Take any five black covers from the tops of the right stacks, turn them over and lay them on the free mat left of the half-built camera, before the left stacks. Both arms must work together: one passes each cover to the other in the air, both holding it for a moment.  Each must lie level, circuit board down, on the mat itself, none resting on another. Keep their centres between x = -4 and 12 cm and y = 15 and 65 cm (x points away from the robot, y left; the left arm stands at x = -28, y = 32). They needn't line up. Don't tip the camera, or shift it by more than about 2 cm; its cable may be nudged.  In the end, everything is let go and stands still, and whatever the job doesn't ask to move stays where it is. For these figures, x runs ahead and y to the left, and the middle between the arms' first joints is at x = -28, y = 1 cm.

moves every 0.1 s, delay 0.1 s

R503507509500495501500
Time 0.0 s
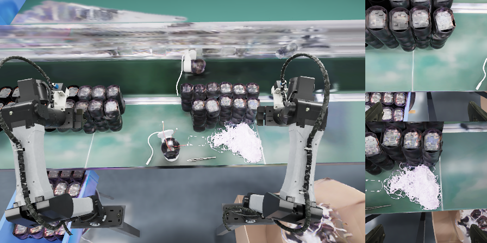C558 R580662359501587550600500498093 L402663357500587549600499502094

R505514518500491501500
R507522530500485502500
R506525538501481503500
R505522539503479504500
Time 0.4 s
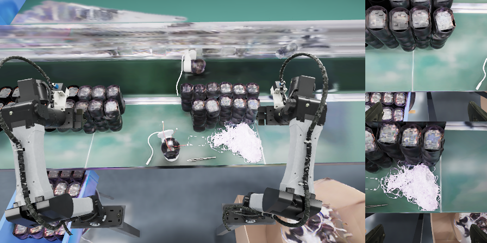C558 R583669365496589545600501506093 L402663357500587549600499502094

R504520539504478504500
R503519539505477504500
R503518539505477504500
R503517540505477504500
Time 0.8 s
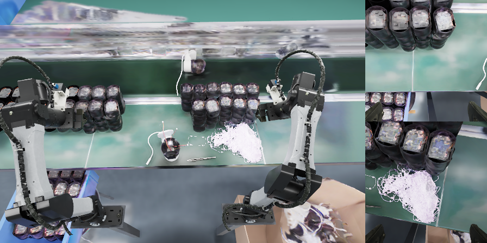C558 R585678374486590542597506522093 L402663357500587549600499502094

R504515541506477504500
R504513539507477504500
R504514538506477504500
R504515537506478504500
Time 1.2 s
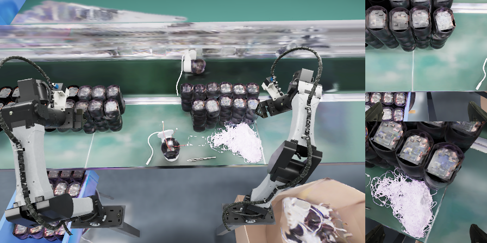C558 R589687387473589537590509542093 L402663357500587549600499502094

R502515534505479505500
R498510521503484505500
R497507516502486505500
R496504512502487505500
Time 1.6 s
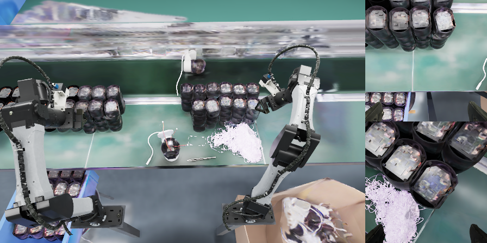C558 R591693397466588534582509556093 L402663357500587549600499502094

R497504513502488505500
R497507510500490506500
R496506507499491506500
R496504506500493505500
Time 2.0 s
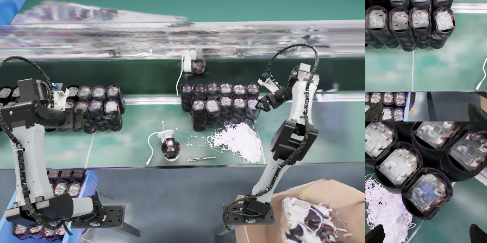C558 R592695401463587532577509563093 L402663357500587549600499502094

R495502504500493505500
R495502503500494505500
R496503505500494506500
R495504504499495506500
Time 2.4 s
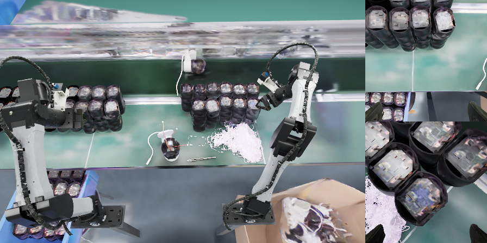C558 R593697404461587531573508568093 L402663357500587549600499502094

R495502501499496506500
R494500498499497505500
R494498497499498505500
R494498498500498505500
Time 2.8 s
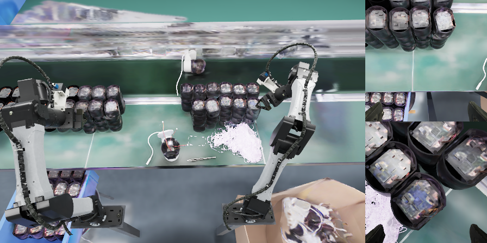C558 R593698405460587529571509569093 L402663357500587549600499502094

R494497499500499505500
R495499499500499504500
R497500500499500503500
hold
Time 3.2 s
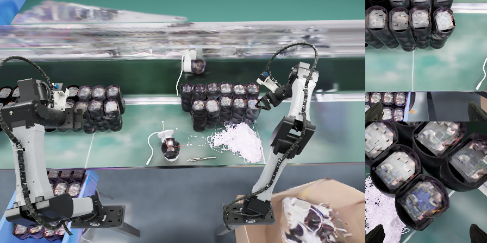C558 R592697405457585529570512570093 L402663357500587549600499502094

hold
hold
hold
hold
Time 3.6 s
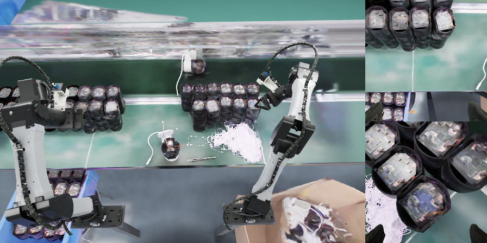C558 R591698405456585528570513570093 L402663357500587549600499502094

R497507498499497500500
R494514497498494501500
R491520497496494502500
R489525498495494502500
R491521498495496502500
R489518500496497502500
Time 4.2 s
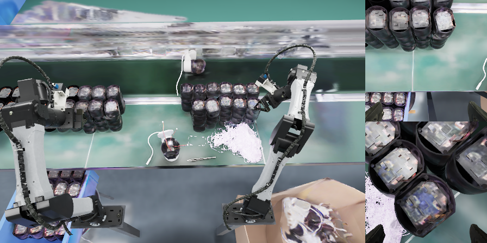C558 R591703404453585524567516572093 L402663357500587549600499502094

R488515502497498501500
R488515502497498501500
R491512502
R492512503
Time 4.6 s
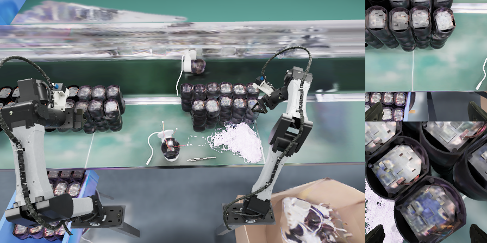C558 R588705404452585521565519573093 L402663357500587549600499502094

R493512502498500501500
R492513503
R491512504497500501500
R491512503
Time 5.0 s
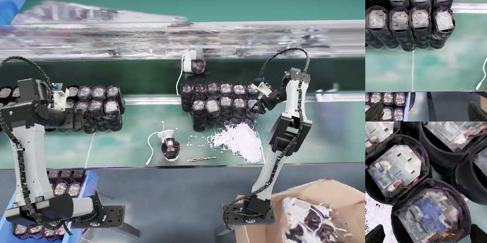C558 R587708404452585520565520573093 L402663357500587549600499502094

R492510503
R494506502
R496504501
R496504501
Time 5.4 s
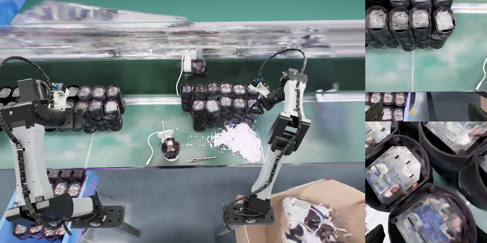C558 R586709405451585519565521573093 L402663357500587549600499502094

R496504501
R496504501
R496504500
R497504500
R499503500
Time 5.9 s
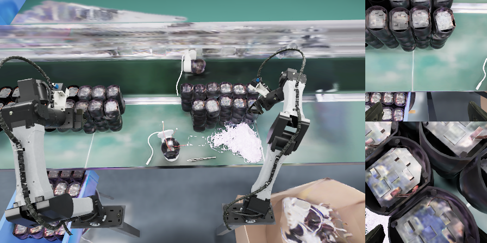C558 R585710405451585518565522573093 L402663357500587549600499502094

hold
hold
hold
R501500500500500500465
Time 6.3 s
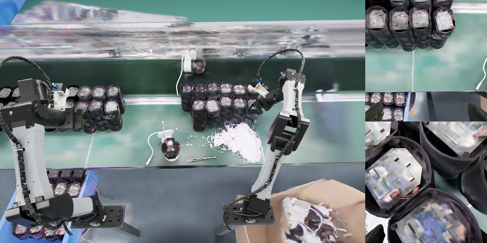C558 R585710405451585518565522573093 L402663357500587549600499502094

R501500500500500500465
R501500500500500500481
R501500500500500500483
R501500500500500500483
R501500500500500500483
R501489499503500499490 L506501503499499496500
R501478499505500498490 L511502506498498492500
R503463497508501500490 L517503509497497487500
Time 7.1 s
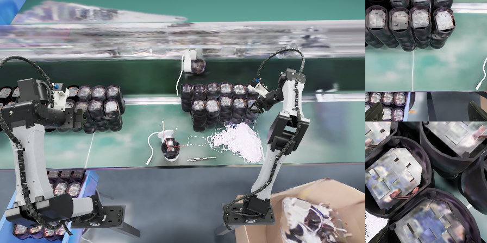C558 R585710405451585518565522573076 L402664357501588548600497503094

R505449494510503501490 L524501512497497484500
R505441494511503502490 L525498511498497483500
R495433492511505507490 L528497512498496481500
R482431491510507512490 L530498512498495479500
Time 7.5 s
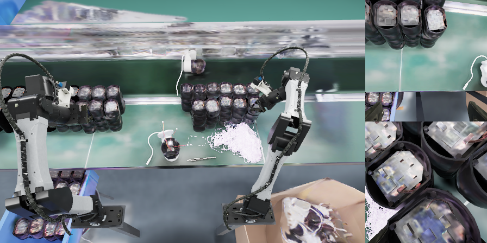C558 R587704405450584522567520572076 L407666360510589545599486506094

R476441489508506513490 L527498511498496481500
R466452490504507516490 L528497512498496481500
R457464491501507518490 L529496514497496480500
R458472495500506517490 L527495514498496482500
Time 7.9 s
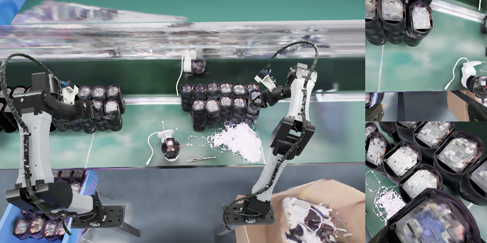C558 R581693401441576528569530566076 L414668364524588541594468513094

R455471498501506517490 L527495515498496481500
R455468500503507518490 L528494515498495479500
R461468499503507516490 L526494514499496481500
R458465500504507517490 L528494516498496480500
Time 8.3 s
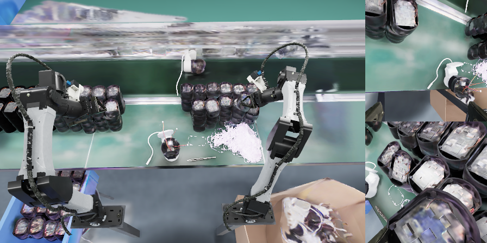C558 R567692399431568526567546559076 L421669367536585539587454519094

R457465502504508518490 L529495516497496480500
R461468501504507517490 L527496515496497481500
R459466502504507518490 L527496515496497481500
R459464504505508519490 L528496515495496480500
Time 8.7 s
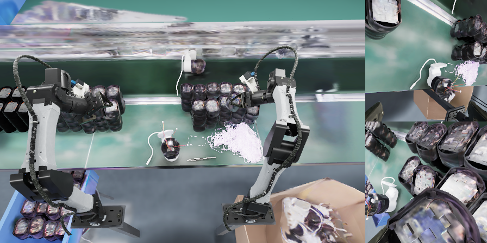C558 R555690398424558528563559551076 L427669371548580537577442525094

R463466503505507517490 L526495513496497482500
R460463503505507518490 L526496513495496481500
R459461505506508519490 L527497514493496479500
R464464504506507517490 L525497513494497481500
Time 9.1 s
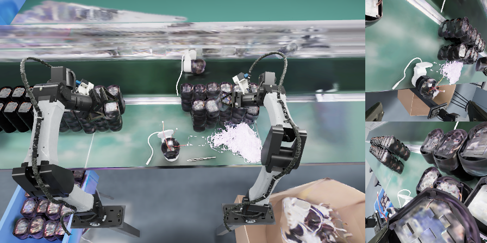C558 R543689397418547531557571541076 L433669374558573536566432532094

R462461505506507518490 L526497514493497481500
R461458507507508519490 L527496513492497480500
R466460505507507517490 L524495512493497482500
R463457505508507518490 L525495512492497481500
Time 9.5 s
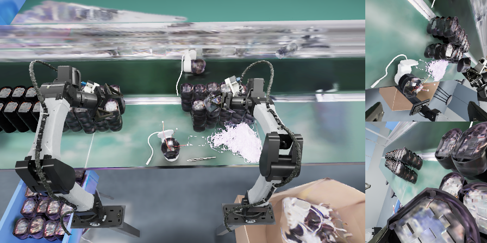C558 R530688395413537534547583531076 L439669378567566534553425540094

R463454507509509519490 L525495512491497480500
R468456506509509517490 L523495511492498482500
R466455506509510518490 L524495512492498481500
R466451508510512519490 L525494512491498480500
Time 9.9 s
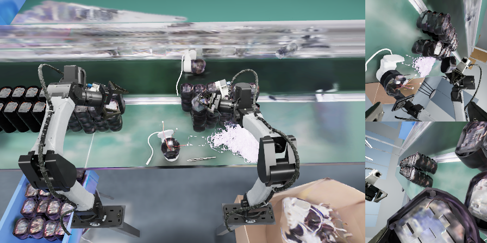C558 R517686395410525537535591523076 L445669382575558532540422548094

R471453506510512517490 L523494511492498482500
R469452506510512519490 L524493512492498481500
R469452507509514521490 L525492513491498480500
R473456507509513519490 L522492511492499482500
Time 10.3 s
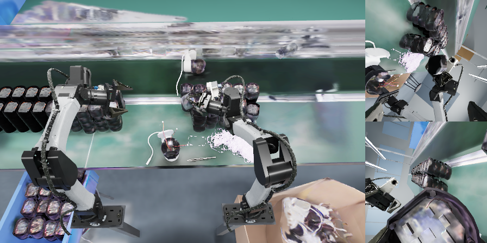C558 R505682394411514543524595519076 L451669385582548531525421556094

R470463508507513519490 L525492512493499482500
R472468511506513519490 L527493513493498482500
R473470511506514519490 L528494512493499482500
R484470509507512515490 L521490510496499486500
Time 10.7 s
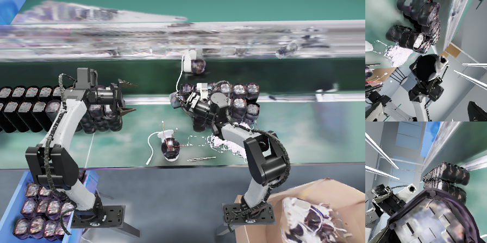C558 R493680394412505547513598515076 L456670388586540530513424563094

R490466510509511514490 L520489510499500488500
R494464511510511512490 L520491509500500491500
R492466511510510512490 L522495507500501492500
R490466509510508511490 L519496506500501493500
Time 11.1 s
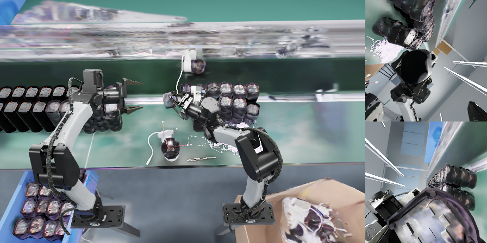C558 R487682395415501552507599510076 L463669390589532531504425566094

R492464507511507510490 L515498507500501494500
R495462507512507510490 L512500507500500495500
R497462507512507510490 L512500506500500496500
R496463507511507509490 L512500505500501497500
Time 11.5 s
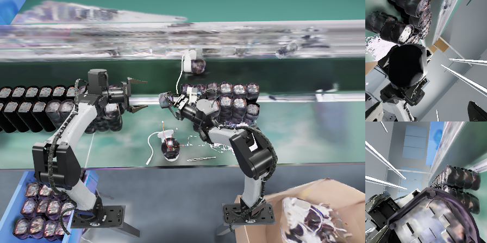C558 R483683396416499554505599509076 L466669392591529531501426567094

R496464506511506509490 L512500505500500497500
R497464505511506509490 L510501505
R501464505511505508490 L507500504
R503464504511505508490 L504500504
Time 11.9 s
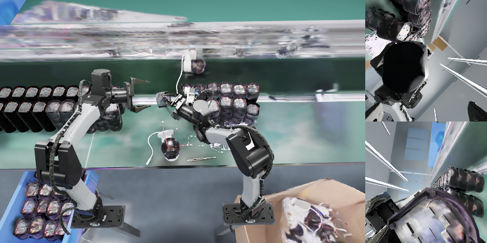C558 R480683396417498555503600509076 L469670392591528531500426567094

R504463504511505507490 L503500504
R504463504511505507490 L503501503
R504464504511505507490 L502501502
R503467502510504506490
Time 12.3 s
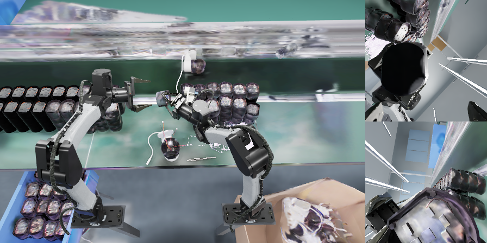C558 R480680397418495557501599512076 L469670393591527531499426567094

R503474500508502505490
R502481498506501504490
R502487498504500502490
R501491498
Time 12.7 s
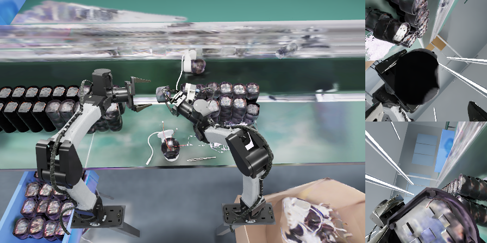C558 R481676398420488558498599517076 L469669393591526531499425566094

R501494498
R501495498
R501495498
R500497499
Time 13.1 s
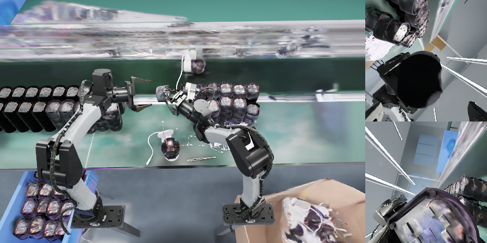C558 R481674398420487558497598518076 L470669393591526531499425566094

hold
R500503500
R500504500
R500504500
R500504500
R500504501
R500504501
R500503500
R500503500
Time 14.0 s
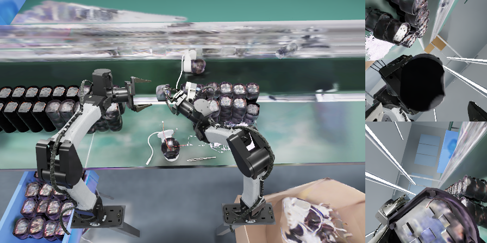C558 R481673397420486558497598519076 L470670393591527531499425566094

R500502500
hold
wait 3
L512503500500499501500
L524505500501497502500
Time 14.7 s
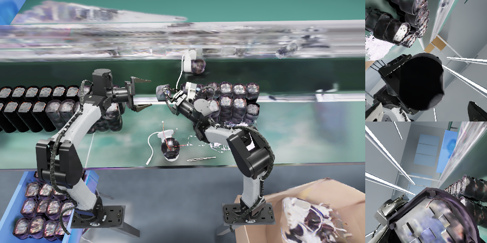C558 R481674398420487558497598519076 L470670393591527531499426567094

L529507504501496502500
L527505511503496502500
L518502516503495501500
L514499517504495500500
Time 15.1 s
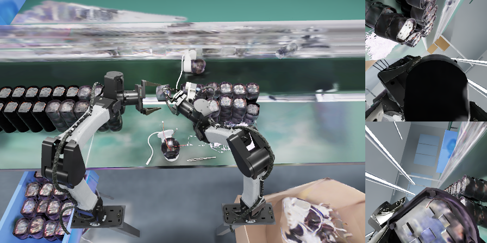C558 R481674397420487558497598519076 L480674392591530529502428569094

L510492515505496500500
L509488512506497499500
L505487510506497499460
L502486509506497499460
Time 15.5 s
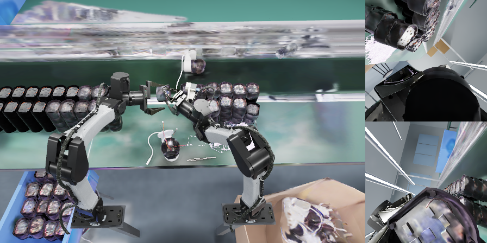C558 R481675397419488557498598517076 L483676395590530533500427568075

R501497500 L501489505504499499470
R501496501 L502493501502501499484
R501496501 L502493501502501499484
R502496502 L502493501502501499485
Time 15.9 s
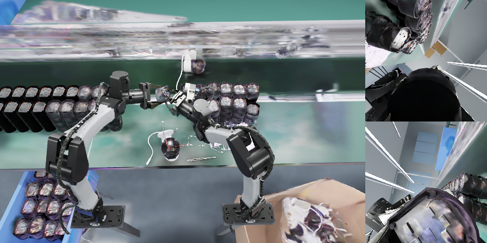C558 R480675397419489557498598517076 L482675396589529534499426567061

R502496502 L502493501
R502497501 L502494500
R501497501 L502494500
L501496500
R500499500500500501518 L501496500
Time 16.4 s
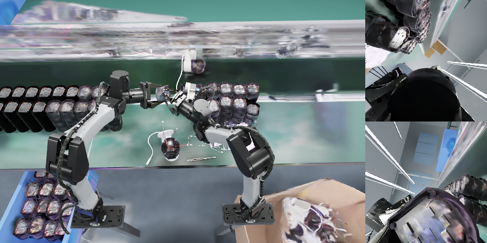C558 R481674397419487558498598519076 L483674397589529534499425566061

R499500500499500501518 L501497500
R499501500499500500515 L500498500
R499506501497500499500 L499498501
R499508501497499498500 L498497501
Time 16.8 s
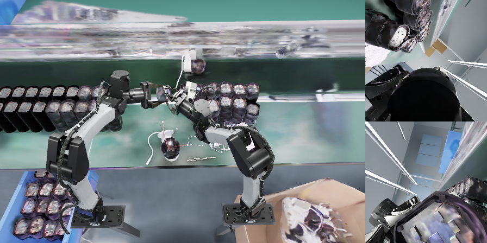C558 R481672397420484558496598521092 L483674396590529533500425566061

R499507501497499498500 L498497501
R504509495497499497500 L488494498502499502490
R510509490498498495500 L478492494503500505490
R519510484499497493500 L467491488504501508490
R526511482501496491500 L456488484506502510490
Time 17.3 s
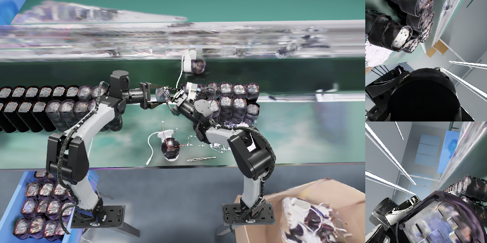C558 R483673395420487558498598519092 L480675396589532532502426567061

R525510483502496491500 L457488482507502509490
R523513486503494488500 L458494479507504510490
R523517489502492485500 L459502476507505511490
R522518492502492485500 L461506477506505510490
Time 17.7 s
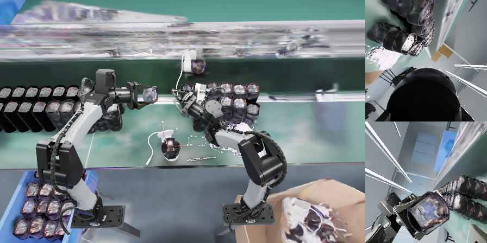C558 R492673393418490557503597522092 L468673393586537534508423563061

R523520493502492484500 L459506475506505511490
R521522493501491483500 L459506473506506511490
R519522493500490483500 L462506474506506510490
R521520494501490483500 L461506474506506510490
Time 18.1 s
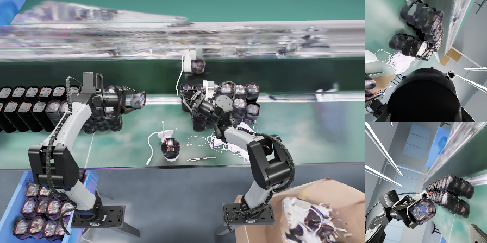C558 R502675394415500553517595526092 L454677388582546534519422560061

R521516494502490484500 L461505472507506510490
R519512494503490485500 L463504473506506510490
R520510494503490485500 L462503472507506510490
R521511494503490485500 L462505472507507511490
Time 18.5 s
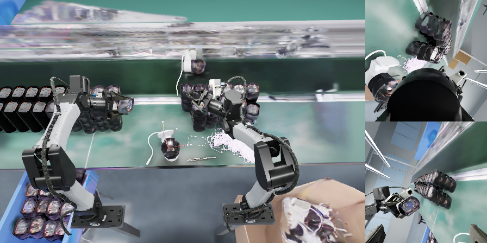C558 R510678395413511549528591530092 L441680384579552534528422555061

R520511494503490486500 L463506473506506511490
R522512493502490485500 L463507474506506512490
R522513493502489485500 L462510474506507514490
R521512492502490486500 L463511475505506514490
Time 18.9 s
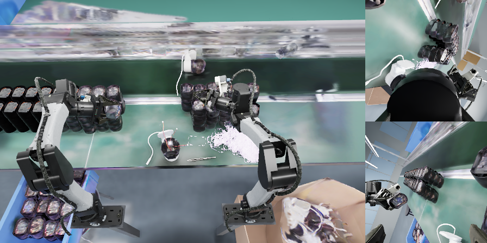C558 R519679397413521545539585536092 L429682379575557535537421549061

R521515492501490486500 L462514476505506515490
R521519491500489486500 L461516477504507516490
R521519492499490487500 L463517478504507516490
R522523494498490487500 L462519479504507516490
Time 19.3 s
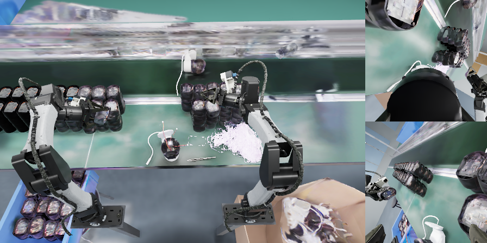C558 R527677398415530543549575544092 L416685375567564537549424542061

R523528493497490487500 L461522480503507517490
R521527493496490488500 L463523480503507516490
R522525492497490488500 L462525480502507517490
R522523491497489487500 L462528480502507517490
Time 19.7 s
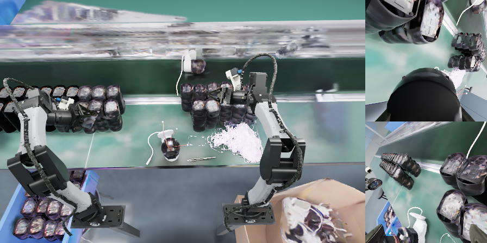C558 R535680399418540540556567548092 L405688373558570541561429535061

R521522491497490488500 L465529481501507516490
R523524492496491488500 L464530481501507517490
R525526491496491487500 L462529483503507518490
R523525492496492488500 L464528484503507516490
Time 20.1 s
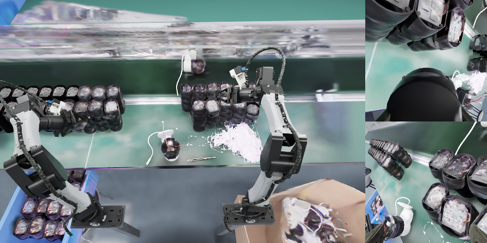C558 R542681400421549537561557555092 L394694370548577543573438529061

R524524492496492488500 L462527484503507517490
R524524492496492488500 L461526485504507518490
R523522493496493489500 L464526486503507517490
R525523493495493489500 L463527485503506517490
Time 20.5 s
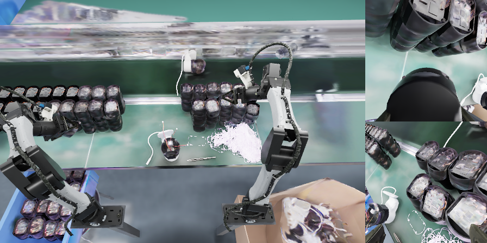C558 R551683401427558535565546560092 L381699367536581546584450522061

R525523493495492488500 L461527486504507518490
R523522494495493489500 L463527486503506516490
R524523492495493489500 L462526487504506517490
R524524492495492489500 L461527487504507518490
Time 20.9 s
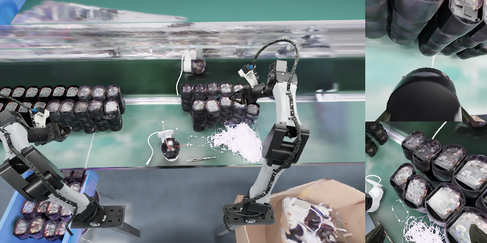C558 R561685403435568534568532566092 L368705364523583551592465515061

R523523493495493490500 L464526487503507517490
R523526494494493489500 L464529488504507517490
R520528494493493489500 L467531489504507517490
R519528495494493490500 L469531489504506516490
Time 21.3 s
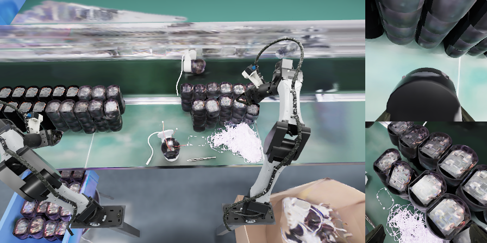C558 R569687404443575534569520570092 L357711362512582556597479509061

R512525494493494494500 L479523492502504512490
R509525493492495496500 L486522494502504511490
R506524494492495497500 L492522495501504509490
R505524495492496497500 L494525493500503508490
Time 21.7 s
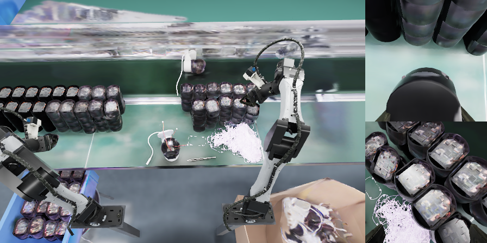C558 R573690405449580532567514573092 L351717361505581559599490505061

R504524494492496498500 L493523492500502507490
R503523494492497499500 L494521492500501506490
R502522494492497500500 L495520492499501505490
R502521494492498500500 L496519492499501504490
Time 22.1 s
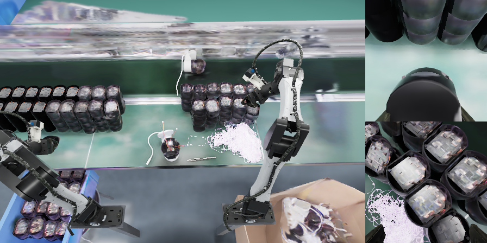C558 R575692405452582531566511574092 L350721361502579561600495503061

R501520494492498500500 L496519492499500504490
R501520494492498500500 L497519491499500504490
R500519495493498501500 L498517491498500503490
R499519494493498502500 L499514491498500502490
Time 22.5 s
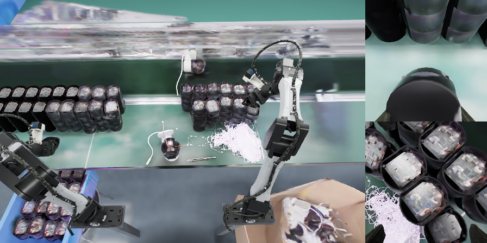C558 R576694406455584530566508575092 L348724361499578562600500502061

R497518493492498503500 L499511491497500501490
R497517493492498503500 L501511490497500500490
R497517493492499504500 L502512490496500500490
R497517493492499504500 L502512490496499499490
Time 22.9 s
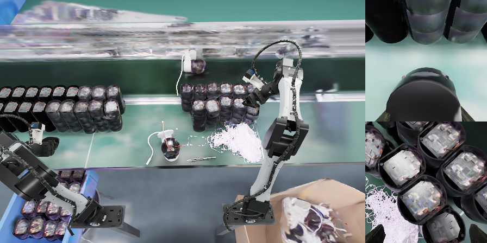C558 R576695406455585529565508575092 L348724361498578563600501502061

R496514493493499504500 L502510491497499499490
R497509495496499503500 L502507494
R498503497498500502500 L501503497
R498499498
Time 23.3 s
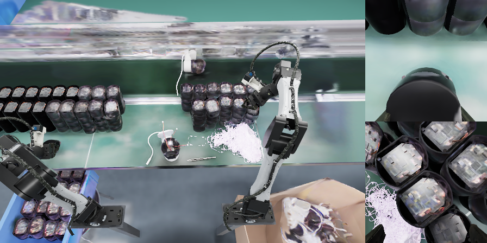C558 R576698405454585525564513575092 L348727359498579561600500502061

R498499499
R498499499
hold
hold
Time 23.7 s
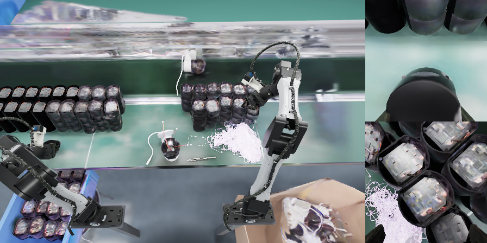C558 R576698405453585524564514575092 L348727359498580561600500502061

hold
hold
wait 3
R496505501500500501500 L500506501
R492512503499501501500 L500512501
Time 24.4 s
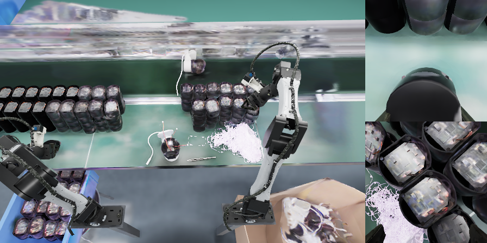C558 R576699404453585523564515575092 L348727359498579561600501502061

R489516504498501501500 L501519502
R489514507499501500500 L501522502
R490507508 L500515503
R490509508500499500500 L499511504
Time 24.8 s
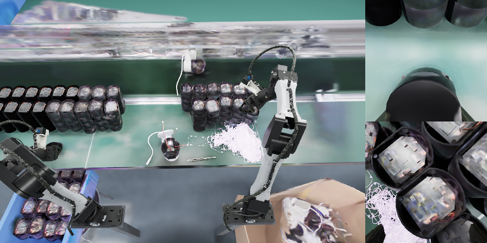C558 R574704404452585521565519573092 L349732359499580560600499502061

R492511507499500500500 L498510504
R492513506 L499512504
R493514505 L500510503
R493514505497499500500 L501506502
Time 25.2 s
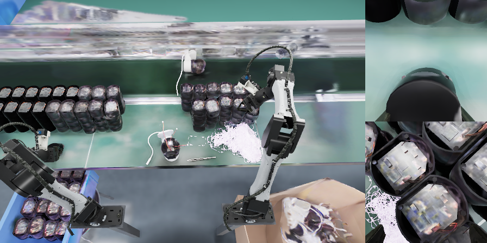C558 R572705405451585521565519573092 L348735359498579561600501502061

R494514506 L502505500
R493515506497499500500 L503505500
R493514506 L503505500
R493512507498500500500 L503505500
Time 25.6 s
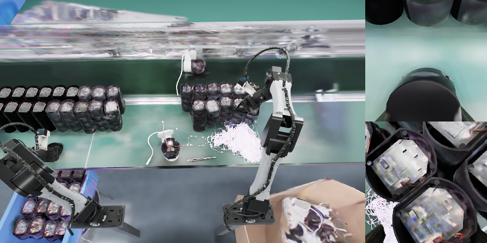C558 R570708405451585518565522573092 L347735360497579562600502502061

R495509506 L503505499
R496509505 L503505498
R497508505 L503505498
R497506505 L503504498
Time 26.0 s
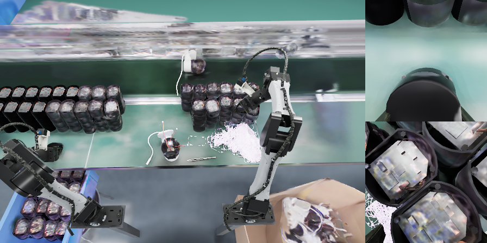C558 R570709405451585518565523572092 L347735360497578562600502502061

R497506505 L503504498
R498505504 L503504498
R499502504 L503504498
R500500502 L503504498
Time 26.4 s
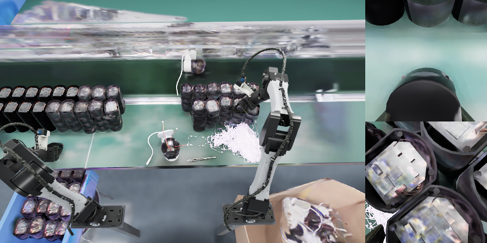C558 R569710406450585517565523572092 L347735360497578562600502503061

L503504498
L503504498
L503504498
L503504498
L503504498
R501500500500500499465 L503504498498500499517
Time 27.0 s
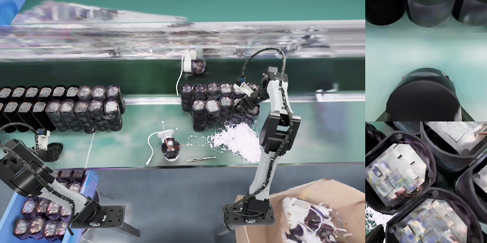C558 R569710406451585517565523573092 L347735360497578562600502503061

R501500500500500499465 L503503498498500499517
R501501499500500500481 L502501499499501499513
R501500499500500500483 L498496499
R501500499500500500483 L498496500
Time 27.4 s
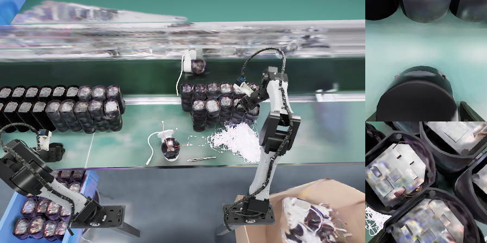C558 R569710407451585518565522573076 L348737360499579561600500502076

R501500499500500500483 L497496500
R501491499502500499490 L497485498499500499500
R501481499505500499490 L497473497498499497500
R503464496506501501490 L500454496497498493500
R506447494508503504490 L502436498497498492500
R501432492509505509490 L515427504498496489518
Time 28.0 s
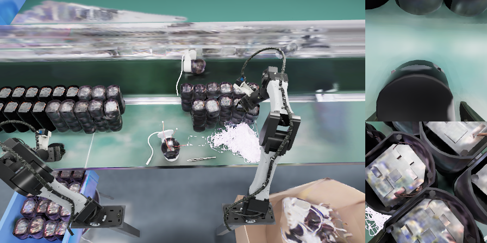C558 R569708407451585519565522573076 L351732357507584553599490503076

R494424488508507515490 L531429507497495485518
R481436486505508518490 L544446507495494482509
R470451487502507520490 L549457508494494481500
R467465488500507520490 L543463508496494483500
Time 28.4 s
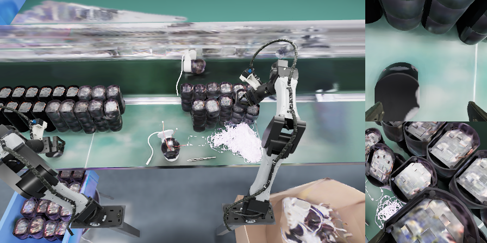C558 R569693405444578527568525568076 L361718359519587545596474509093

R463473490498506520490 L538460509498493485500
R462474494499506520490 L537457512500493486500
R463472497501506519490 L537456515501493487500
R464470497502506519490 L539455516502493486500
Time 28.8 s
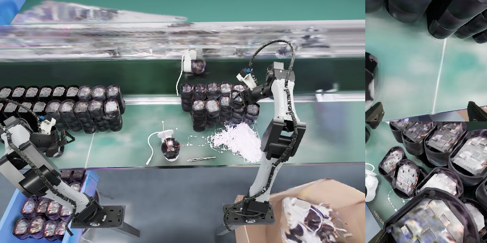C558 R559692402434571524568542561076 L374713360532588536590460518093

R464468498503507520490 L539455516501493485500
R466468498503506519490 L538456516502493485500
R465468499503506519490 L539456516502493484500
R465468500503506520490 L541457516501492483500
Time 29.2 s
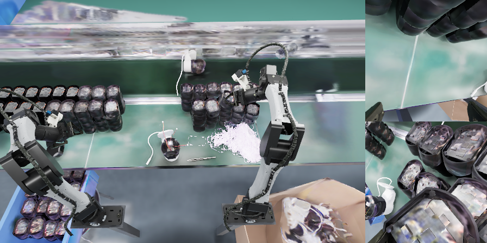C558 R550690401427564526566553554076 L384708362541585532583451524093

R466469499503506519490 L541458516502492484500
R467468499503506520490 L542457516502492483500
R467466500504506520490 L542458516501492483500
R468466500505506519490 L540456516502493483500
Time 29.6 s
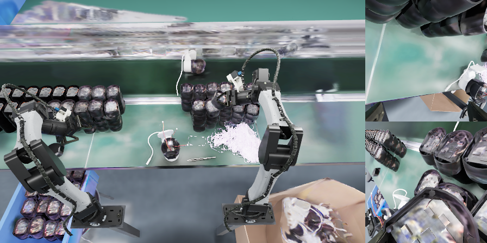C558 R541689399421554529561565546076 L397702365552581528573441534093

R468465501505506519490 L541456517502493483500
R468463501505506519490 L542457516501492482500
R469463502505505519490 L542458516501492482500
R469463501506505519490 L542458518501492482500
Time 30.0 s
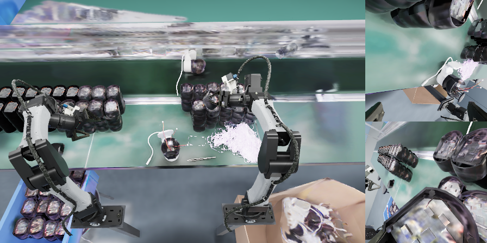C558 R530687398416542534553577536076 L411695368563573524561433543093

R469462501506505519490 L542457519502492481500
R471462500506505518490 L541457519502493482500
R471460501507506518490 L541456521503493482500
R472460501507507518490 L542455523504493482500
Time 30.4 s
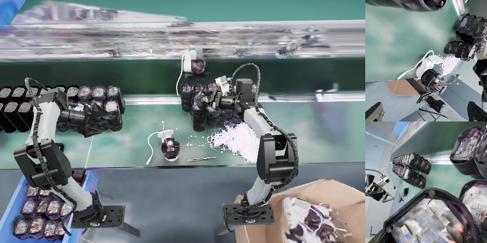C558 R521686397412532536543585530076 L422690371571567522549430552093

R474460501508508518490 L540455524504493482500
R475459502508509518490 L540455525505493482500
R475458502508510518490 L540453525505493481500
R477457502508510518490 L540453525506494482500
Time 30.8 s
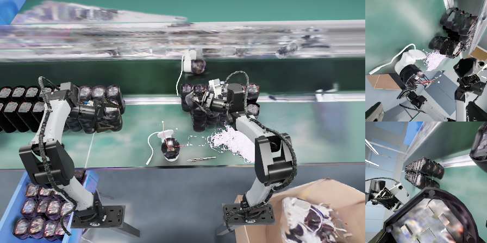C558 R509684396411520540531593522076 L436686376579558522535429561093

R477458501508510518490 L541451524505494481500
R478460502507510519490 L541451523505494481500
R479464502506510518490 L540451522505495481500
R476469504505511518490 L541452520505496481500
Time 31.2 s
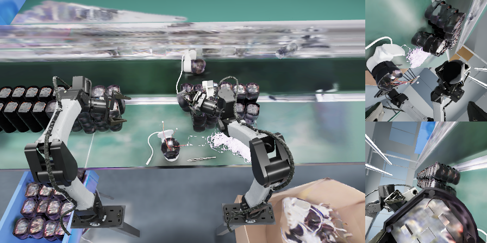C558 R499679394411508545519596519076 L448681382584549524522430568093

R474476506504511518490 L541452520506496481500
R475480507504511517490 L539454518507497482500
R486481506504509514490 L528455514509498485500
R491479508506509512490 L523457512510498487500
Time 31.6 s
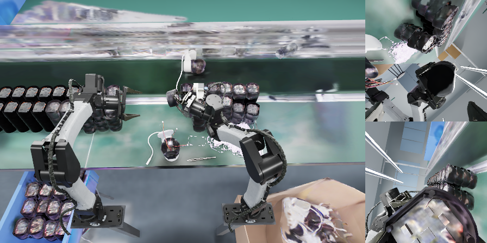C558 R488679394413501550509599514076 L460679388588541526510432573093

R493476508507508511490 L521461510511499488500
R492477508508507510490 L521466507511500490500
R490476506508506509490 L519467507512501491500
R493472506509505508490 L515467508512500492500
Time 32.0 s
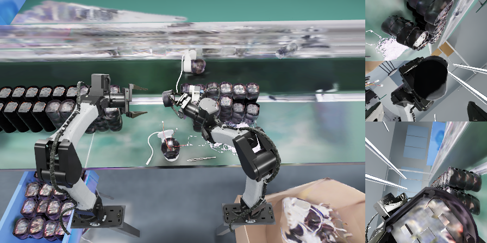C558 R485681395416498554505599511076 L466677390590535527504433574093

R495470505509505508490 L512470508512500493500
R497471505509505508490 L511473507511500494500
R496474504509504508490 L511475506511501495500
R496475504508504507490 L510477506510501495500
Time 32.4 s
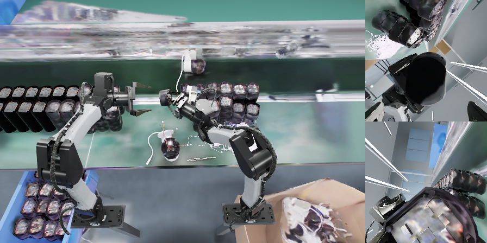C558 R482680396417496556503599511076 L469675391590532528502432573093

R497475504508504507490 L509479506510501495500
R499473503509503506490 L507479506510501495500
R501472503509503506490 L504478505510501496500
R503473502509503506490 L503478504511501496500
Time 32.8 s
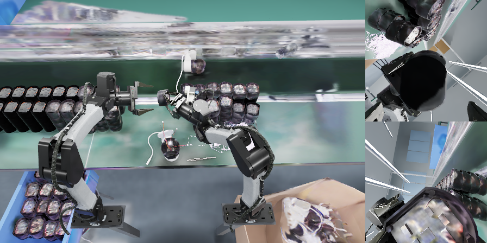C558 R480680397418495557502599511076 L471675392591532528501432573093

R503474502509503506490 L503478503511501496500
R502475502509502505490 L503478503511501496500
R502475501509502505490 L503478502510501497500
R502478501508502505490 L502478502510501497500
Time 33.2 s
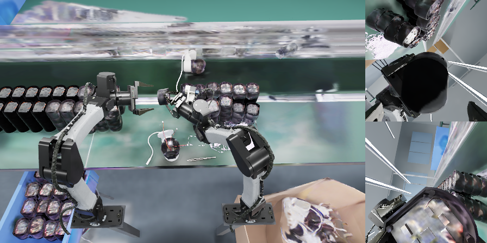C558 R481678397419492558500599513076 L471675393591530529500431572093

R502483500506501503490 L501480501509501497500
R501489499504501502490 L501482500507501498500
R501494499 L501485498505501498500
R500497499 L500488497503501499500
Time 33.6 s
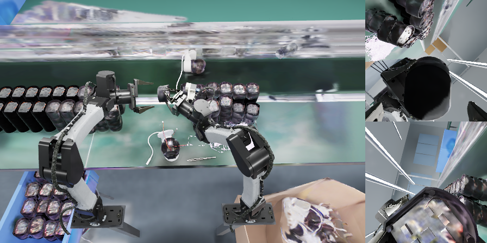C558 R481674397420487558497598518076 L471673394591528531499427569093

R500499499 L500490497503501499500
L500494498
L500498499
hold
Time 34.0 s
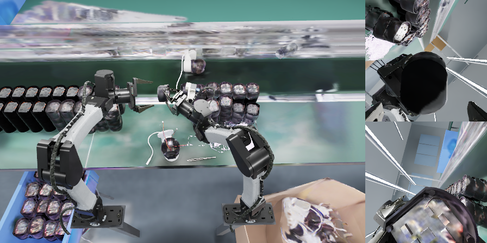C558 R481674397420486558497598519076 L471670393591526531499426567093

hold
hold
L510504502501497498500
L519507504503495497500
L525511506502495497500
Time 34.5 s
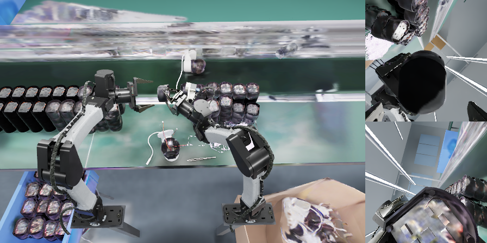C558 R481674397420486558497598519076 L474670392592524531498424565093

L523512511501494499500
L517510515501494500500
L513515517499494501500
L510519517497495501500
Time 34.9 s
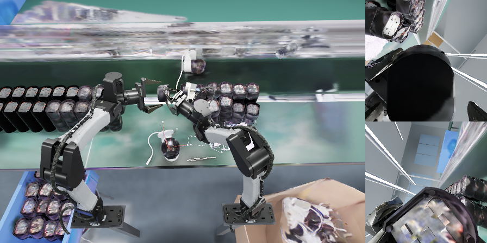C558 R481674397420486558497598519076 L482669392592521533496422563093

L507517516497495501500
L504513514498496501460
L502511512498496501460
L501511511498496501471
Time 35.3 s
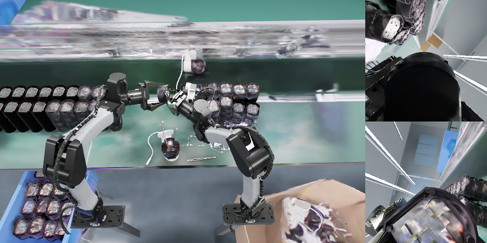C558 R481674398420486559497598519076 L483671394592521533495423564061

L500511511499496502484
L500511511499496502485
L501511511499497502485
L500510510499497501490
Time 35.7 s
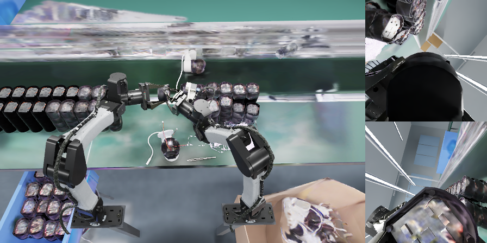C558 R481674398420487559497598518076 L484671394592521532495424564060

L500510509499496501490
R498498497 L498509508500496502490
R498497497 L498508507500496502490
R498497497501498501518 L498507507500496502490
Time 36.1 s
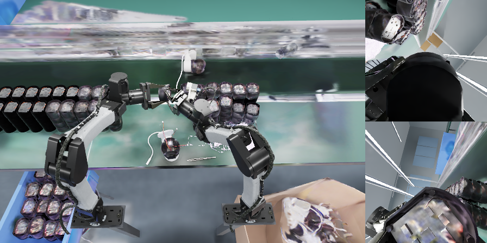C558 R482675399421488560498598518076 L484672395592521532495424565060

R498497497501498501518 L498507506500496502490
R498497497501498501514 L497507505500497502490
R501498500 L499500495
R504499503 L501497490499505499490
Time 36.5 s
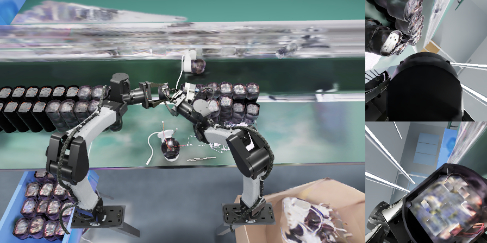C558 R480674396419487557497598518092 L483675399588524540492423564060

R505500504 L502496489499506498490
R511501499500501499500 L492494485500506501490
R517503492501500497500 L481492481500507503490
R525505488502499494500 L469492477502507506490
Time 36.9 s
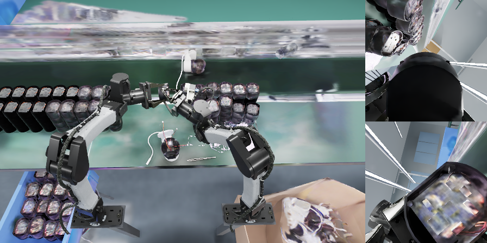C558 R481675394418488556497598518092 L482675398589525537495423564060

R531506488503498491500 L458490476504505509490
R529509490503497490500 L461490476505505509490
R524516493502495487500 L463495474505506510490
R520524498500494484500 L463500473505508510490
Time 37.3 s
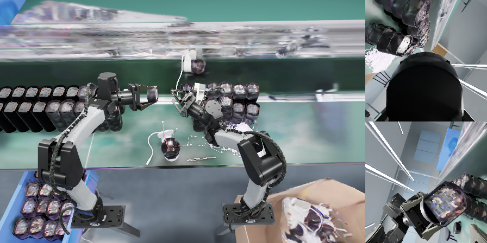C558 R492670392417487554501597526092 L469675393587533537504421562060

R518528501499494482500 L464501475506507510490
R519530503498493481500 L462500474507507511490
R519528502498492481500 L463497473508508511490
R518525503499492482500 L465495474508508510490
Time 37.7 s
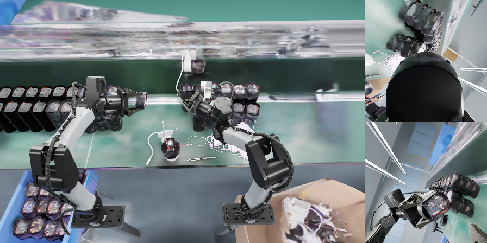C558 R499674393414497550514594530092 L456680388583544536516421560060

R518521503500492483500 L464494475509508510490
R518519503500492483500 L464494474509508510490
R518518502500492483500 L466494474509508510490
R520519502500492483500 L465495475509508511490
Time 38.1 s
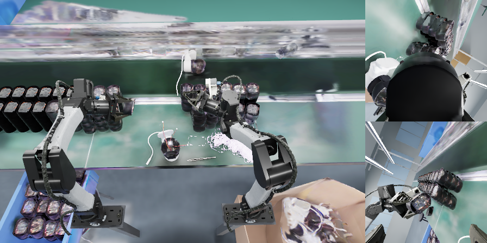C558 R505676394411506546524591535092 L445683383579551535527421556060

R521519501500492483500 L464497475509508512490
R520520501499492484500 L465498477509507512490
R521521500499492484500 L464501478509507514490
R521522499498492483500 L463503478509507516490
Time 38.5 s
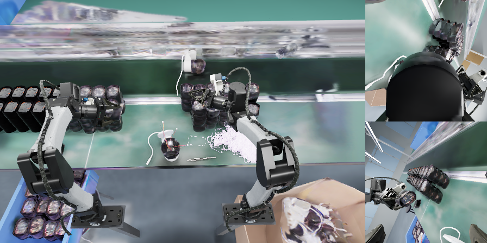C558 R513677397411517541536583543092 L432686378573559534540422548060

R520524499497492484500 L465502480509507515490
R522527499497492483500 L464504481510507517490
R524532499496491483500 L464506482510507518490
R521535499494492485500 L469505483509506516490
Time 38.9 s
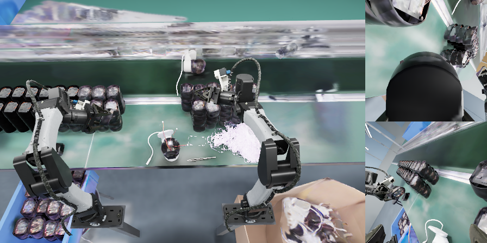C558 R521675399412527539546572552092 L419690374564568536555427540060

R523537498493492484500 L469509483509506517490
R524537496493491483500 L467514482508507519490
R520532496493492486500 L474511485507506516490
R523533495493492485500 L471511488508506517490
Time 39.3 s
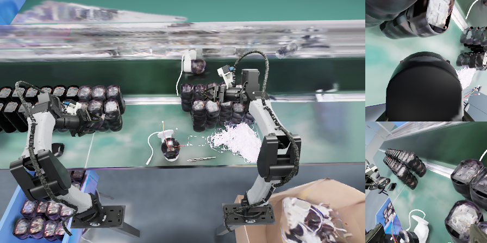C558 R527677401415537537552563557092 L410695370555574537567434533060

R526535494493492483500 L468513489510506519490
R522533496492493486500 L472509491509505516490
R526534495492493485500 L469510492509505518490
R527535494492493483500 L466511494511506519490
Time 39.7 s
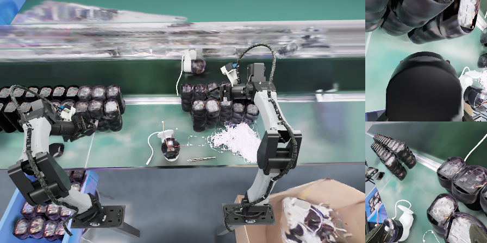C558 R535680403419548533557552564092 L400701366543581540579445526060

R522532494492494486500 L471509494509505516490
R525532493492494485500 L468510494510505518490
R527532492492493484500 L465510495511506520490
R523530494492494486500 L470507495510505517490
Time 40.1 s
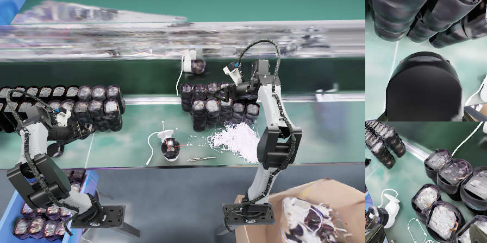C558 R542682405426559532561539569092 L391707363532584544588457518060

R526531493492494485500 L467508495510505519490
R527533492491493484500 L465509497512506520490
R523530492491494487500 L470507497510505517490
R525534493490494486500 L468510498511505519490
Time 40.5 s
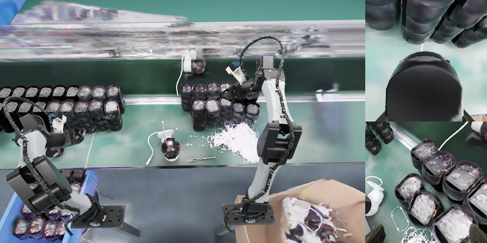C558 R550683407434567533562525574092 L381713360520586548595471513060

R523537491489493486500 L470510500511506520490
R521536493489494487500 L472511499511505518490
R517537491488494489500 L477509502510504516490
R514536489488495491500 L482507506510503514490
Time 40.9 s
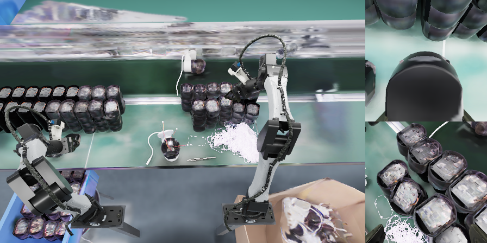C558 R556687409442575531561515577092 L375720358510585552599484507060

R511533490488496493500 L487506506509503512490
R509532490488497494500 L488503506508502511490
R508529491488498496500 L488500506507501509490
R507528490488498496500 L489499505506501508490
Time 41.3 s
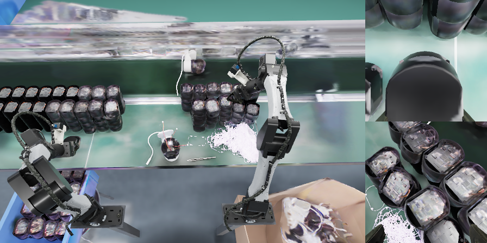C558 R558691410447579530560510580092 L373725358505583555600493503060

R506528490487498497500 L490500504506500507490
R506528490487499497500 L492502503505500506490
R506528489487499498500 L493503502504500505490
R505527488487499499500 L492500503504500504490
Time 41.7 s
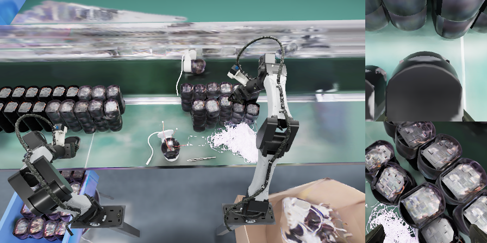C558 R560692410450581529559508580092 L372727359501582558600498502060

R503525488487499499500 L493498503504500503490
R503524488488499500500 L495498502503499502490
R502523488488500501500 L497498501
R501523488487500501500 L498498501
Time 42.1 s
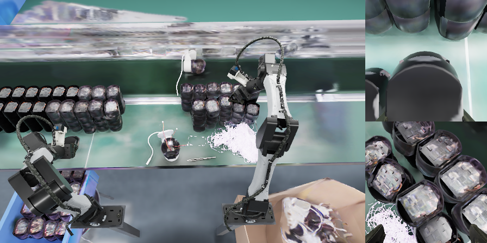C558 R560693410451582529558507581092 L371727359499581559600500501060

R501523488487500501500 L497497501
R501520488488500501500 L498498501
R501513489491500501500 L499498500
R500504492495500501500
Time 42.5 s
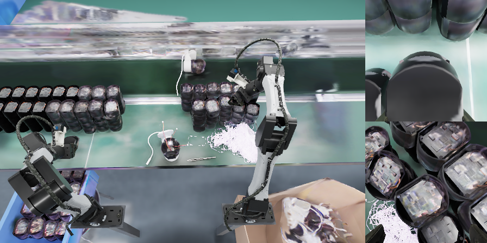C558 R561698408450584521559515580092 L370727359498580560600501502060

R499499495
R499499498
hold
R499498501
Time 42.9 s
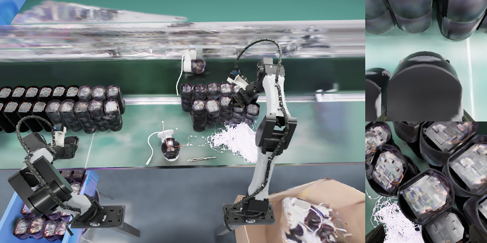C558 R561698407450585519559516579092 L370727359498580560600501502060

R499498501
R500498501 L500498501
R499499501
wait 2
R496506501 L500504499
R492513502499500501500 L500509496
R489519503497500501500 L500514494
R488520504497501501500 L501516494
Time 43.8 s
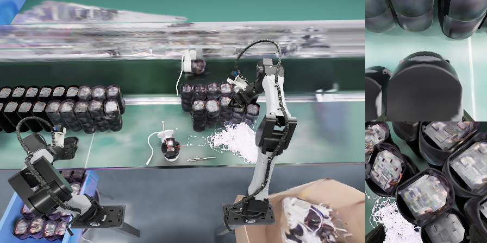C558 R561701407450585518559517579092 L370728358498580560600501503060

R489516504 L501511498
R489520503496501501500 L501511499
R491519503495501501500 L500512499
R491520503495501501500 L501514497
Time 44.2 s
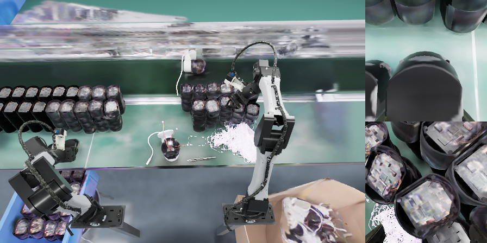C558 R558703408450585518558518579092 L370730357497579561600501504060

R492517502496501500500 L501513498
R493514502497501500500 L502511498499503500490
R493512502 L502511499499503500490
R493515501496501500500 L502513498
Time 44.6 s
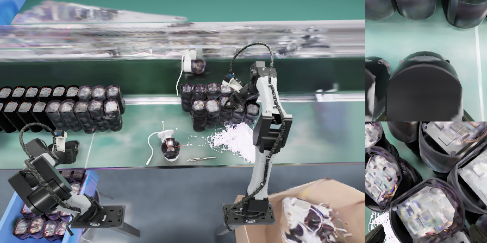C558 R556706409449585516558520579092 L369732356496579561600501504060

R493518501495501500500 L503514497
R493518500495501500500 L503513497
R495514500496501500500 L502510498
R496510501 L502508499
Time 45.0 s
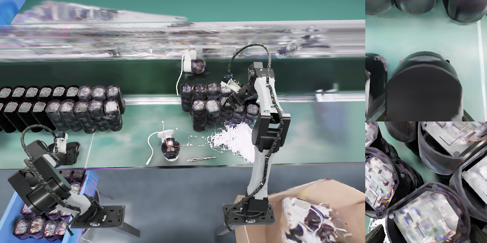C558 R555708409449585514558522578092 L369734355496580560600501504060

R497508500 L502507500
R497508500 L503508499
R497508500 L503508499
R497509500 L503508499
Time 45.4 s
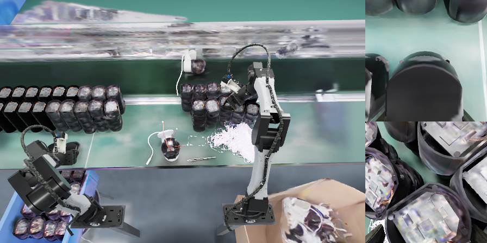C558 R555708409449585514559522578092 L369734355496579561600502504060

R498508500 L503506499
R499507500 L502503500
R500505499
R501503499
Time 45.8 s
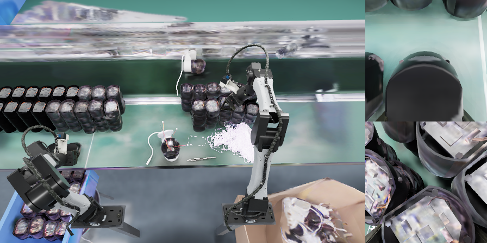C558 R554710409449585513559523577092 L370736355498580560600501502060

hold
hold
hold
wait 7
R500498500501500500465 L500500500500500500517
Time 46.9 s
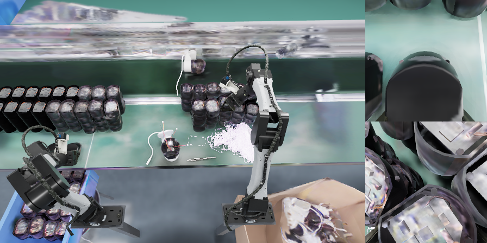C558 R554711409450585513559524577092 L370736355498580560600501502060

R500498500501500500465 L500500500500500500517
R500498500500500500482 L500500500500500500513
R500497499500500500484
R500498499500500500484
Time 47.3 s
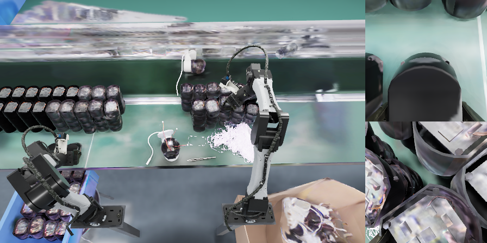C558 R554711409450585513559523577075 L370736355498580560600501502076

R500497500501500500484
R500487499503500500490 L501489498499499498500
R500476499505500500490 L501477496498499495500
R503458496507501503490 L503456496496498491500
R506440493510503506490 L504440495495497488500
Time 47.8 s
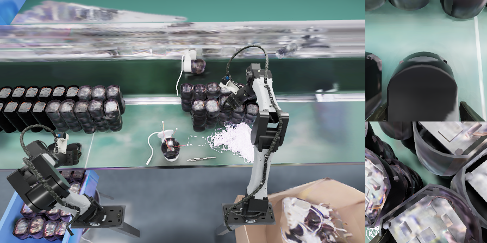C558 R554710409450585513559523577075 L370731355500581559600498502076

R499428491510506513490 L522442496491495482518
R492424491509508519490 L541455495486494475518
R480439492505508522490 L553472494483494472509
R470457493501508523490 L556478495483494471500
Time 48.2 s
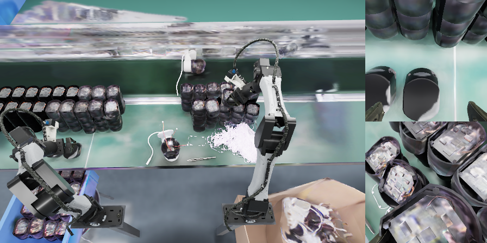C558 R555693406442579522562525574075 L374713359510582556599485505093

R471472495499507521490 L545484494485493476500
R467478496498506521490 L542484496485492477500
R465475499500506522490 L543483499485492477500
R469473500502506520490 L538483500487493479500
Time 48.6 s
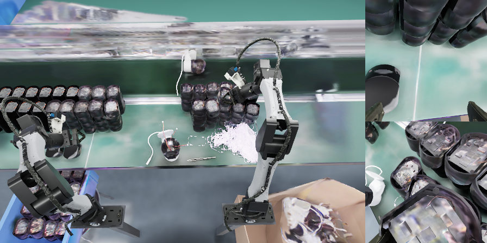C558 R547692403432570521563542566075 L387707361526584548593465511093

R468469501503506521490 L538481501487493479500
R468467502503507521490 L539480501486493478500
R470469503503506520490 L537481501487494480500
R469469503503506520490 L539479501487493480500
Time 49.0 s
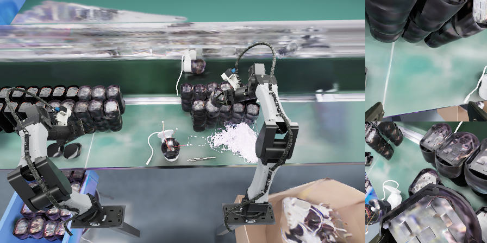C558 R538690401423560523560555558075 L397701365539582542585450518093

R468468503503506521490 L540478501486493479500
R471469502504506520490 L537479502487494481500
R470467503505506521490 L537478503487494480500
R470464504505506521490 L539478502486493479500
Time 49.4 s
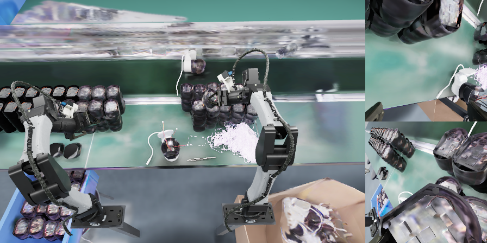C558 R530689399417549527556567549075 L408695368551577538574438526093

R473465505506505520490 L536479502487494481500
R472463505506505520490 L538477504487494481500
R472462504506506521490 L539477505486494480500
R473462503506505519490 L537478505487494481500
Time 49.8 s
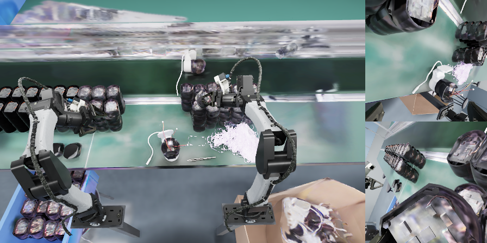C558 R522687398413537532548578541074 L419689372562570534562429534093

R473460503507505519490 L538478506486494481500
R473458504507506520490 L538477508486494481500
R476461503507507519490 L537476509488494481500
R476461504507508519490 L538476511488494481500
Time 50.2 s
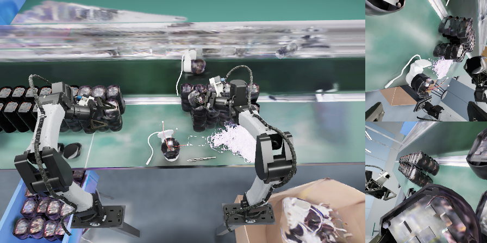C558 R512686396409525534536587533074 L431683375573562530547423544093

R477459504508509519490 L538476513488494481500
R479458504508510519490 L538475516489494482500
R479458503508510519490 L539475517490494482500
R479458503508511520490 L539474518490494481500
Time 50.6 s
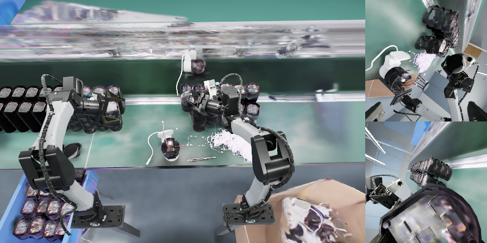C558 R504683395409514539526593527074 L442677380581551528532421553093

R480460503507511519490 L538475519490494482500
R477464505506511520490 L539478519490494482500
R476469507505511520490 L539482519490495483500
R476475509505511519490 L537486518490495484500
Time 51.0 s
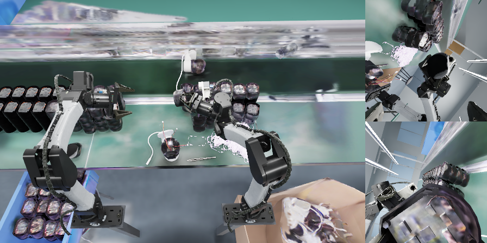C558 R495677393411501545513596524074 L455671385587539529516421559093

R485481509504510515490 L526488515493496488500
R489482510505509513490 L522493513494496491500
R491481511506508511490 L520497512496497493500
R489482510507507510490 L520501510496497494500
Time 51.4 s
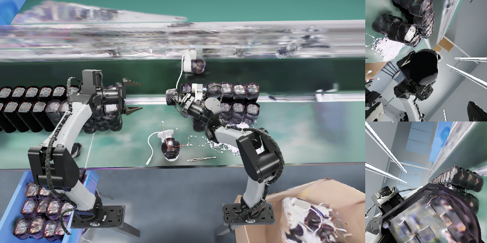C558 R488678394414495550506598520074 L463668389591531529506423564093

R488481509507506509490 L518503509497497496500
R490476509508506509490 L513503509498497497500
R493472509509506509490 L511502510498497498500
R494473508510505508490 L509503509498496499500
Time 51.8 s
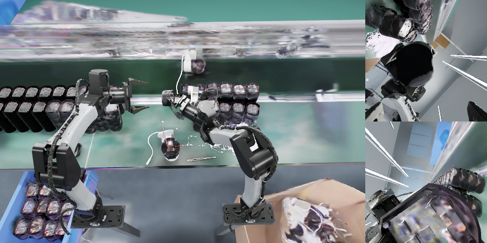C558 R484680395415493553503598518074 L468668390592527528503424565093

R494475508509505508490 L509505509498496499500
R494477507509504508490 L509505508499497499500
R494477506508504507490 L508505508499497499500
R497476506509503507490 L505505507499497500500
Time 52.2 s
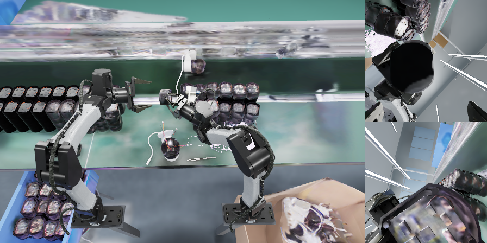C558 R481680395417492554502598518074 L471668391593525528501425566093

R499475505509503506490 L502505506499497501500
R501476505509503506490 L501505505499497501500
R501477504509503506490 L501505505499497501500
R501477504509503506490 L500505505499497501500
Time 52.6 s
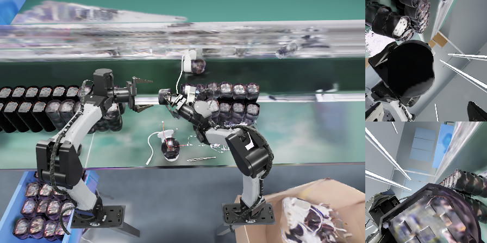C558 R481680396417491555501598518074 L471668392593525528500425566093

R501477504508502506490 L500505504499497501500
R501480503507502505490 L500505503499497501500
R501484501506501504490 L501504502
R501490500504501502490
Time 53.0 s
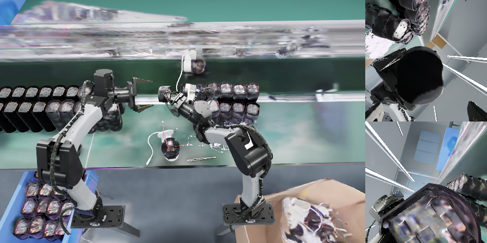C558 R481675397419484556497597524074 L471670392592526530499426567093

R500496500
hold
hold
hold
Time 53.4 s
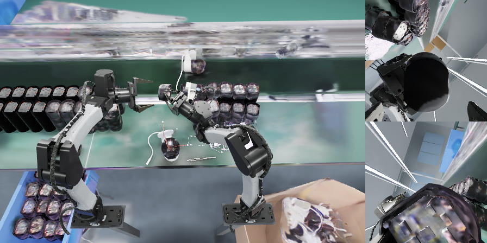C558 R481674397419482556496597526074 L472670393591526531499426567093

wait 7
L511503502502501498500
L522506504503501495500
L528507506503501495500
L528506510502500496500
L521500512503499498500
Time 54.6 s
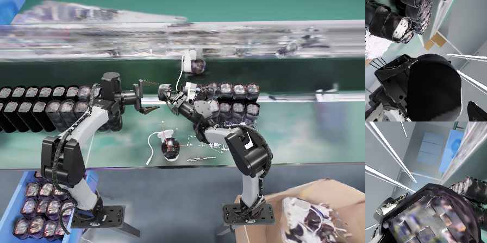C558 R481674397419483556497597525074 L478673393593523529498425567093

L517496512503498498500
L512493510503498499500
L509490510504498499500
L505488508504498499460
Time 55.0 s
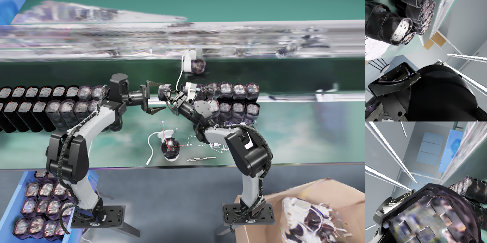C558 R481674397419483556497597525074 L484676395593523528498426567093

L502489507504498499460
L502492504503499499471
R502497501 L503496500501501499484
R502497501 L503496500501501499485
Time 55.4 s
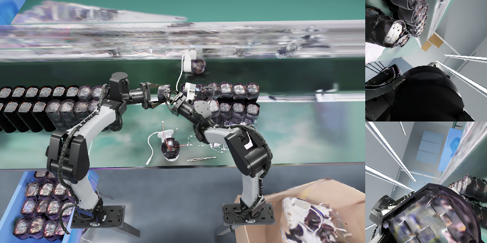C558 R480675396418484555497597525074 L484674396592522531496424565061

R502497501 L503496500501501499485
R502498501 L503496500
R502498501 L503496500
R501497500 L502496500
R501497500 L502496500
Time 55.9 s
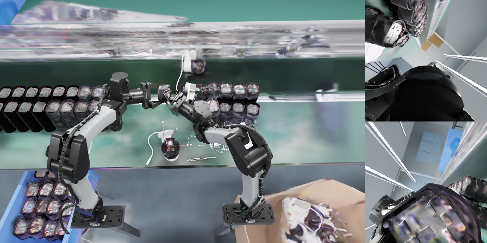C558 R481675397419484556498597525074 L484674397592521531496424565061

R500498500500500501520 L501496499
R500498500500500501520 L501496499
R500499499500500501515 L500497499
R499502499 L497497502
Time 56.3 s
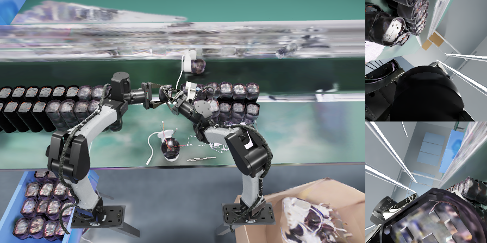C558 R481673397419481556496596527092 L486674396593521530496424565061

R499504499 L496498503
R499505499 L496498502
R507507492499498497500 L486497498502500503490
R515509486500497495500 L475495495503501505490
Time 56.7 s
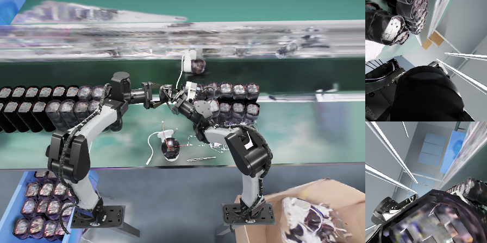C558 R481673397420481556496596527092 L486673396593521530496424565061

R525511482502495491500 L463496490504501509490
R530505480506493489500 L455495483506502512490
R530500482508492488500 L458493477507503512490
R523503485508490486500 L459497473508505513490
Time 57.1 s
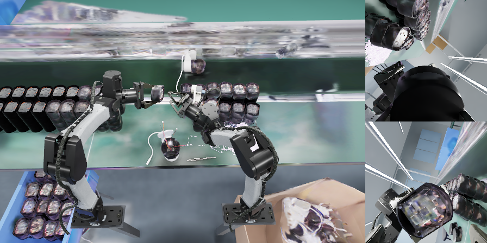C558 R490676394417486554502596528092 L473673395591528531503422562061

R517508488506489484500 L459505471507506515490
R514512491505488483500 L460511472506506516490
R515512493505488482500 L459513470506506516490
R515508494506488482500 L459512468507506516490
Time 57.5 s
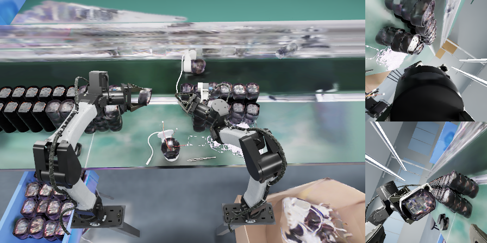C558 R496678393412495547513593534092 L461676391587539531516419556061

R515504494507488483500 L460511467507506516490
R515503493508488484500 L459510468507506517490
R516505492507487484500 L458511468507506518490
R516507492506488484500 L459513469507505518490
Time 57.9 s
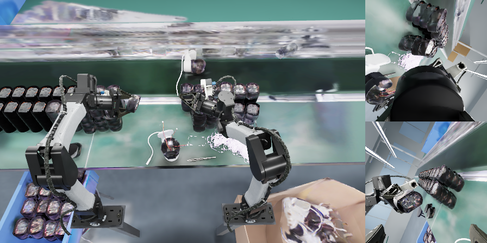C558 R501679395409504540522588541092 L450678385583547531528418551061

R517507492506488483500 L459515468507505519490
R517506491507487483500 L459517468507506520490
R516505491506487484500 L463518469506506519490
R519507490506487484500 L463523469505506521490
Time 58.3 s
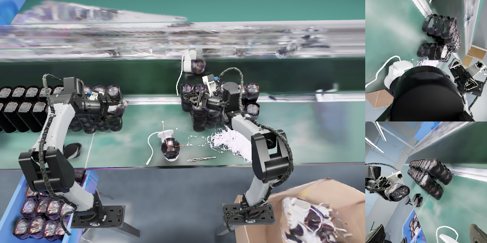C558 R507680397407517533533579551092 L435682380574558534544420541061

R521511489505486482500 L463527468505506522490
R518514489503488485500 L470524470503506519490
R519519489502487484500 L469526472504506521490
R521527488500486482500 L468528473506507523490
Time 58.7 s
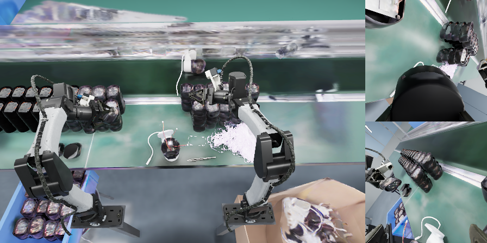C558 R513678398408528528540566563092 L426687375564568537559427533061

R525528490500485480500 L465532472507506526490
R528526488501485479500 L463532475509506528490
R529526486501485478500 L462532479510507528490
R529526484501485478500 L461532482511507529490
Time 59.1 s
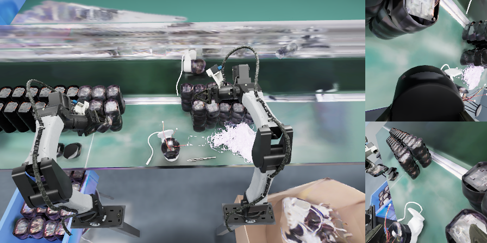C558 R521681401413545522545551574092 L416696369548578540576440524061

R530526484500485477500 L460532483511507529490
R531525484500485477500 L461531483511507530490
R531524484500486478500 L460529484512506530490
R531523484500486478500 L460529486512506530490
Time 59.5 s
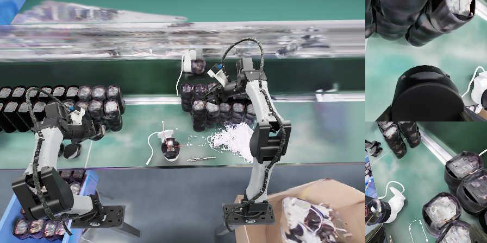C558 R530685403423562518545532583092 L406706365530583547590459515061

R530525485499486478500 L461531487512506530490
R528526488498487480500 L464530490511506528490
R522525487495489484500 L471523493509505523490
R518525486493491488500 L478519497507504519490
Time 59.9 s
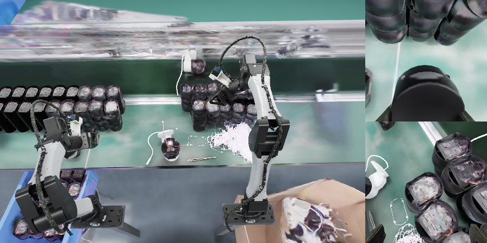C558 R538689404436575515540516590092 L397715361513584553598480507061

R514522487493493491500 L484517498506503516490
R512519488493494493500 L488519496505502514490
R510516489493496494500 L489517495503501511490
R508515490493497496500 L490513496503501510490
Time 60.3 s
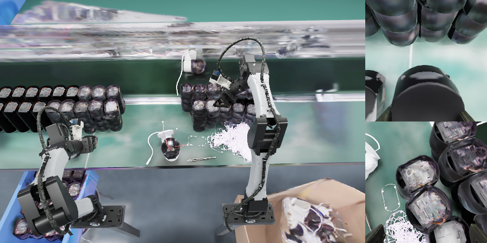C558 R541693404442581513537512592092 L394720361506582557599490504061

R507514489492497497500 L491511497503501509490
R506513490492497497500 L493513494501501508490
R506513490492497498500 L493514493500500507490
R506513488492498498500 L493514493500500507490
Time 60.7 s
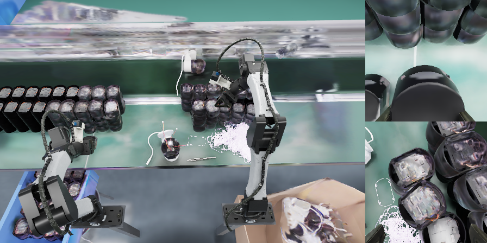C558 R542695406447584513535508593092 L392723362502580561600496502061

R504512487492498499500 L494513492500500506490
R503510487492499500500 L495512492499500505490
R502509487492499501500 L496509492498499504490
R502509487492499501500 L496508492497499503490
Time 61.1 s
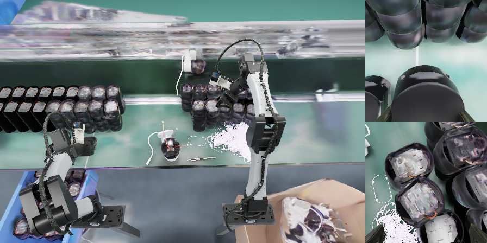C558 R543695406449585513534507594092 L392724362500578562600499501061

R501509487492499501500 L497509491497499503490
R501509487491499502500 L497509491497499503490
R501508488492500502500 L498508491497499502490
R500507491494500502500 L498504494
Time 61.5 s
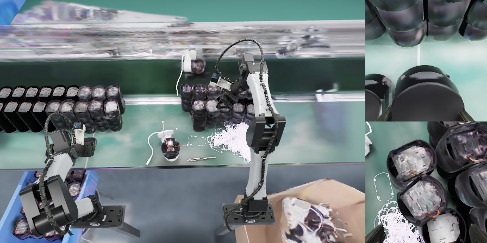C558 R544697404449586509534511594092 L391726360499580561600500501061

R499502495497500502500 L498500497
R497500497 L499500498
R497499498
R497499499 L501500498
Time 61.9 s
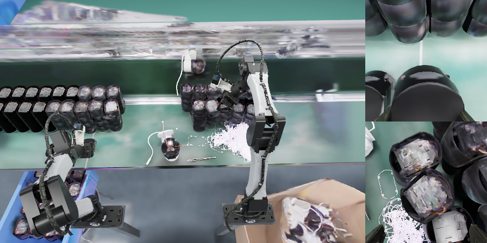C558 R544698403449586506534513593092 L391726360497580560600502502061

R498499500 L501501498
R499498500 L501501499
R499497501 L501501499
R499498501
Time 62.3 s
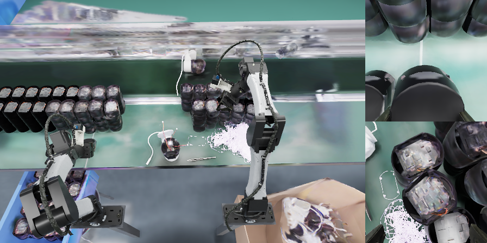C558 R544698402448585505533515593092 L391726360497580561600502502061

R500498501
R500498501
R500498501
R500498501
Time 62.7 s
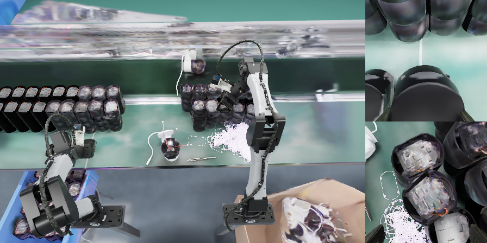C558 R544698402448585505533515593092 L391726360498580560600501502061

R500498501
R500498501
R496505501500500500500 L501506501
R493512501499500500500 L501513501
R490518501497501500500 L501519501
R488518501497501500500 L500522502
R489511502 L499513504
R490511502498501499500 L498509506503500501490
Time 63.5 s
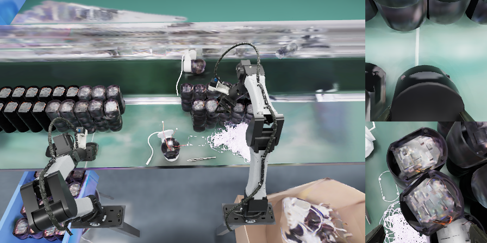C558 R541704402447585503533517593092 L392733358499582557600500502061

R492511502497501499500 L498508507504500501490
R492514501496501499500 L498511506503500501490
R494514500496501499500 L499509504
R494516500496501499500 L499503505
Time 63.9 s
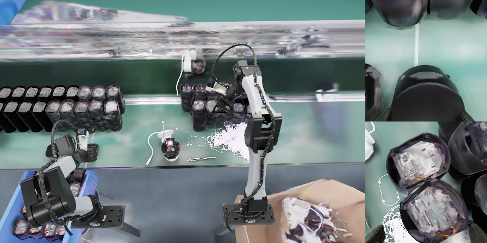C558 R539704402447585503533518593092 L391735359498581559600501502061

R495518500495501499500 L499502503
R494519500495501499500 L500502502
R494519500495500499500 L500502502
R494518500495500499500 L500502502
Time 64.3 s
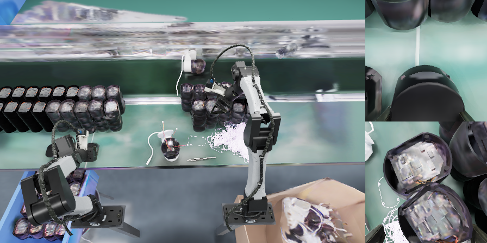C558 R538706402447585502534519592092 L391735359498580560600501502061

R496515499496501499500 L500502501
R497513500497501499500 L501502500
R498510500497501499500 L501502499
R498507500 L501502499
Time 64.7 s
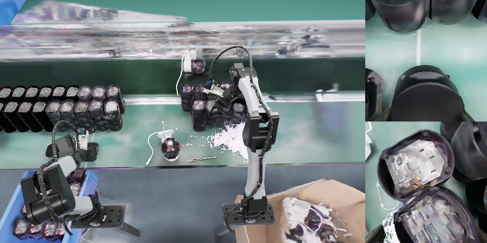C558 R538708402447585501534520592092 L391735360497579561600502502061

R498507500 L500502499
R498507500 L500502498
R498507500 L500502498
R499505500 L501502498
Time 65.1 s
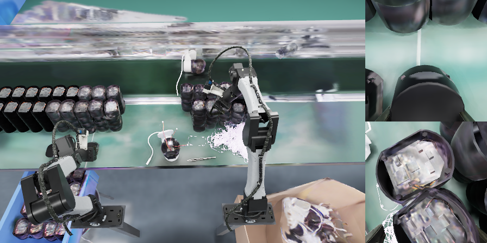C558 R537709402447585500534522591092 L391735360497579561600502502061

R501502500 L501502498
L501502498
L500502498
L501502498
L501502498
L501502498
R501499500501500500465 L500502498499500500517
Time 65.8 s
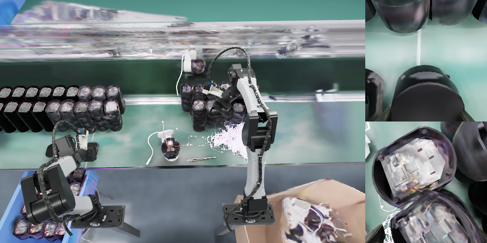C558 R537710402448585499534522591092 L391735360497579561600502502061

R501499500500500500465 L500502498499500500517
R501499500500500500482 L500501499499500500512
R501499500500500500483 L500498501
R500499500500500500483 L499496503
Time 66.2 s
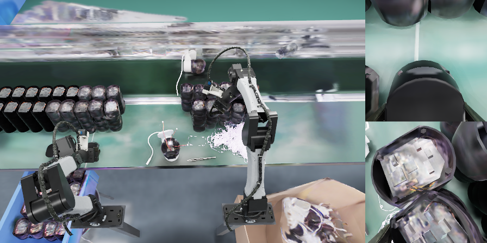C558 R537710402448586499535522591076 L391737359498581559600501502076

L499496503
R500487499503500501490 L498484502501499498500
R501476499506500501490 L499472500500499496500
R503456495507503505490 L501452500498498492500
R505436492509506510490 L504438500497498488500
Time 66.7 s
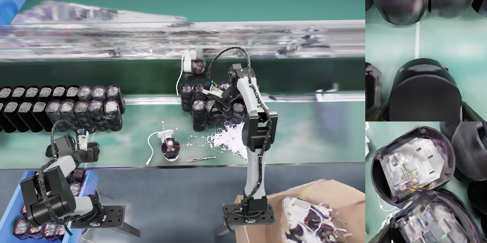C558 R537710402448586499535522591076 L391733359498581558600500503076

R499426490507510516490 L517443499492497481518
R492426490504513522490 L530455496487496475518
R479443490499513525490 L541470495484495471510
R470461492494513527490 L546476497483495470500
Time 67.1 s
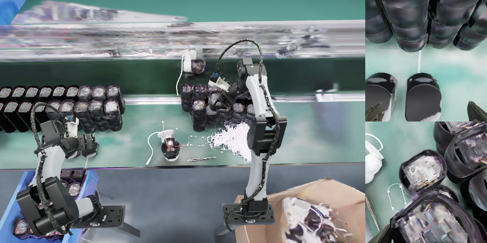C558 R539694401440579509542522588076 L392713363506582557599488507093

R474477493494509521490 L537486495486496476500
R472478497495509521490 L535483498487495477500
R470474498496510523490 L536478501487495476500
R474472498499507519490 L530479503491496480500
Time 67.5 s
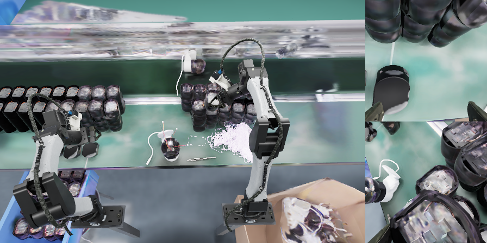C558 R533692398427568509548542577076 L403707364524586546593466515093

R473468499500508521490 L532476504491496479500
R471466501500510523490 L535475503489495477500
R476472498500507519490 L530478504491497481500
R473468501500508521490 L532476505491496479500
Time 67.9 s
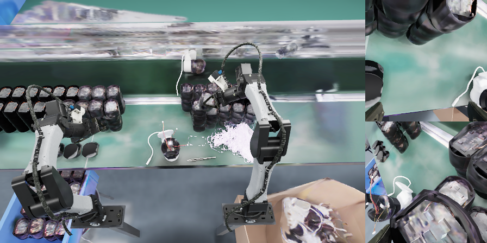C558 R526690397419557512549555568076 L411700367537583541585452522093

R472466503500509523490 L535474504489495476500
R477470500501507519490 L529477504491496480500
R475466501501507520490 L532474506491496479500
R474463503502509522490 L535472505489496477500
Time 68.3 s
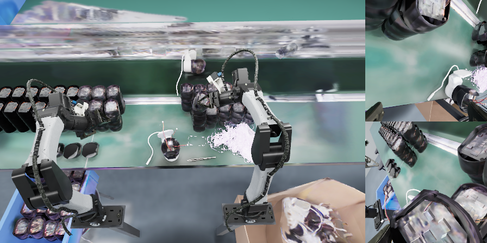C558 R521688397414548517548566558076 L417695369547580537576442529093

R478467500503507519490 L531476505491497480500
R477464501503507520490 L533475506490496479500
R476460503503508521490 L536474507489495477500
R480464501504506518490 L532476507491497480500
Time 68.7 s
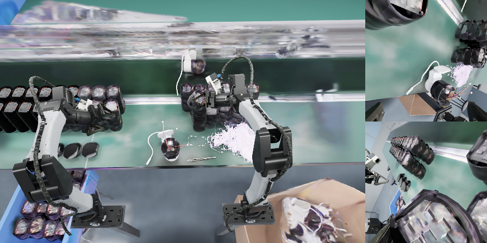C558 R514687396410535524543578546076 L426688373560573533562431538093

R478462500504507519490 L534474509491496479500
R478460502504509520490 L536473511489496478500
R482462500505509518490 L533475510491497480500
R482460501505510518490 L535473513491496479500
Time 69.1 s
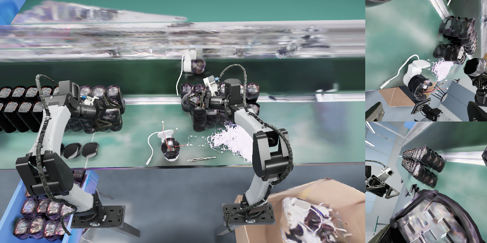C558 R507686395407524529533588535076 L435683376571564530548425546093

R482458502505512519490 L536472515491495478500
R485459501506511518490 L534473516493496480500
R484459500506512519490 L536472518493496479500
R485458501505513520490 L537470520492496478500
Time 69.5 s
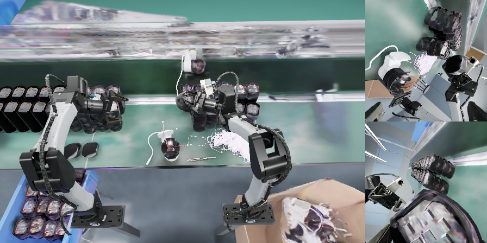C558 R501683395408514536524593526076 L444678380579554529533423555093

R488460500505512518490 L534472519494497479500
R484462501505513519490 L536473520494497479500
R482464502504513519490 L537474520494497479500
R481468502504513519490 L538478518493498480500
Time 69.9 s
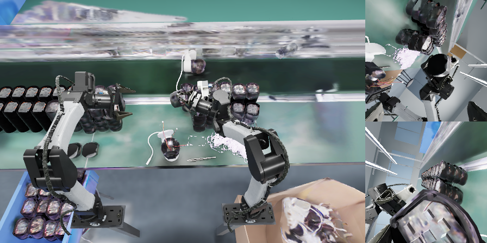C558 R494679395411504545514597519076 L455672385586542530516422561093

R489475503505510515490 L527484513495499485500
R491483506504510512490 L523489512496499488500
R491487507504509510490 L521493510498500491500
R488486506505508509490 L523496508498501492500
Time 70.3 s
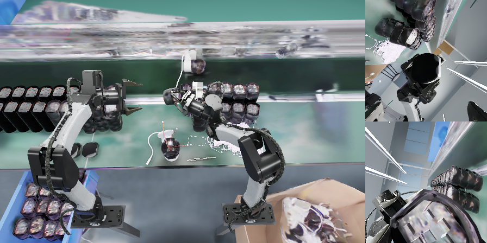C558 R489677396414498551506599515076 L462669389589533531506424565093

R486484504506507509490 L521498507499501493500
R490478504507506509490 L517499507499500494500
R493474505509506509490 L514499506500500495500
R495472505509506509490 L512499507500500496500
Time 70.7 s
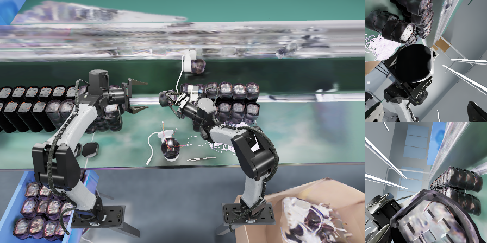C558 R484680396416498554505599511076 L467669391591529530502425567093

R494473504509505508490 L511499507500500497500
R493475503508505508490 L511500507
R494475502509504508490 L511500506
R497475501509504507490 L508499504
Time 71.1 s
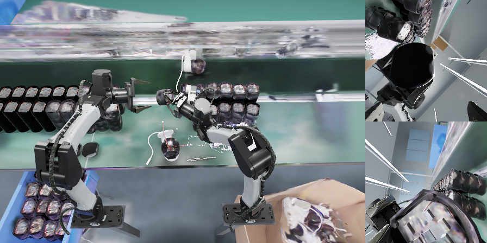C558 R481680397418496556503599511076 L470670392591528530501427568093

R500475501509503506490 L505498504
R502474501509503506490 L503498504
R502474500509502506490 L503498503
R502475500509502506490 L503498503
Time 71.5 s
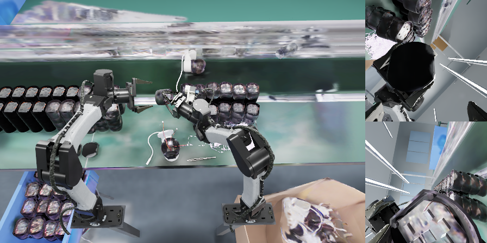C558 R481680397418496557502599511076 L471670392591528530500427568093

R501475500509502506490 L503498503
R501476500509502505490 L503499502
R501481499507501504490 L503498501
R501487498505500503490 L502498501
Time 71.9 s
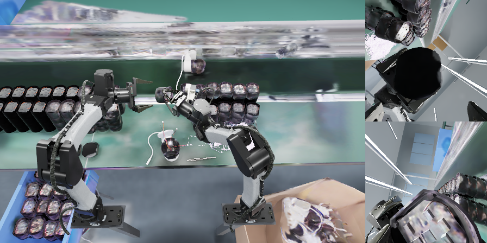C558 R481676398419490558499599516076 L471670393591527530500426567093

R501493498503500502490
R500496499
hold
hold
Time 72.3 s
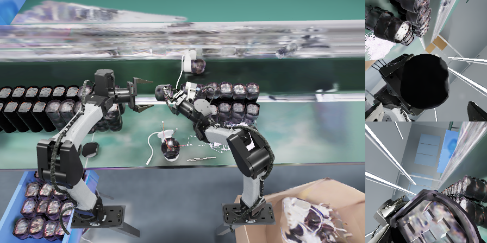C558 R481673398420486558497598519076 L471670393591527530500426567093

R500502499
R500502499
R500502500
R500502500
R500502500
R500502500
R500502500
R500502500
R500502500
R500502500 L510503502500499499500
R500502500 L520506504
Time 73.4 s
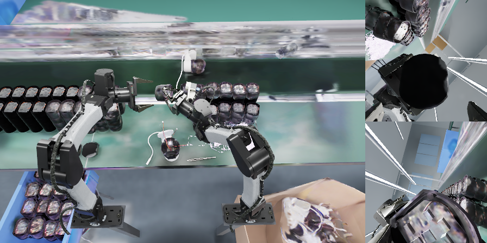C558 R481673397420486558497598519076 L472669393591527530500425567093

L525508506
L524510507
L517509509
L513505509501497500500
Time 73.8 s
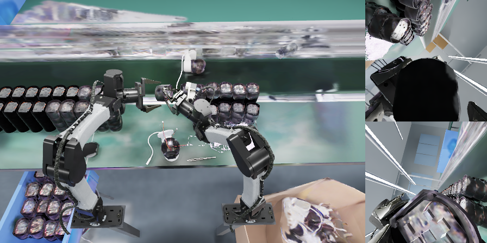C558 R481674398420486558497598519076 L480673394592527529500426568093

L509500507502497500500
L507498506503498500500
L503497505502499500460
L501498504502499500460
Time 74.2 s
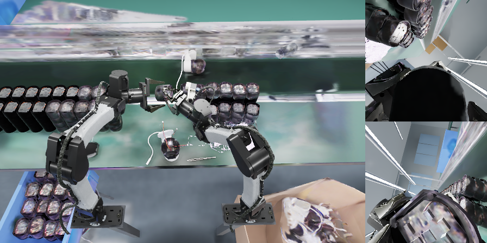C558 R481674398420487558497598519076 L483673396591527531500426567075

L500499502501499500470
L500500501501499500484
L499500502501499500485
L499500502501499500485
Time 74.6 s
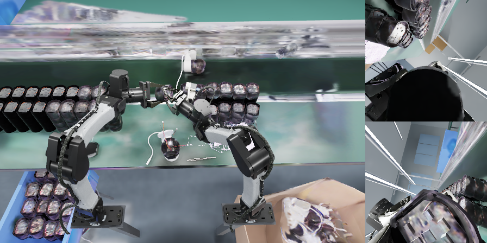C558 R481674398420487558497598518076 L483673396591527531500425567061

L500499501
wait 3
R500500499500500500518
R500500500500500500518
R500500499500500500514
L500501498
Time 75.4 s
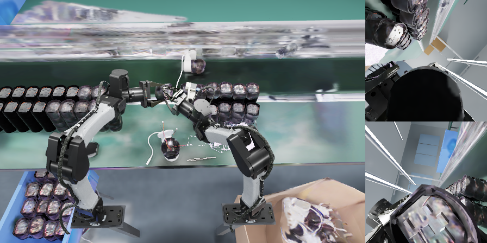C558 R481674398420487558497598518092 L483672397591526533498424565061

L500502497
L500502497
R508502493501499498500 L489500494500502502490
R515503487501498496500 L479496491501502504490
R524504483503496492500 L467496485503503508490
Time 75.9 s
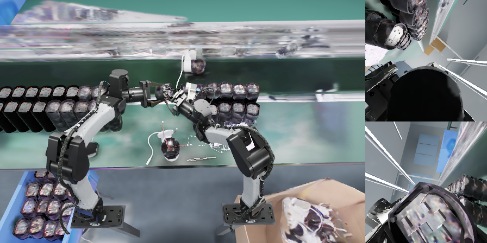C558 R482676397419488558498598517092 L483673397591527532499425566061

R529498482507494490500 L457492481505504511490
R527497486507494489500 L458488479507505511490
R520503490507493486500 L460492475509507513490
R512509494506491484500 L461497472510508515490
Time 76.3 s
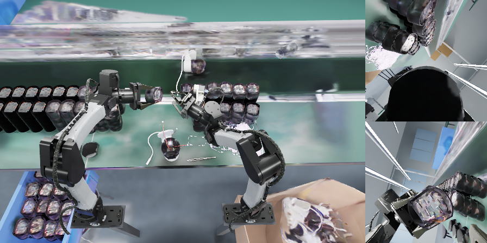C558 R491675393417491555504597522092 L471675394587536533508424564061

R509512497505491484500 L464500472509508514490
R510511500505491483500 L462501472509508515490
R511506501506490483500 L461502472510507516490
R510500500507491485500 L463501474510507516490
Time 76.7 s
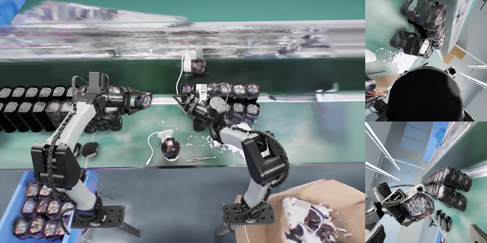C558 R495680393412503547518594528092 L459678387582548530524422558061

R511499499508490484500 L461503474510506517490
R511502499508490483500 L460506474510507518490
R510502499507490485500 L464505476509506517490
R512503499507490484500 L463509474509506518490
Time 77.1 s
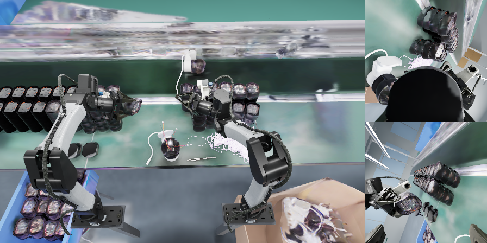C558 R498680394410513541529589536092 L448681382575558532539422549061

R514505499507489482500 L463512472509507520490
R511504498506491485500 L470512475507506517490
R513506498506490484500 L470515476507506518490
R514512497505489481500 L469519476508507520490
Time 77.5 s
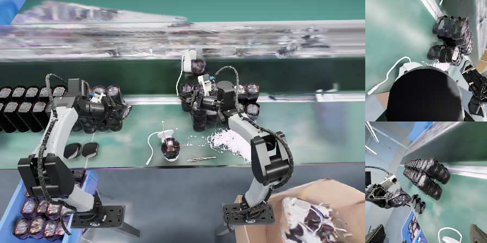C558 R502681395409523536538580546092 L439684377566567534554426540061

R518512499506488479500 L467524476509506523490
R520516501506487478500 L468524477510507525490
R520526499503487477500 L472525481511507526490
R520532497501487476500 L473524486513507526490
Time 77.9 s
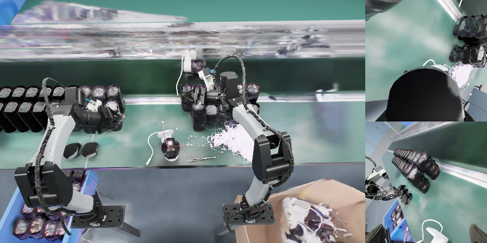C558 R507679398412536532548565559092 L431693370553577535571437532061

R520531494501487476500 L473525488514507526490
R522528495502487476500 L474524490514507526490
R523526496502488475500 L474523492515507527490
R525526496502488475500 L474522494515507527490
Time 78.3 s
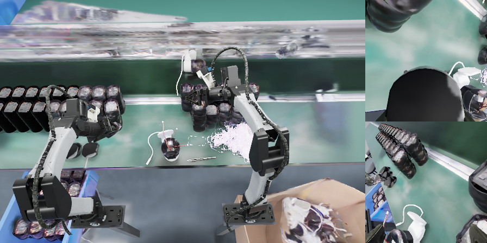C558 R512683400418552526553549570092 L424703364535584541586453522061

R525527495502488475500 L475522494515507527490
R526527495501489475500 L475521496515507527490
R526529496500489475500 L475523497515507527490
R526530497499489476500 L477522499515506526490
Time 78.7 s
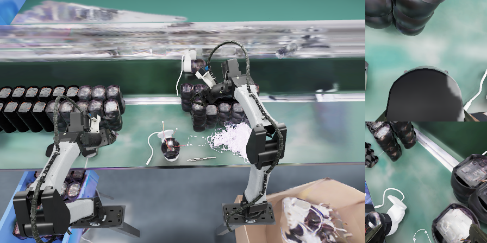C558 R517686402428565523554532578092 L419712360520586547595471513061

R522527495498491481500 L481514502512505520490
R519527494496493485500 L485510506511504516490
R517524494495495488500 L487507509510503513490
R514521497495496490500 L490509507508502511490
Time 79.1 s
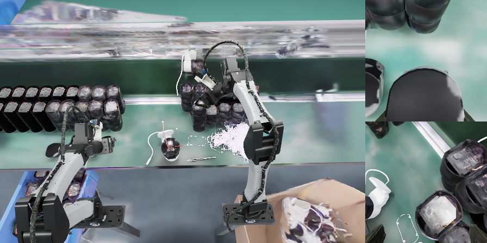C558 R522691402439577520551518584092 L415720359507584554599488506061

R513519497495497492500 L492507506507502510490
R511517497495497493500 L493504506506502509490
R510515496495498494500 L493503505505501508490
R509514497495498495500 L494504504504501507490
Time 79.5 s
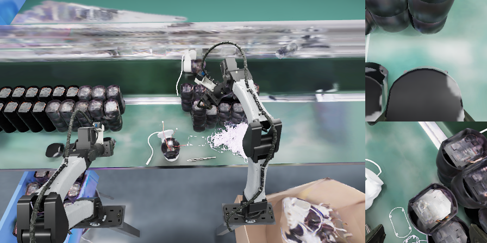C558 R524694403444580519550514586092 L414724359502582557600495504061

R509514497494498495500 L494505503504501506490
R509514497494498495500 L494507502503501506490
R508514496494499496500 L495505502502501505490
R507513494494499497500 L496502502502501504490
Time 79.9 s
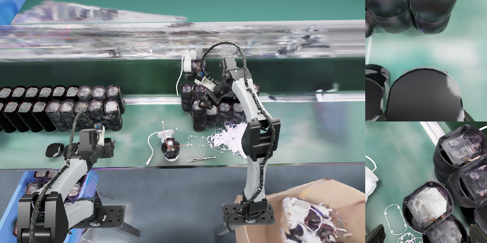C558 R525695404446582519549512587092 L413726359500581559600498503061

R506511494494500498500 L496500502502501504490
R506510494494500499500 L497500501501500503490
R505510494493500499500 L497499500500500503490
R505510494493500499500 L497499500
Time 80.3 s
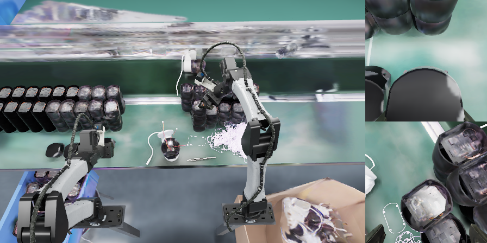C558 R526696404447583518548512587092 L413726360499580560600499503061

R504509495494500500500 L497499500
R502506496496500500500 L498499500
R500501497
R499499499
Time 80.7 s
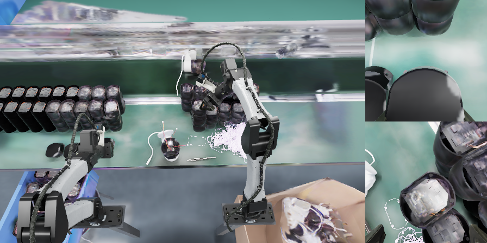C558 R527698403448584514549515586092 L412726360497580560600501503061

hold
R498499501
hold
hold
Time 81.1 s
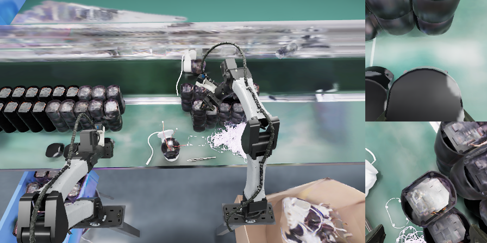C558 R527698402448584514549516586092 L412726360497580560600502503061

hold
hold
hold
L500498502
L500498502
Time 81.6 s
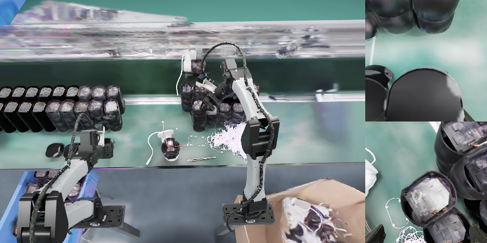C558 R527698402448585514549516586092 L412726360497580559600502503061

hold
hold
hold
hold
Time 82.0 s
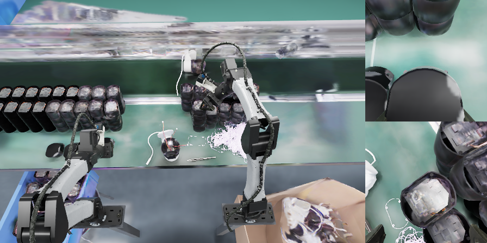C558 R527698403448584514549515586092 L412726360497580560600502503061

hold
R497507501 L500507500
R493514502498501500500 L500514499
R491520503497501500500 L500520499
R489525502495501499500 L500525498
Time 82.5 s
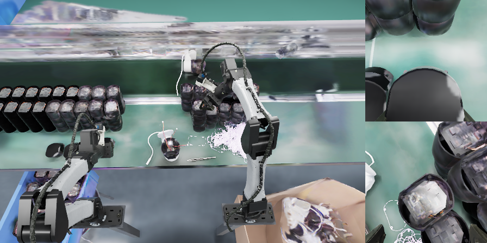C558 R526700404448584515549515586092 L412728360497580559600502503061

R490520500495501499500 L500519498
R491517499496501499500 L500515500
R493514499496501499500 L500513501503500500490
R493513499497501499500 L500515499
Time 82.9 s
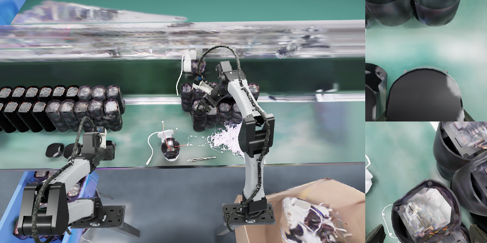C558 R524704405448584512549518585092 L412733360497581559600502503061

R495512498497500499500 L500513498
R495511498497500499500 L500508499
R495511498497500498500 L500504499
R495512498497501498500 L500505498
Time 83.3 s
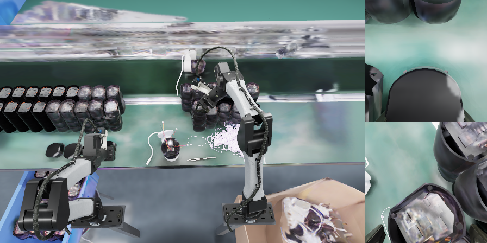C558 R522707405448585510549520585092 L412735360497580560600502503061

R494511499497501498500 L500506496
R495509499 L500506495
R497507499 L500505496
R499505499 L500503498
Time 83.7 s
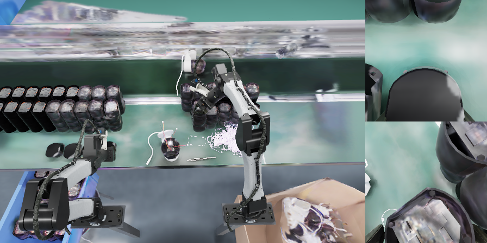C558 R520710405448585509549522584092 L412736360497580560600502503061

R500504499 L500502498
R500504498 L500502498
R500504498 L500502498
R500504498 L500502498
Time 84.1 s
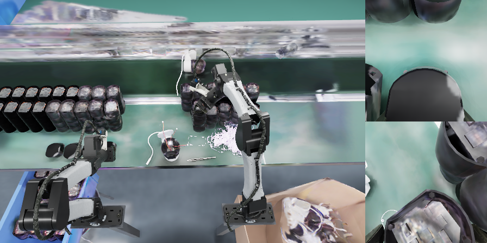C558 R520710405448585509550522584092 L412736360497579561600502503061

R500504498 L500502498
R501504499 L500502498
R502504499 L500502498
R502503499 L500502498
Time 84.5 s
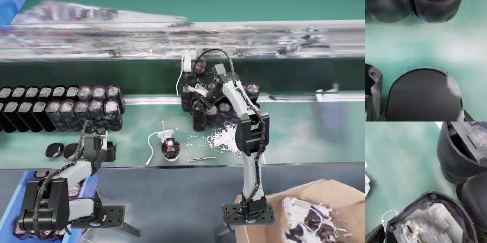C558 R520710405449585509550521584092 L412736360497579561600502503061

R501503499 L500502498
L500502498
L500502498
L500502498
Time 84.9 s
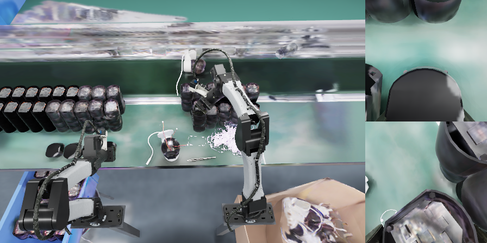C558 R520711404450586509550521584092 L412736360497579561600502503061

L500502498
hold
R500500500499499500466 L500501499499500500517
R500500500499499500466 L500501499499500500517
R500499500500500500481 L500501499499500500513
R501499500500500500483 L500498501
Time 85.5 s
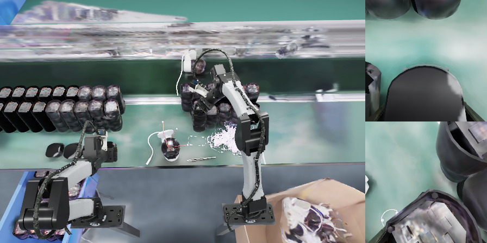C558 R520711404450586508550522584076 L412737359497581559600502503076

R501499500500500500483 L500497502
R500499500500500500482 L500497502
R501488500503500501490 L500485501501500498500
R501477500505500502490 L500474500499499496500
R504458496507502506490 L502454499498498491500
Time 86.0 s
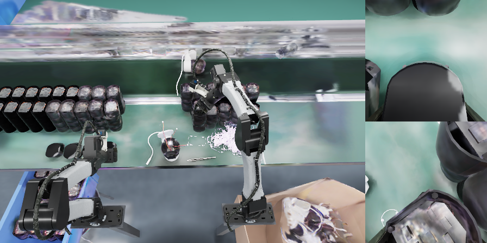C558 R520711404450586508550522584076 L412736358497581558600501502076

R507439493508504510490 L503440500496497487500
R503426490508507517490 L509443500492496482518
R500420489506510523490 L516454497486496477518
R491435489502511526490 L523467496482495473509
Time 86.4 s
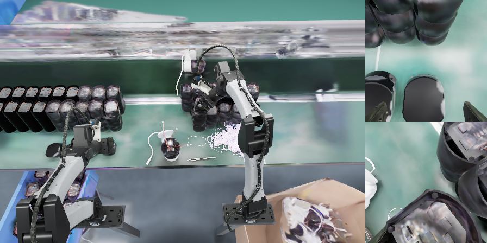C558 R522699403443581514553524581076 L413715363505581559599490505093

R483451492499511527490 L525473497481494472500
R478464494496511528490 L527473499482494471500
R477466497496512528490 L527470502483493471500
R476460499498512529490 L526468504484493470500
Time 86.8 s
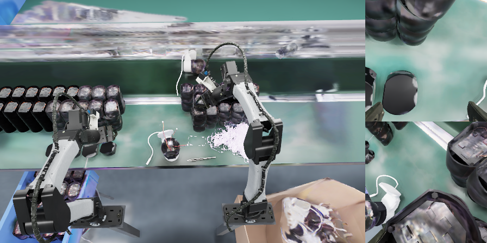C558 R519695399430570515558543570076 L419706365523585547594467513093

R476453500500512530490 L526466505485493470500
R475449500501511530490 L526465505485493470500
R474449500502511530490 L527464505485493470500
R475449500502511530490 L528463506485493470500
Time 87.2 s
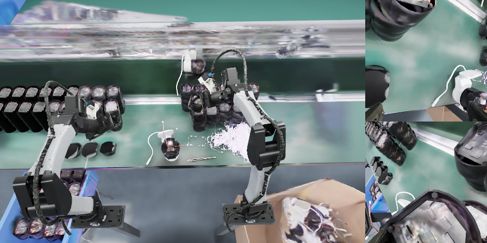C558 R514693398419555521556562555076 L426696369542582539581447523093

R475450500502511529490 L529464507484493470500
R477447501503511529490 L531464509484493470500
R477445502503511529490 L533465510484493470500
R479444501504511530490 L536466510484493470500
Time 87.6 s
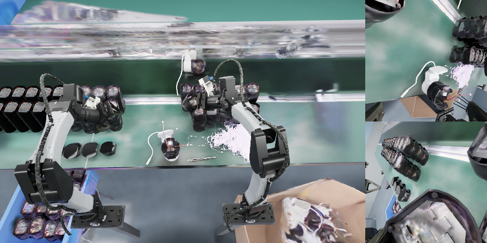C558 R507691397413539529548578539076 L433687374559573534564432536093

R480443500504511530490 L538466512484493470500
R481442500505512529490 L542466514485494469500
R483440501505513529490 L542466517485494469500
R485439501506514529490 L542465520486494469500
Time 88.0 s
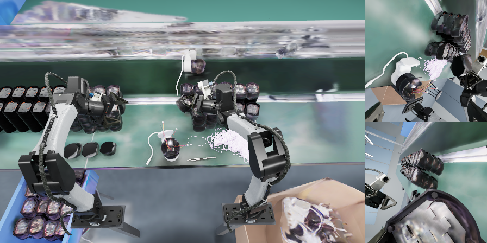C558 R500689395409523536533591525076 L444680379574560529542424550093

R487439500505515529490 L542463523487494470500
R484442502505515528490 L543464524489494471500
R482445503506515526490 L541466523490495473500
R485450504507513523490 L534472520492496476500
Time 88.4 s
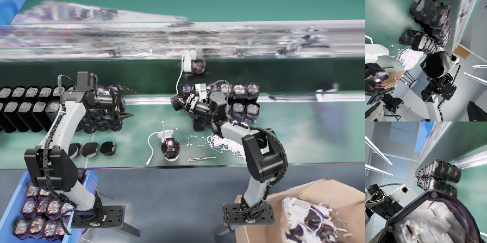C558 R492682395411507546516597516076 L456673385585543529519422560093

R487461506507512519490 L529482516493497481500
R490472508505510515490 L525489514495498486500
R490477508505509512490 L523492511497499489500
R491475507506507511490 L519493510498500491500
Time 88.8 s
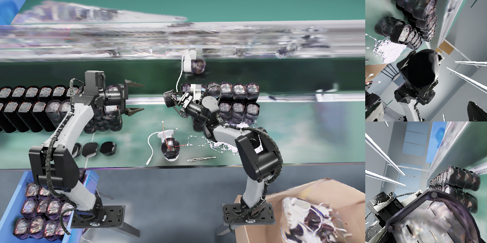C558 R486681395415500552507599512076 L464670389589533530506424565093

R493470506508507510490 L515495508499500493500
R495466506510506510490 L512496508499500494500
R496464505510505509490 L511498506499500495500
R496464505510505509490 L511499506499500496500
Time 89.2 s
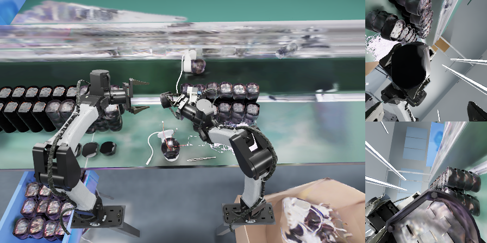C558 R483682396417498555505599510076 L468670391591529531502425566093

R495466504510504509490 L511500506499500496500
R495467503510504509490 L509500506500500497500
R498468503510503508490 L506500505
R501467502510503507490 L503500505
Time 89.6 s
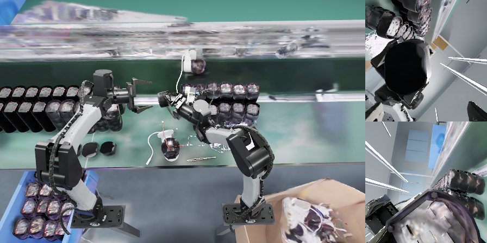C558 R480683397418497557503599510076 L471670392591528530501425567093

R503465502510503507490 L502500504
R503465502510503507490 L502500503
R503465501510502507490 L502501502
R503465501510502507490
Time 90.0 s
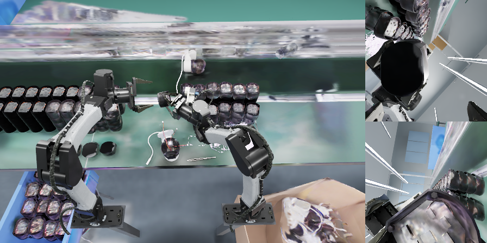C558 R481682397418496558503599510076 L471670393591527531500425566093

R502468500509502506490
R502475499507501505490
R502483498505500503490
R501487497503500502490
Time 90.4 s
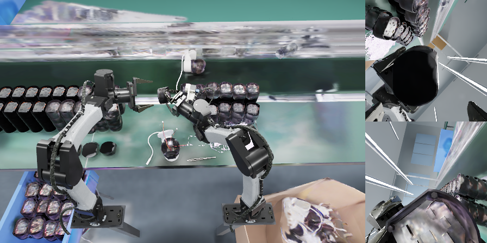C558 R481676398419489558498599516076 L471670393591526531499425566093

R501491498
R501493498
R501495498
R500497499
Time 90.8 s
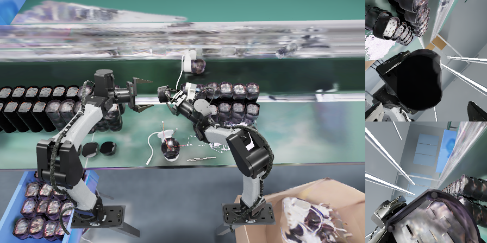C558 R481674398420487558497598518076 L471670393591526531499425566093

hold
hold
R499502500
R500502500
R500502500
R500502500
R500502500
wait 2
R500502500
R500502500 L510504501498498497500
L520508503497497494500
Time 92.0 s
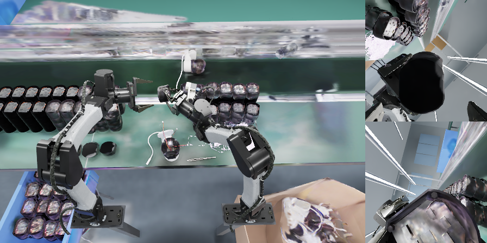C558 R481674397420487558497598518076 L472670393592526531499426567093

L525508506498497494500
L524501512501496496500
L518494516504495497500
L515493514504495498500
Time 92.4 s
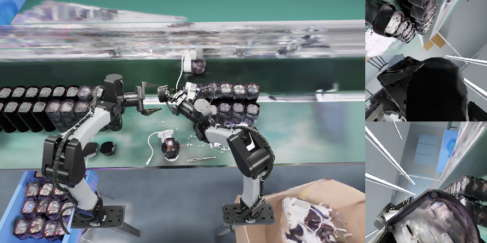C558 R481674397420487558497598518076 L480675392593524529496430571093

L510491513505496499500
L507490512505496499500
L503489511505497499460
L501488509505497499460
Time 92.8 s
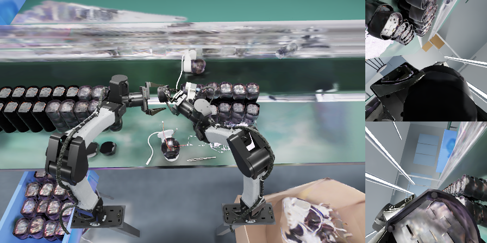C558 R481674397419488558498598517076 L483676394592524531495429570084

R501498501 L502491504503499499470
R503497502 L503495500501501500484
R503497502 L503495500501501500484
R502497501 L503495500501501500484
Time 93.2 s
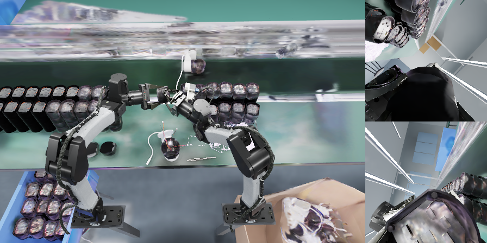C558 R480675397419488557498599517076 L482675396591523534493427568061

R501497501 L503495500
R501498501 L503495500
R501498501 L502496499
L502497499
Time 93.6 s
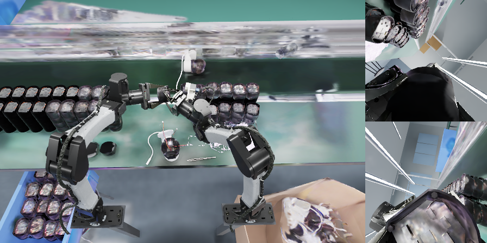C558 R481674397419488558497598518076 L483674396591523533493427568061

R500500500501500500518 L501497499
R500500500501500500518 L501498499
R499501500500499500515 L501498499
R498506500 L497497502
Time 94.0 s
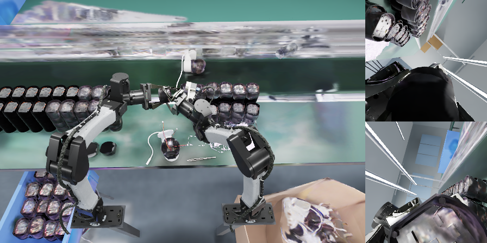C558 R481672397420484558496598520092 L485674395592523532495427568061

R498508500497499498500 L495497504
R498508500497499498500 L496497503
R504509495497499498500 L487495499502500502490
R510509491498499498500 L477493496503500504490
R516510485498499498500 L464492490506501508490
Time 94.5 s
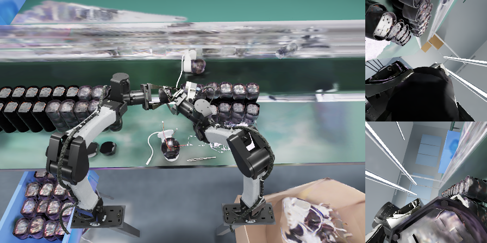C558 R482673397420485558496598519092 L483675395592524531496428569061

R521508483 L457489484509503512490
R519504484 L461487481510504512490
R521499481501499496500 L463490475512506515490
R523498478500498492500 L463499470512507519490
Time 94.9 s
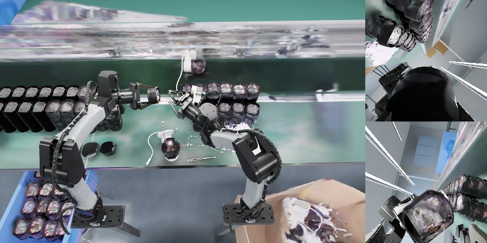C558 R488674393420487559498598518092 L470673393589532533504424564061

R518500482500498492500 L471503474509506516490
R515502484500498489500 L468504474509506518490
R511511486497498486500 L465507473510506520490
R508520489495498487500 L470505478509505517490
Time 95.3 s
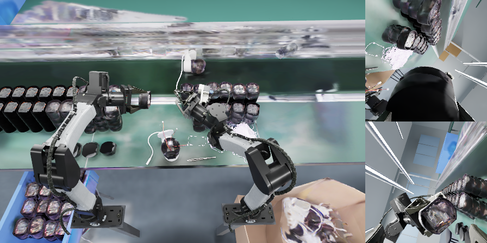C558 R494668388420488559502597522092 L463674388585542530518421559061

R508517490495499488500 L466505476510505519490
R508519491495499488500 L464505474511506521490
R506520493495499490500 L470504478509505518490
R506518494496498492500 L469506476510505519490
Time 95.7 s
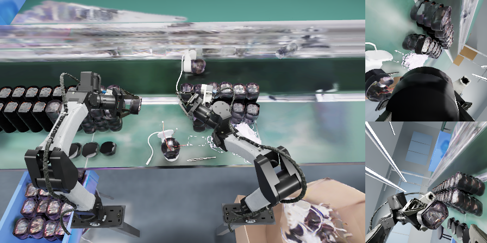C558 R497667385419496559511597522092 L452676382578555531535422552061

R504518494496498493500 L469509474511506522490
R503518495496498494500 L466515473512506525490
R502516495497499495500 L466521473512506527490
R501515496497499496500 L470530473511506528490
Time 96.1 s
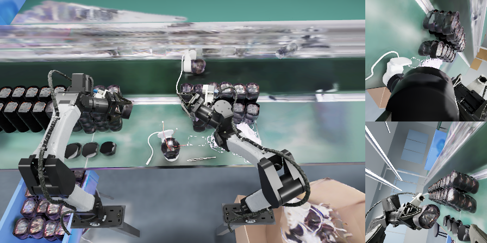C558 R498667385419499558514597521092 L444678377568565534552425540061

R500515497497499496500 L474535476510506528490
R500514497497499497500 L478537479511506528490
R501513497498499497500 L482536484513507528490
R500511498498499498500 L486536488515507529490
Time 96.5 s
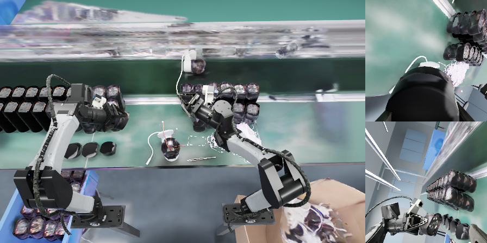C558 R498670384419502558516597519092 L439689369552578535571438532061

R500507498 L488535491515507529490
R500502500 L487534493516506529490
L485533495517505528490
L484532495517504528490
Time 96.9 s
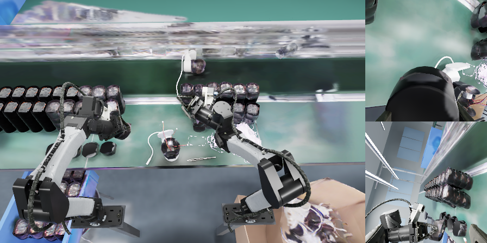C558 R498671384418503558517597519092 L438701364535585539587455520061

L484531496518504528490
L484532498518504528490
L484534499518504528490
L484536503517503525490
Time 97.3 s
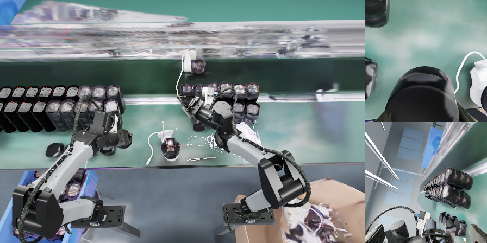C558 R498671384418503558517597519092 L437713359518587546597476508061

L486535506515501521490
L487530509514500518490
L489518511512500513490
L490516510510499511490
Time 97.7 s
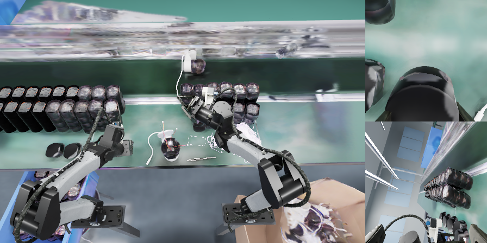C558 R499671384418503558517597519092 L436725358506585552600491503061

L491515509509499509490
L492518505507499508490
L492517502506500508490
L492513503505500507490
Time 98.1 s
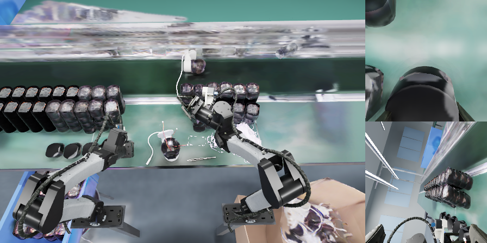C558 R499671384418503558517597519092 L435730360503583556600495503061

L493510503505500507490
L492510502504499507490
L492511500504499507490
L491512499503499507490
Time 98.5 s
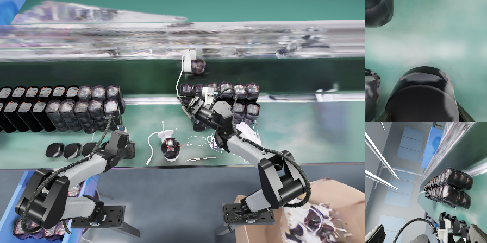C558 R499671384418503558517597519092 L435732361502582558600497502061

L491511498503499506490
L491507499503499506490
L492504498503499505490
L492503498502499505490
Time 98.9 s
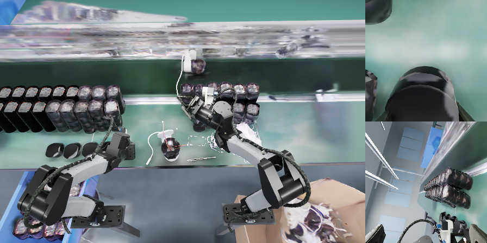C558 R499671384418503558517597519092 L435734361501581559600497502061

L491504497502499505490
L491504497501499506490
L492503497501499505490
L494501499501499504490
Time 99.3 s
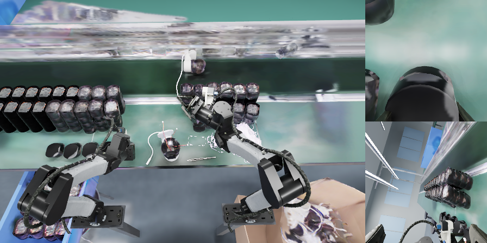C558 R499671384418503558517597519092 L434735361499580560600500502061

L496502498
L496502498
L497502498
L497502498
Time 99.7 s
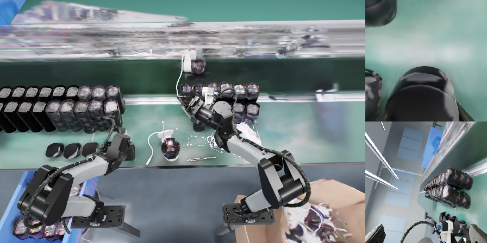C558 R499671384418503558517597519092 L434735361498579561600502502061

L497502498
L497502498
L497502498
L498502498
L498502498
L499502498
L498502498
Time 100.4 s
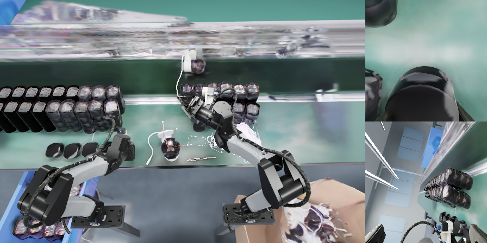C558 R498671384418503558517597518092 L434735361497579561600502502061

L499502498
L499502498
L499502498499500500516
L499502498499500500516
L500501498499501500513
L504497503
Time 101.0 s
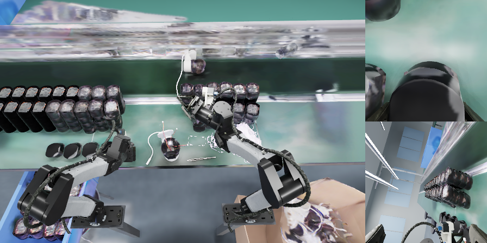C558 R498671384418503558517597518092 L432736359494581559600505503075

L506495505502501497500
L506495505502501497500
L506483504502501497500
L505472503502501497500
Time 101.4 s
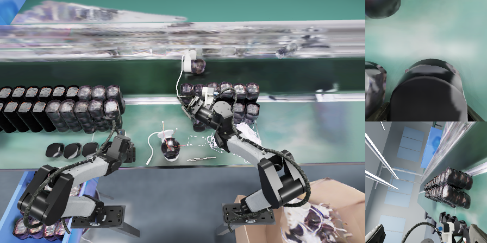C558 R498671384418503558517597518092 L432736359494581559600505502076

L505453501502501497500
L504442498
L497440491
L489444484495501500500
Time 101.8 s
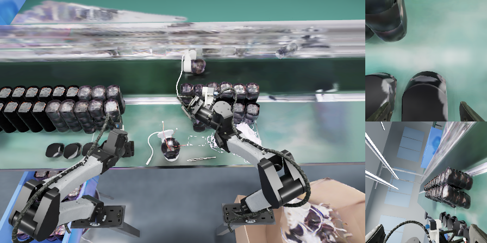C558 R498671384418503558517597518092 L434717362497576565600501503076

L481451479493501501500
L477454478493501502500
L480462479493502502500
L485469481493503501500
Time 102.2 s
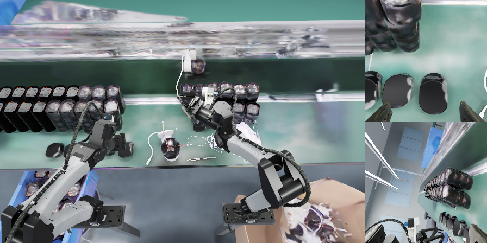C558 R498671384418503558517597518092 L427699358496577564600502505076

L492484485494503501500
L498494488495503500500
L502500492496503500500
L502498496498502499500
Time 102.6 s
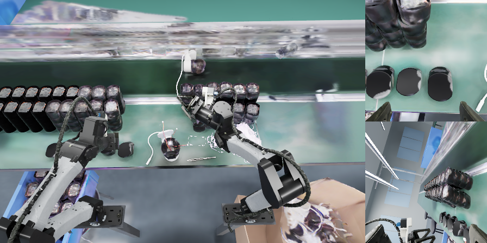C558 R498671384418503558517597518092 L424696355495580560600503504076

L503495499
L503494500
L503495501
L502497501
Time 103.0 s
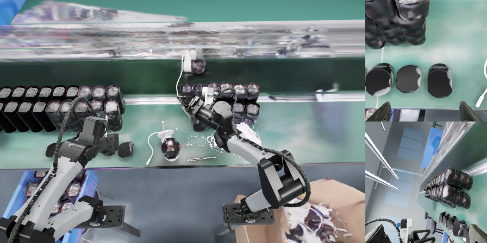C558 R498671384418503558517597518092 L425696354496580559600503502076

hold
hold
hold
hold
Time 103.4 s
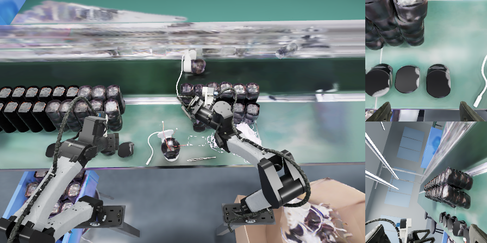C558 R498671384418503558517597518092 L425695354497580560600502502076

hold
hold
hold
hold
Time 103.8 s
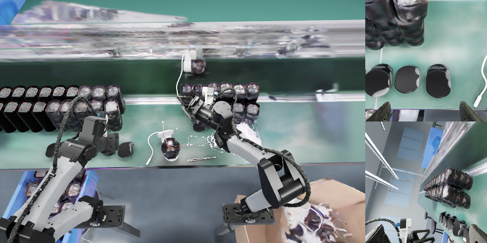C558 R498671384418503558517597518092 L425695354497580560600502502076

hold
hold
hold
hold
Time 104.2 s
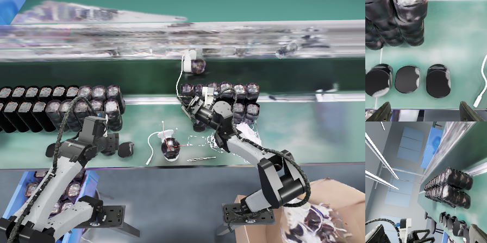C558 R498671384418503558517597518092 L425695354497580560600502502076

hold
hold
hold
hold
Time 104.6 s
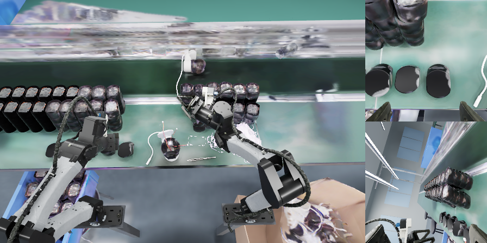C558 R498671384418503558517597518092 L425695354497580560600502502076

done
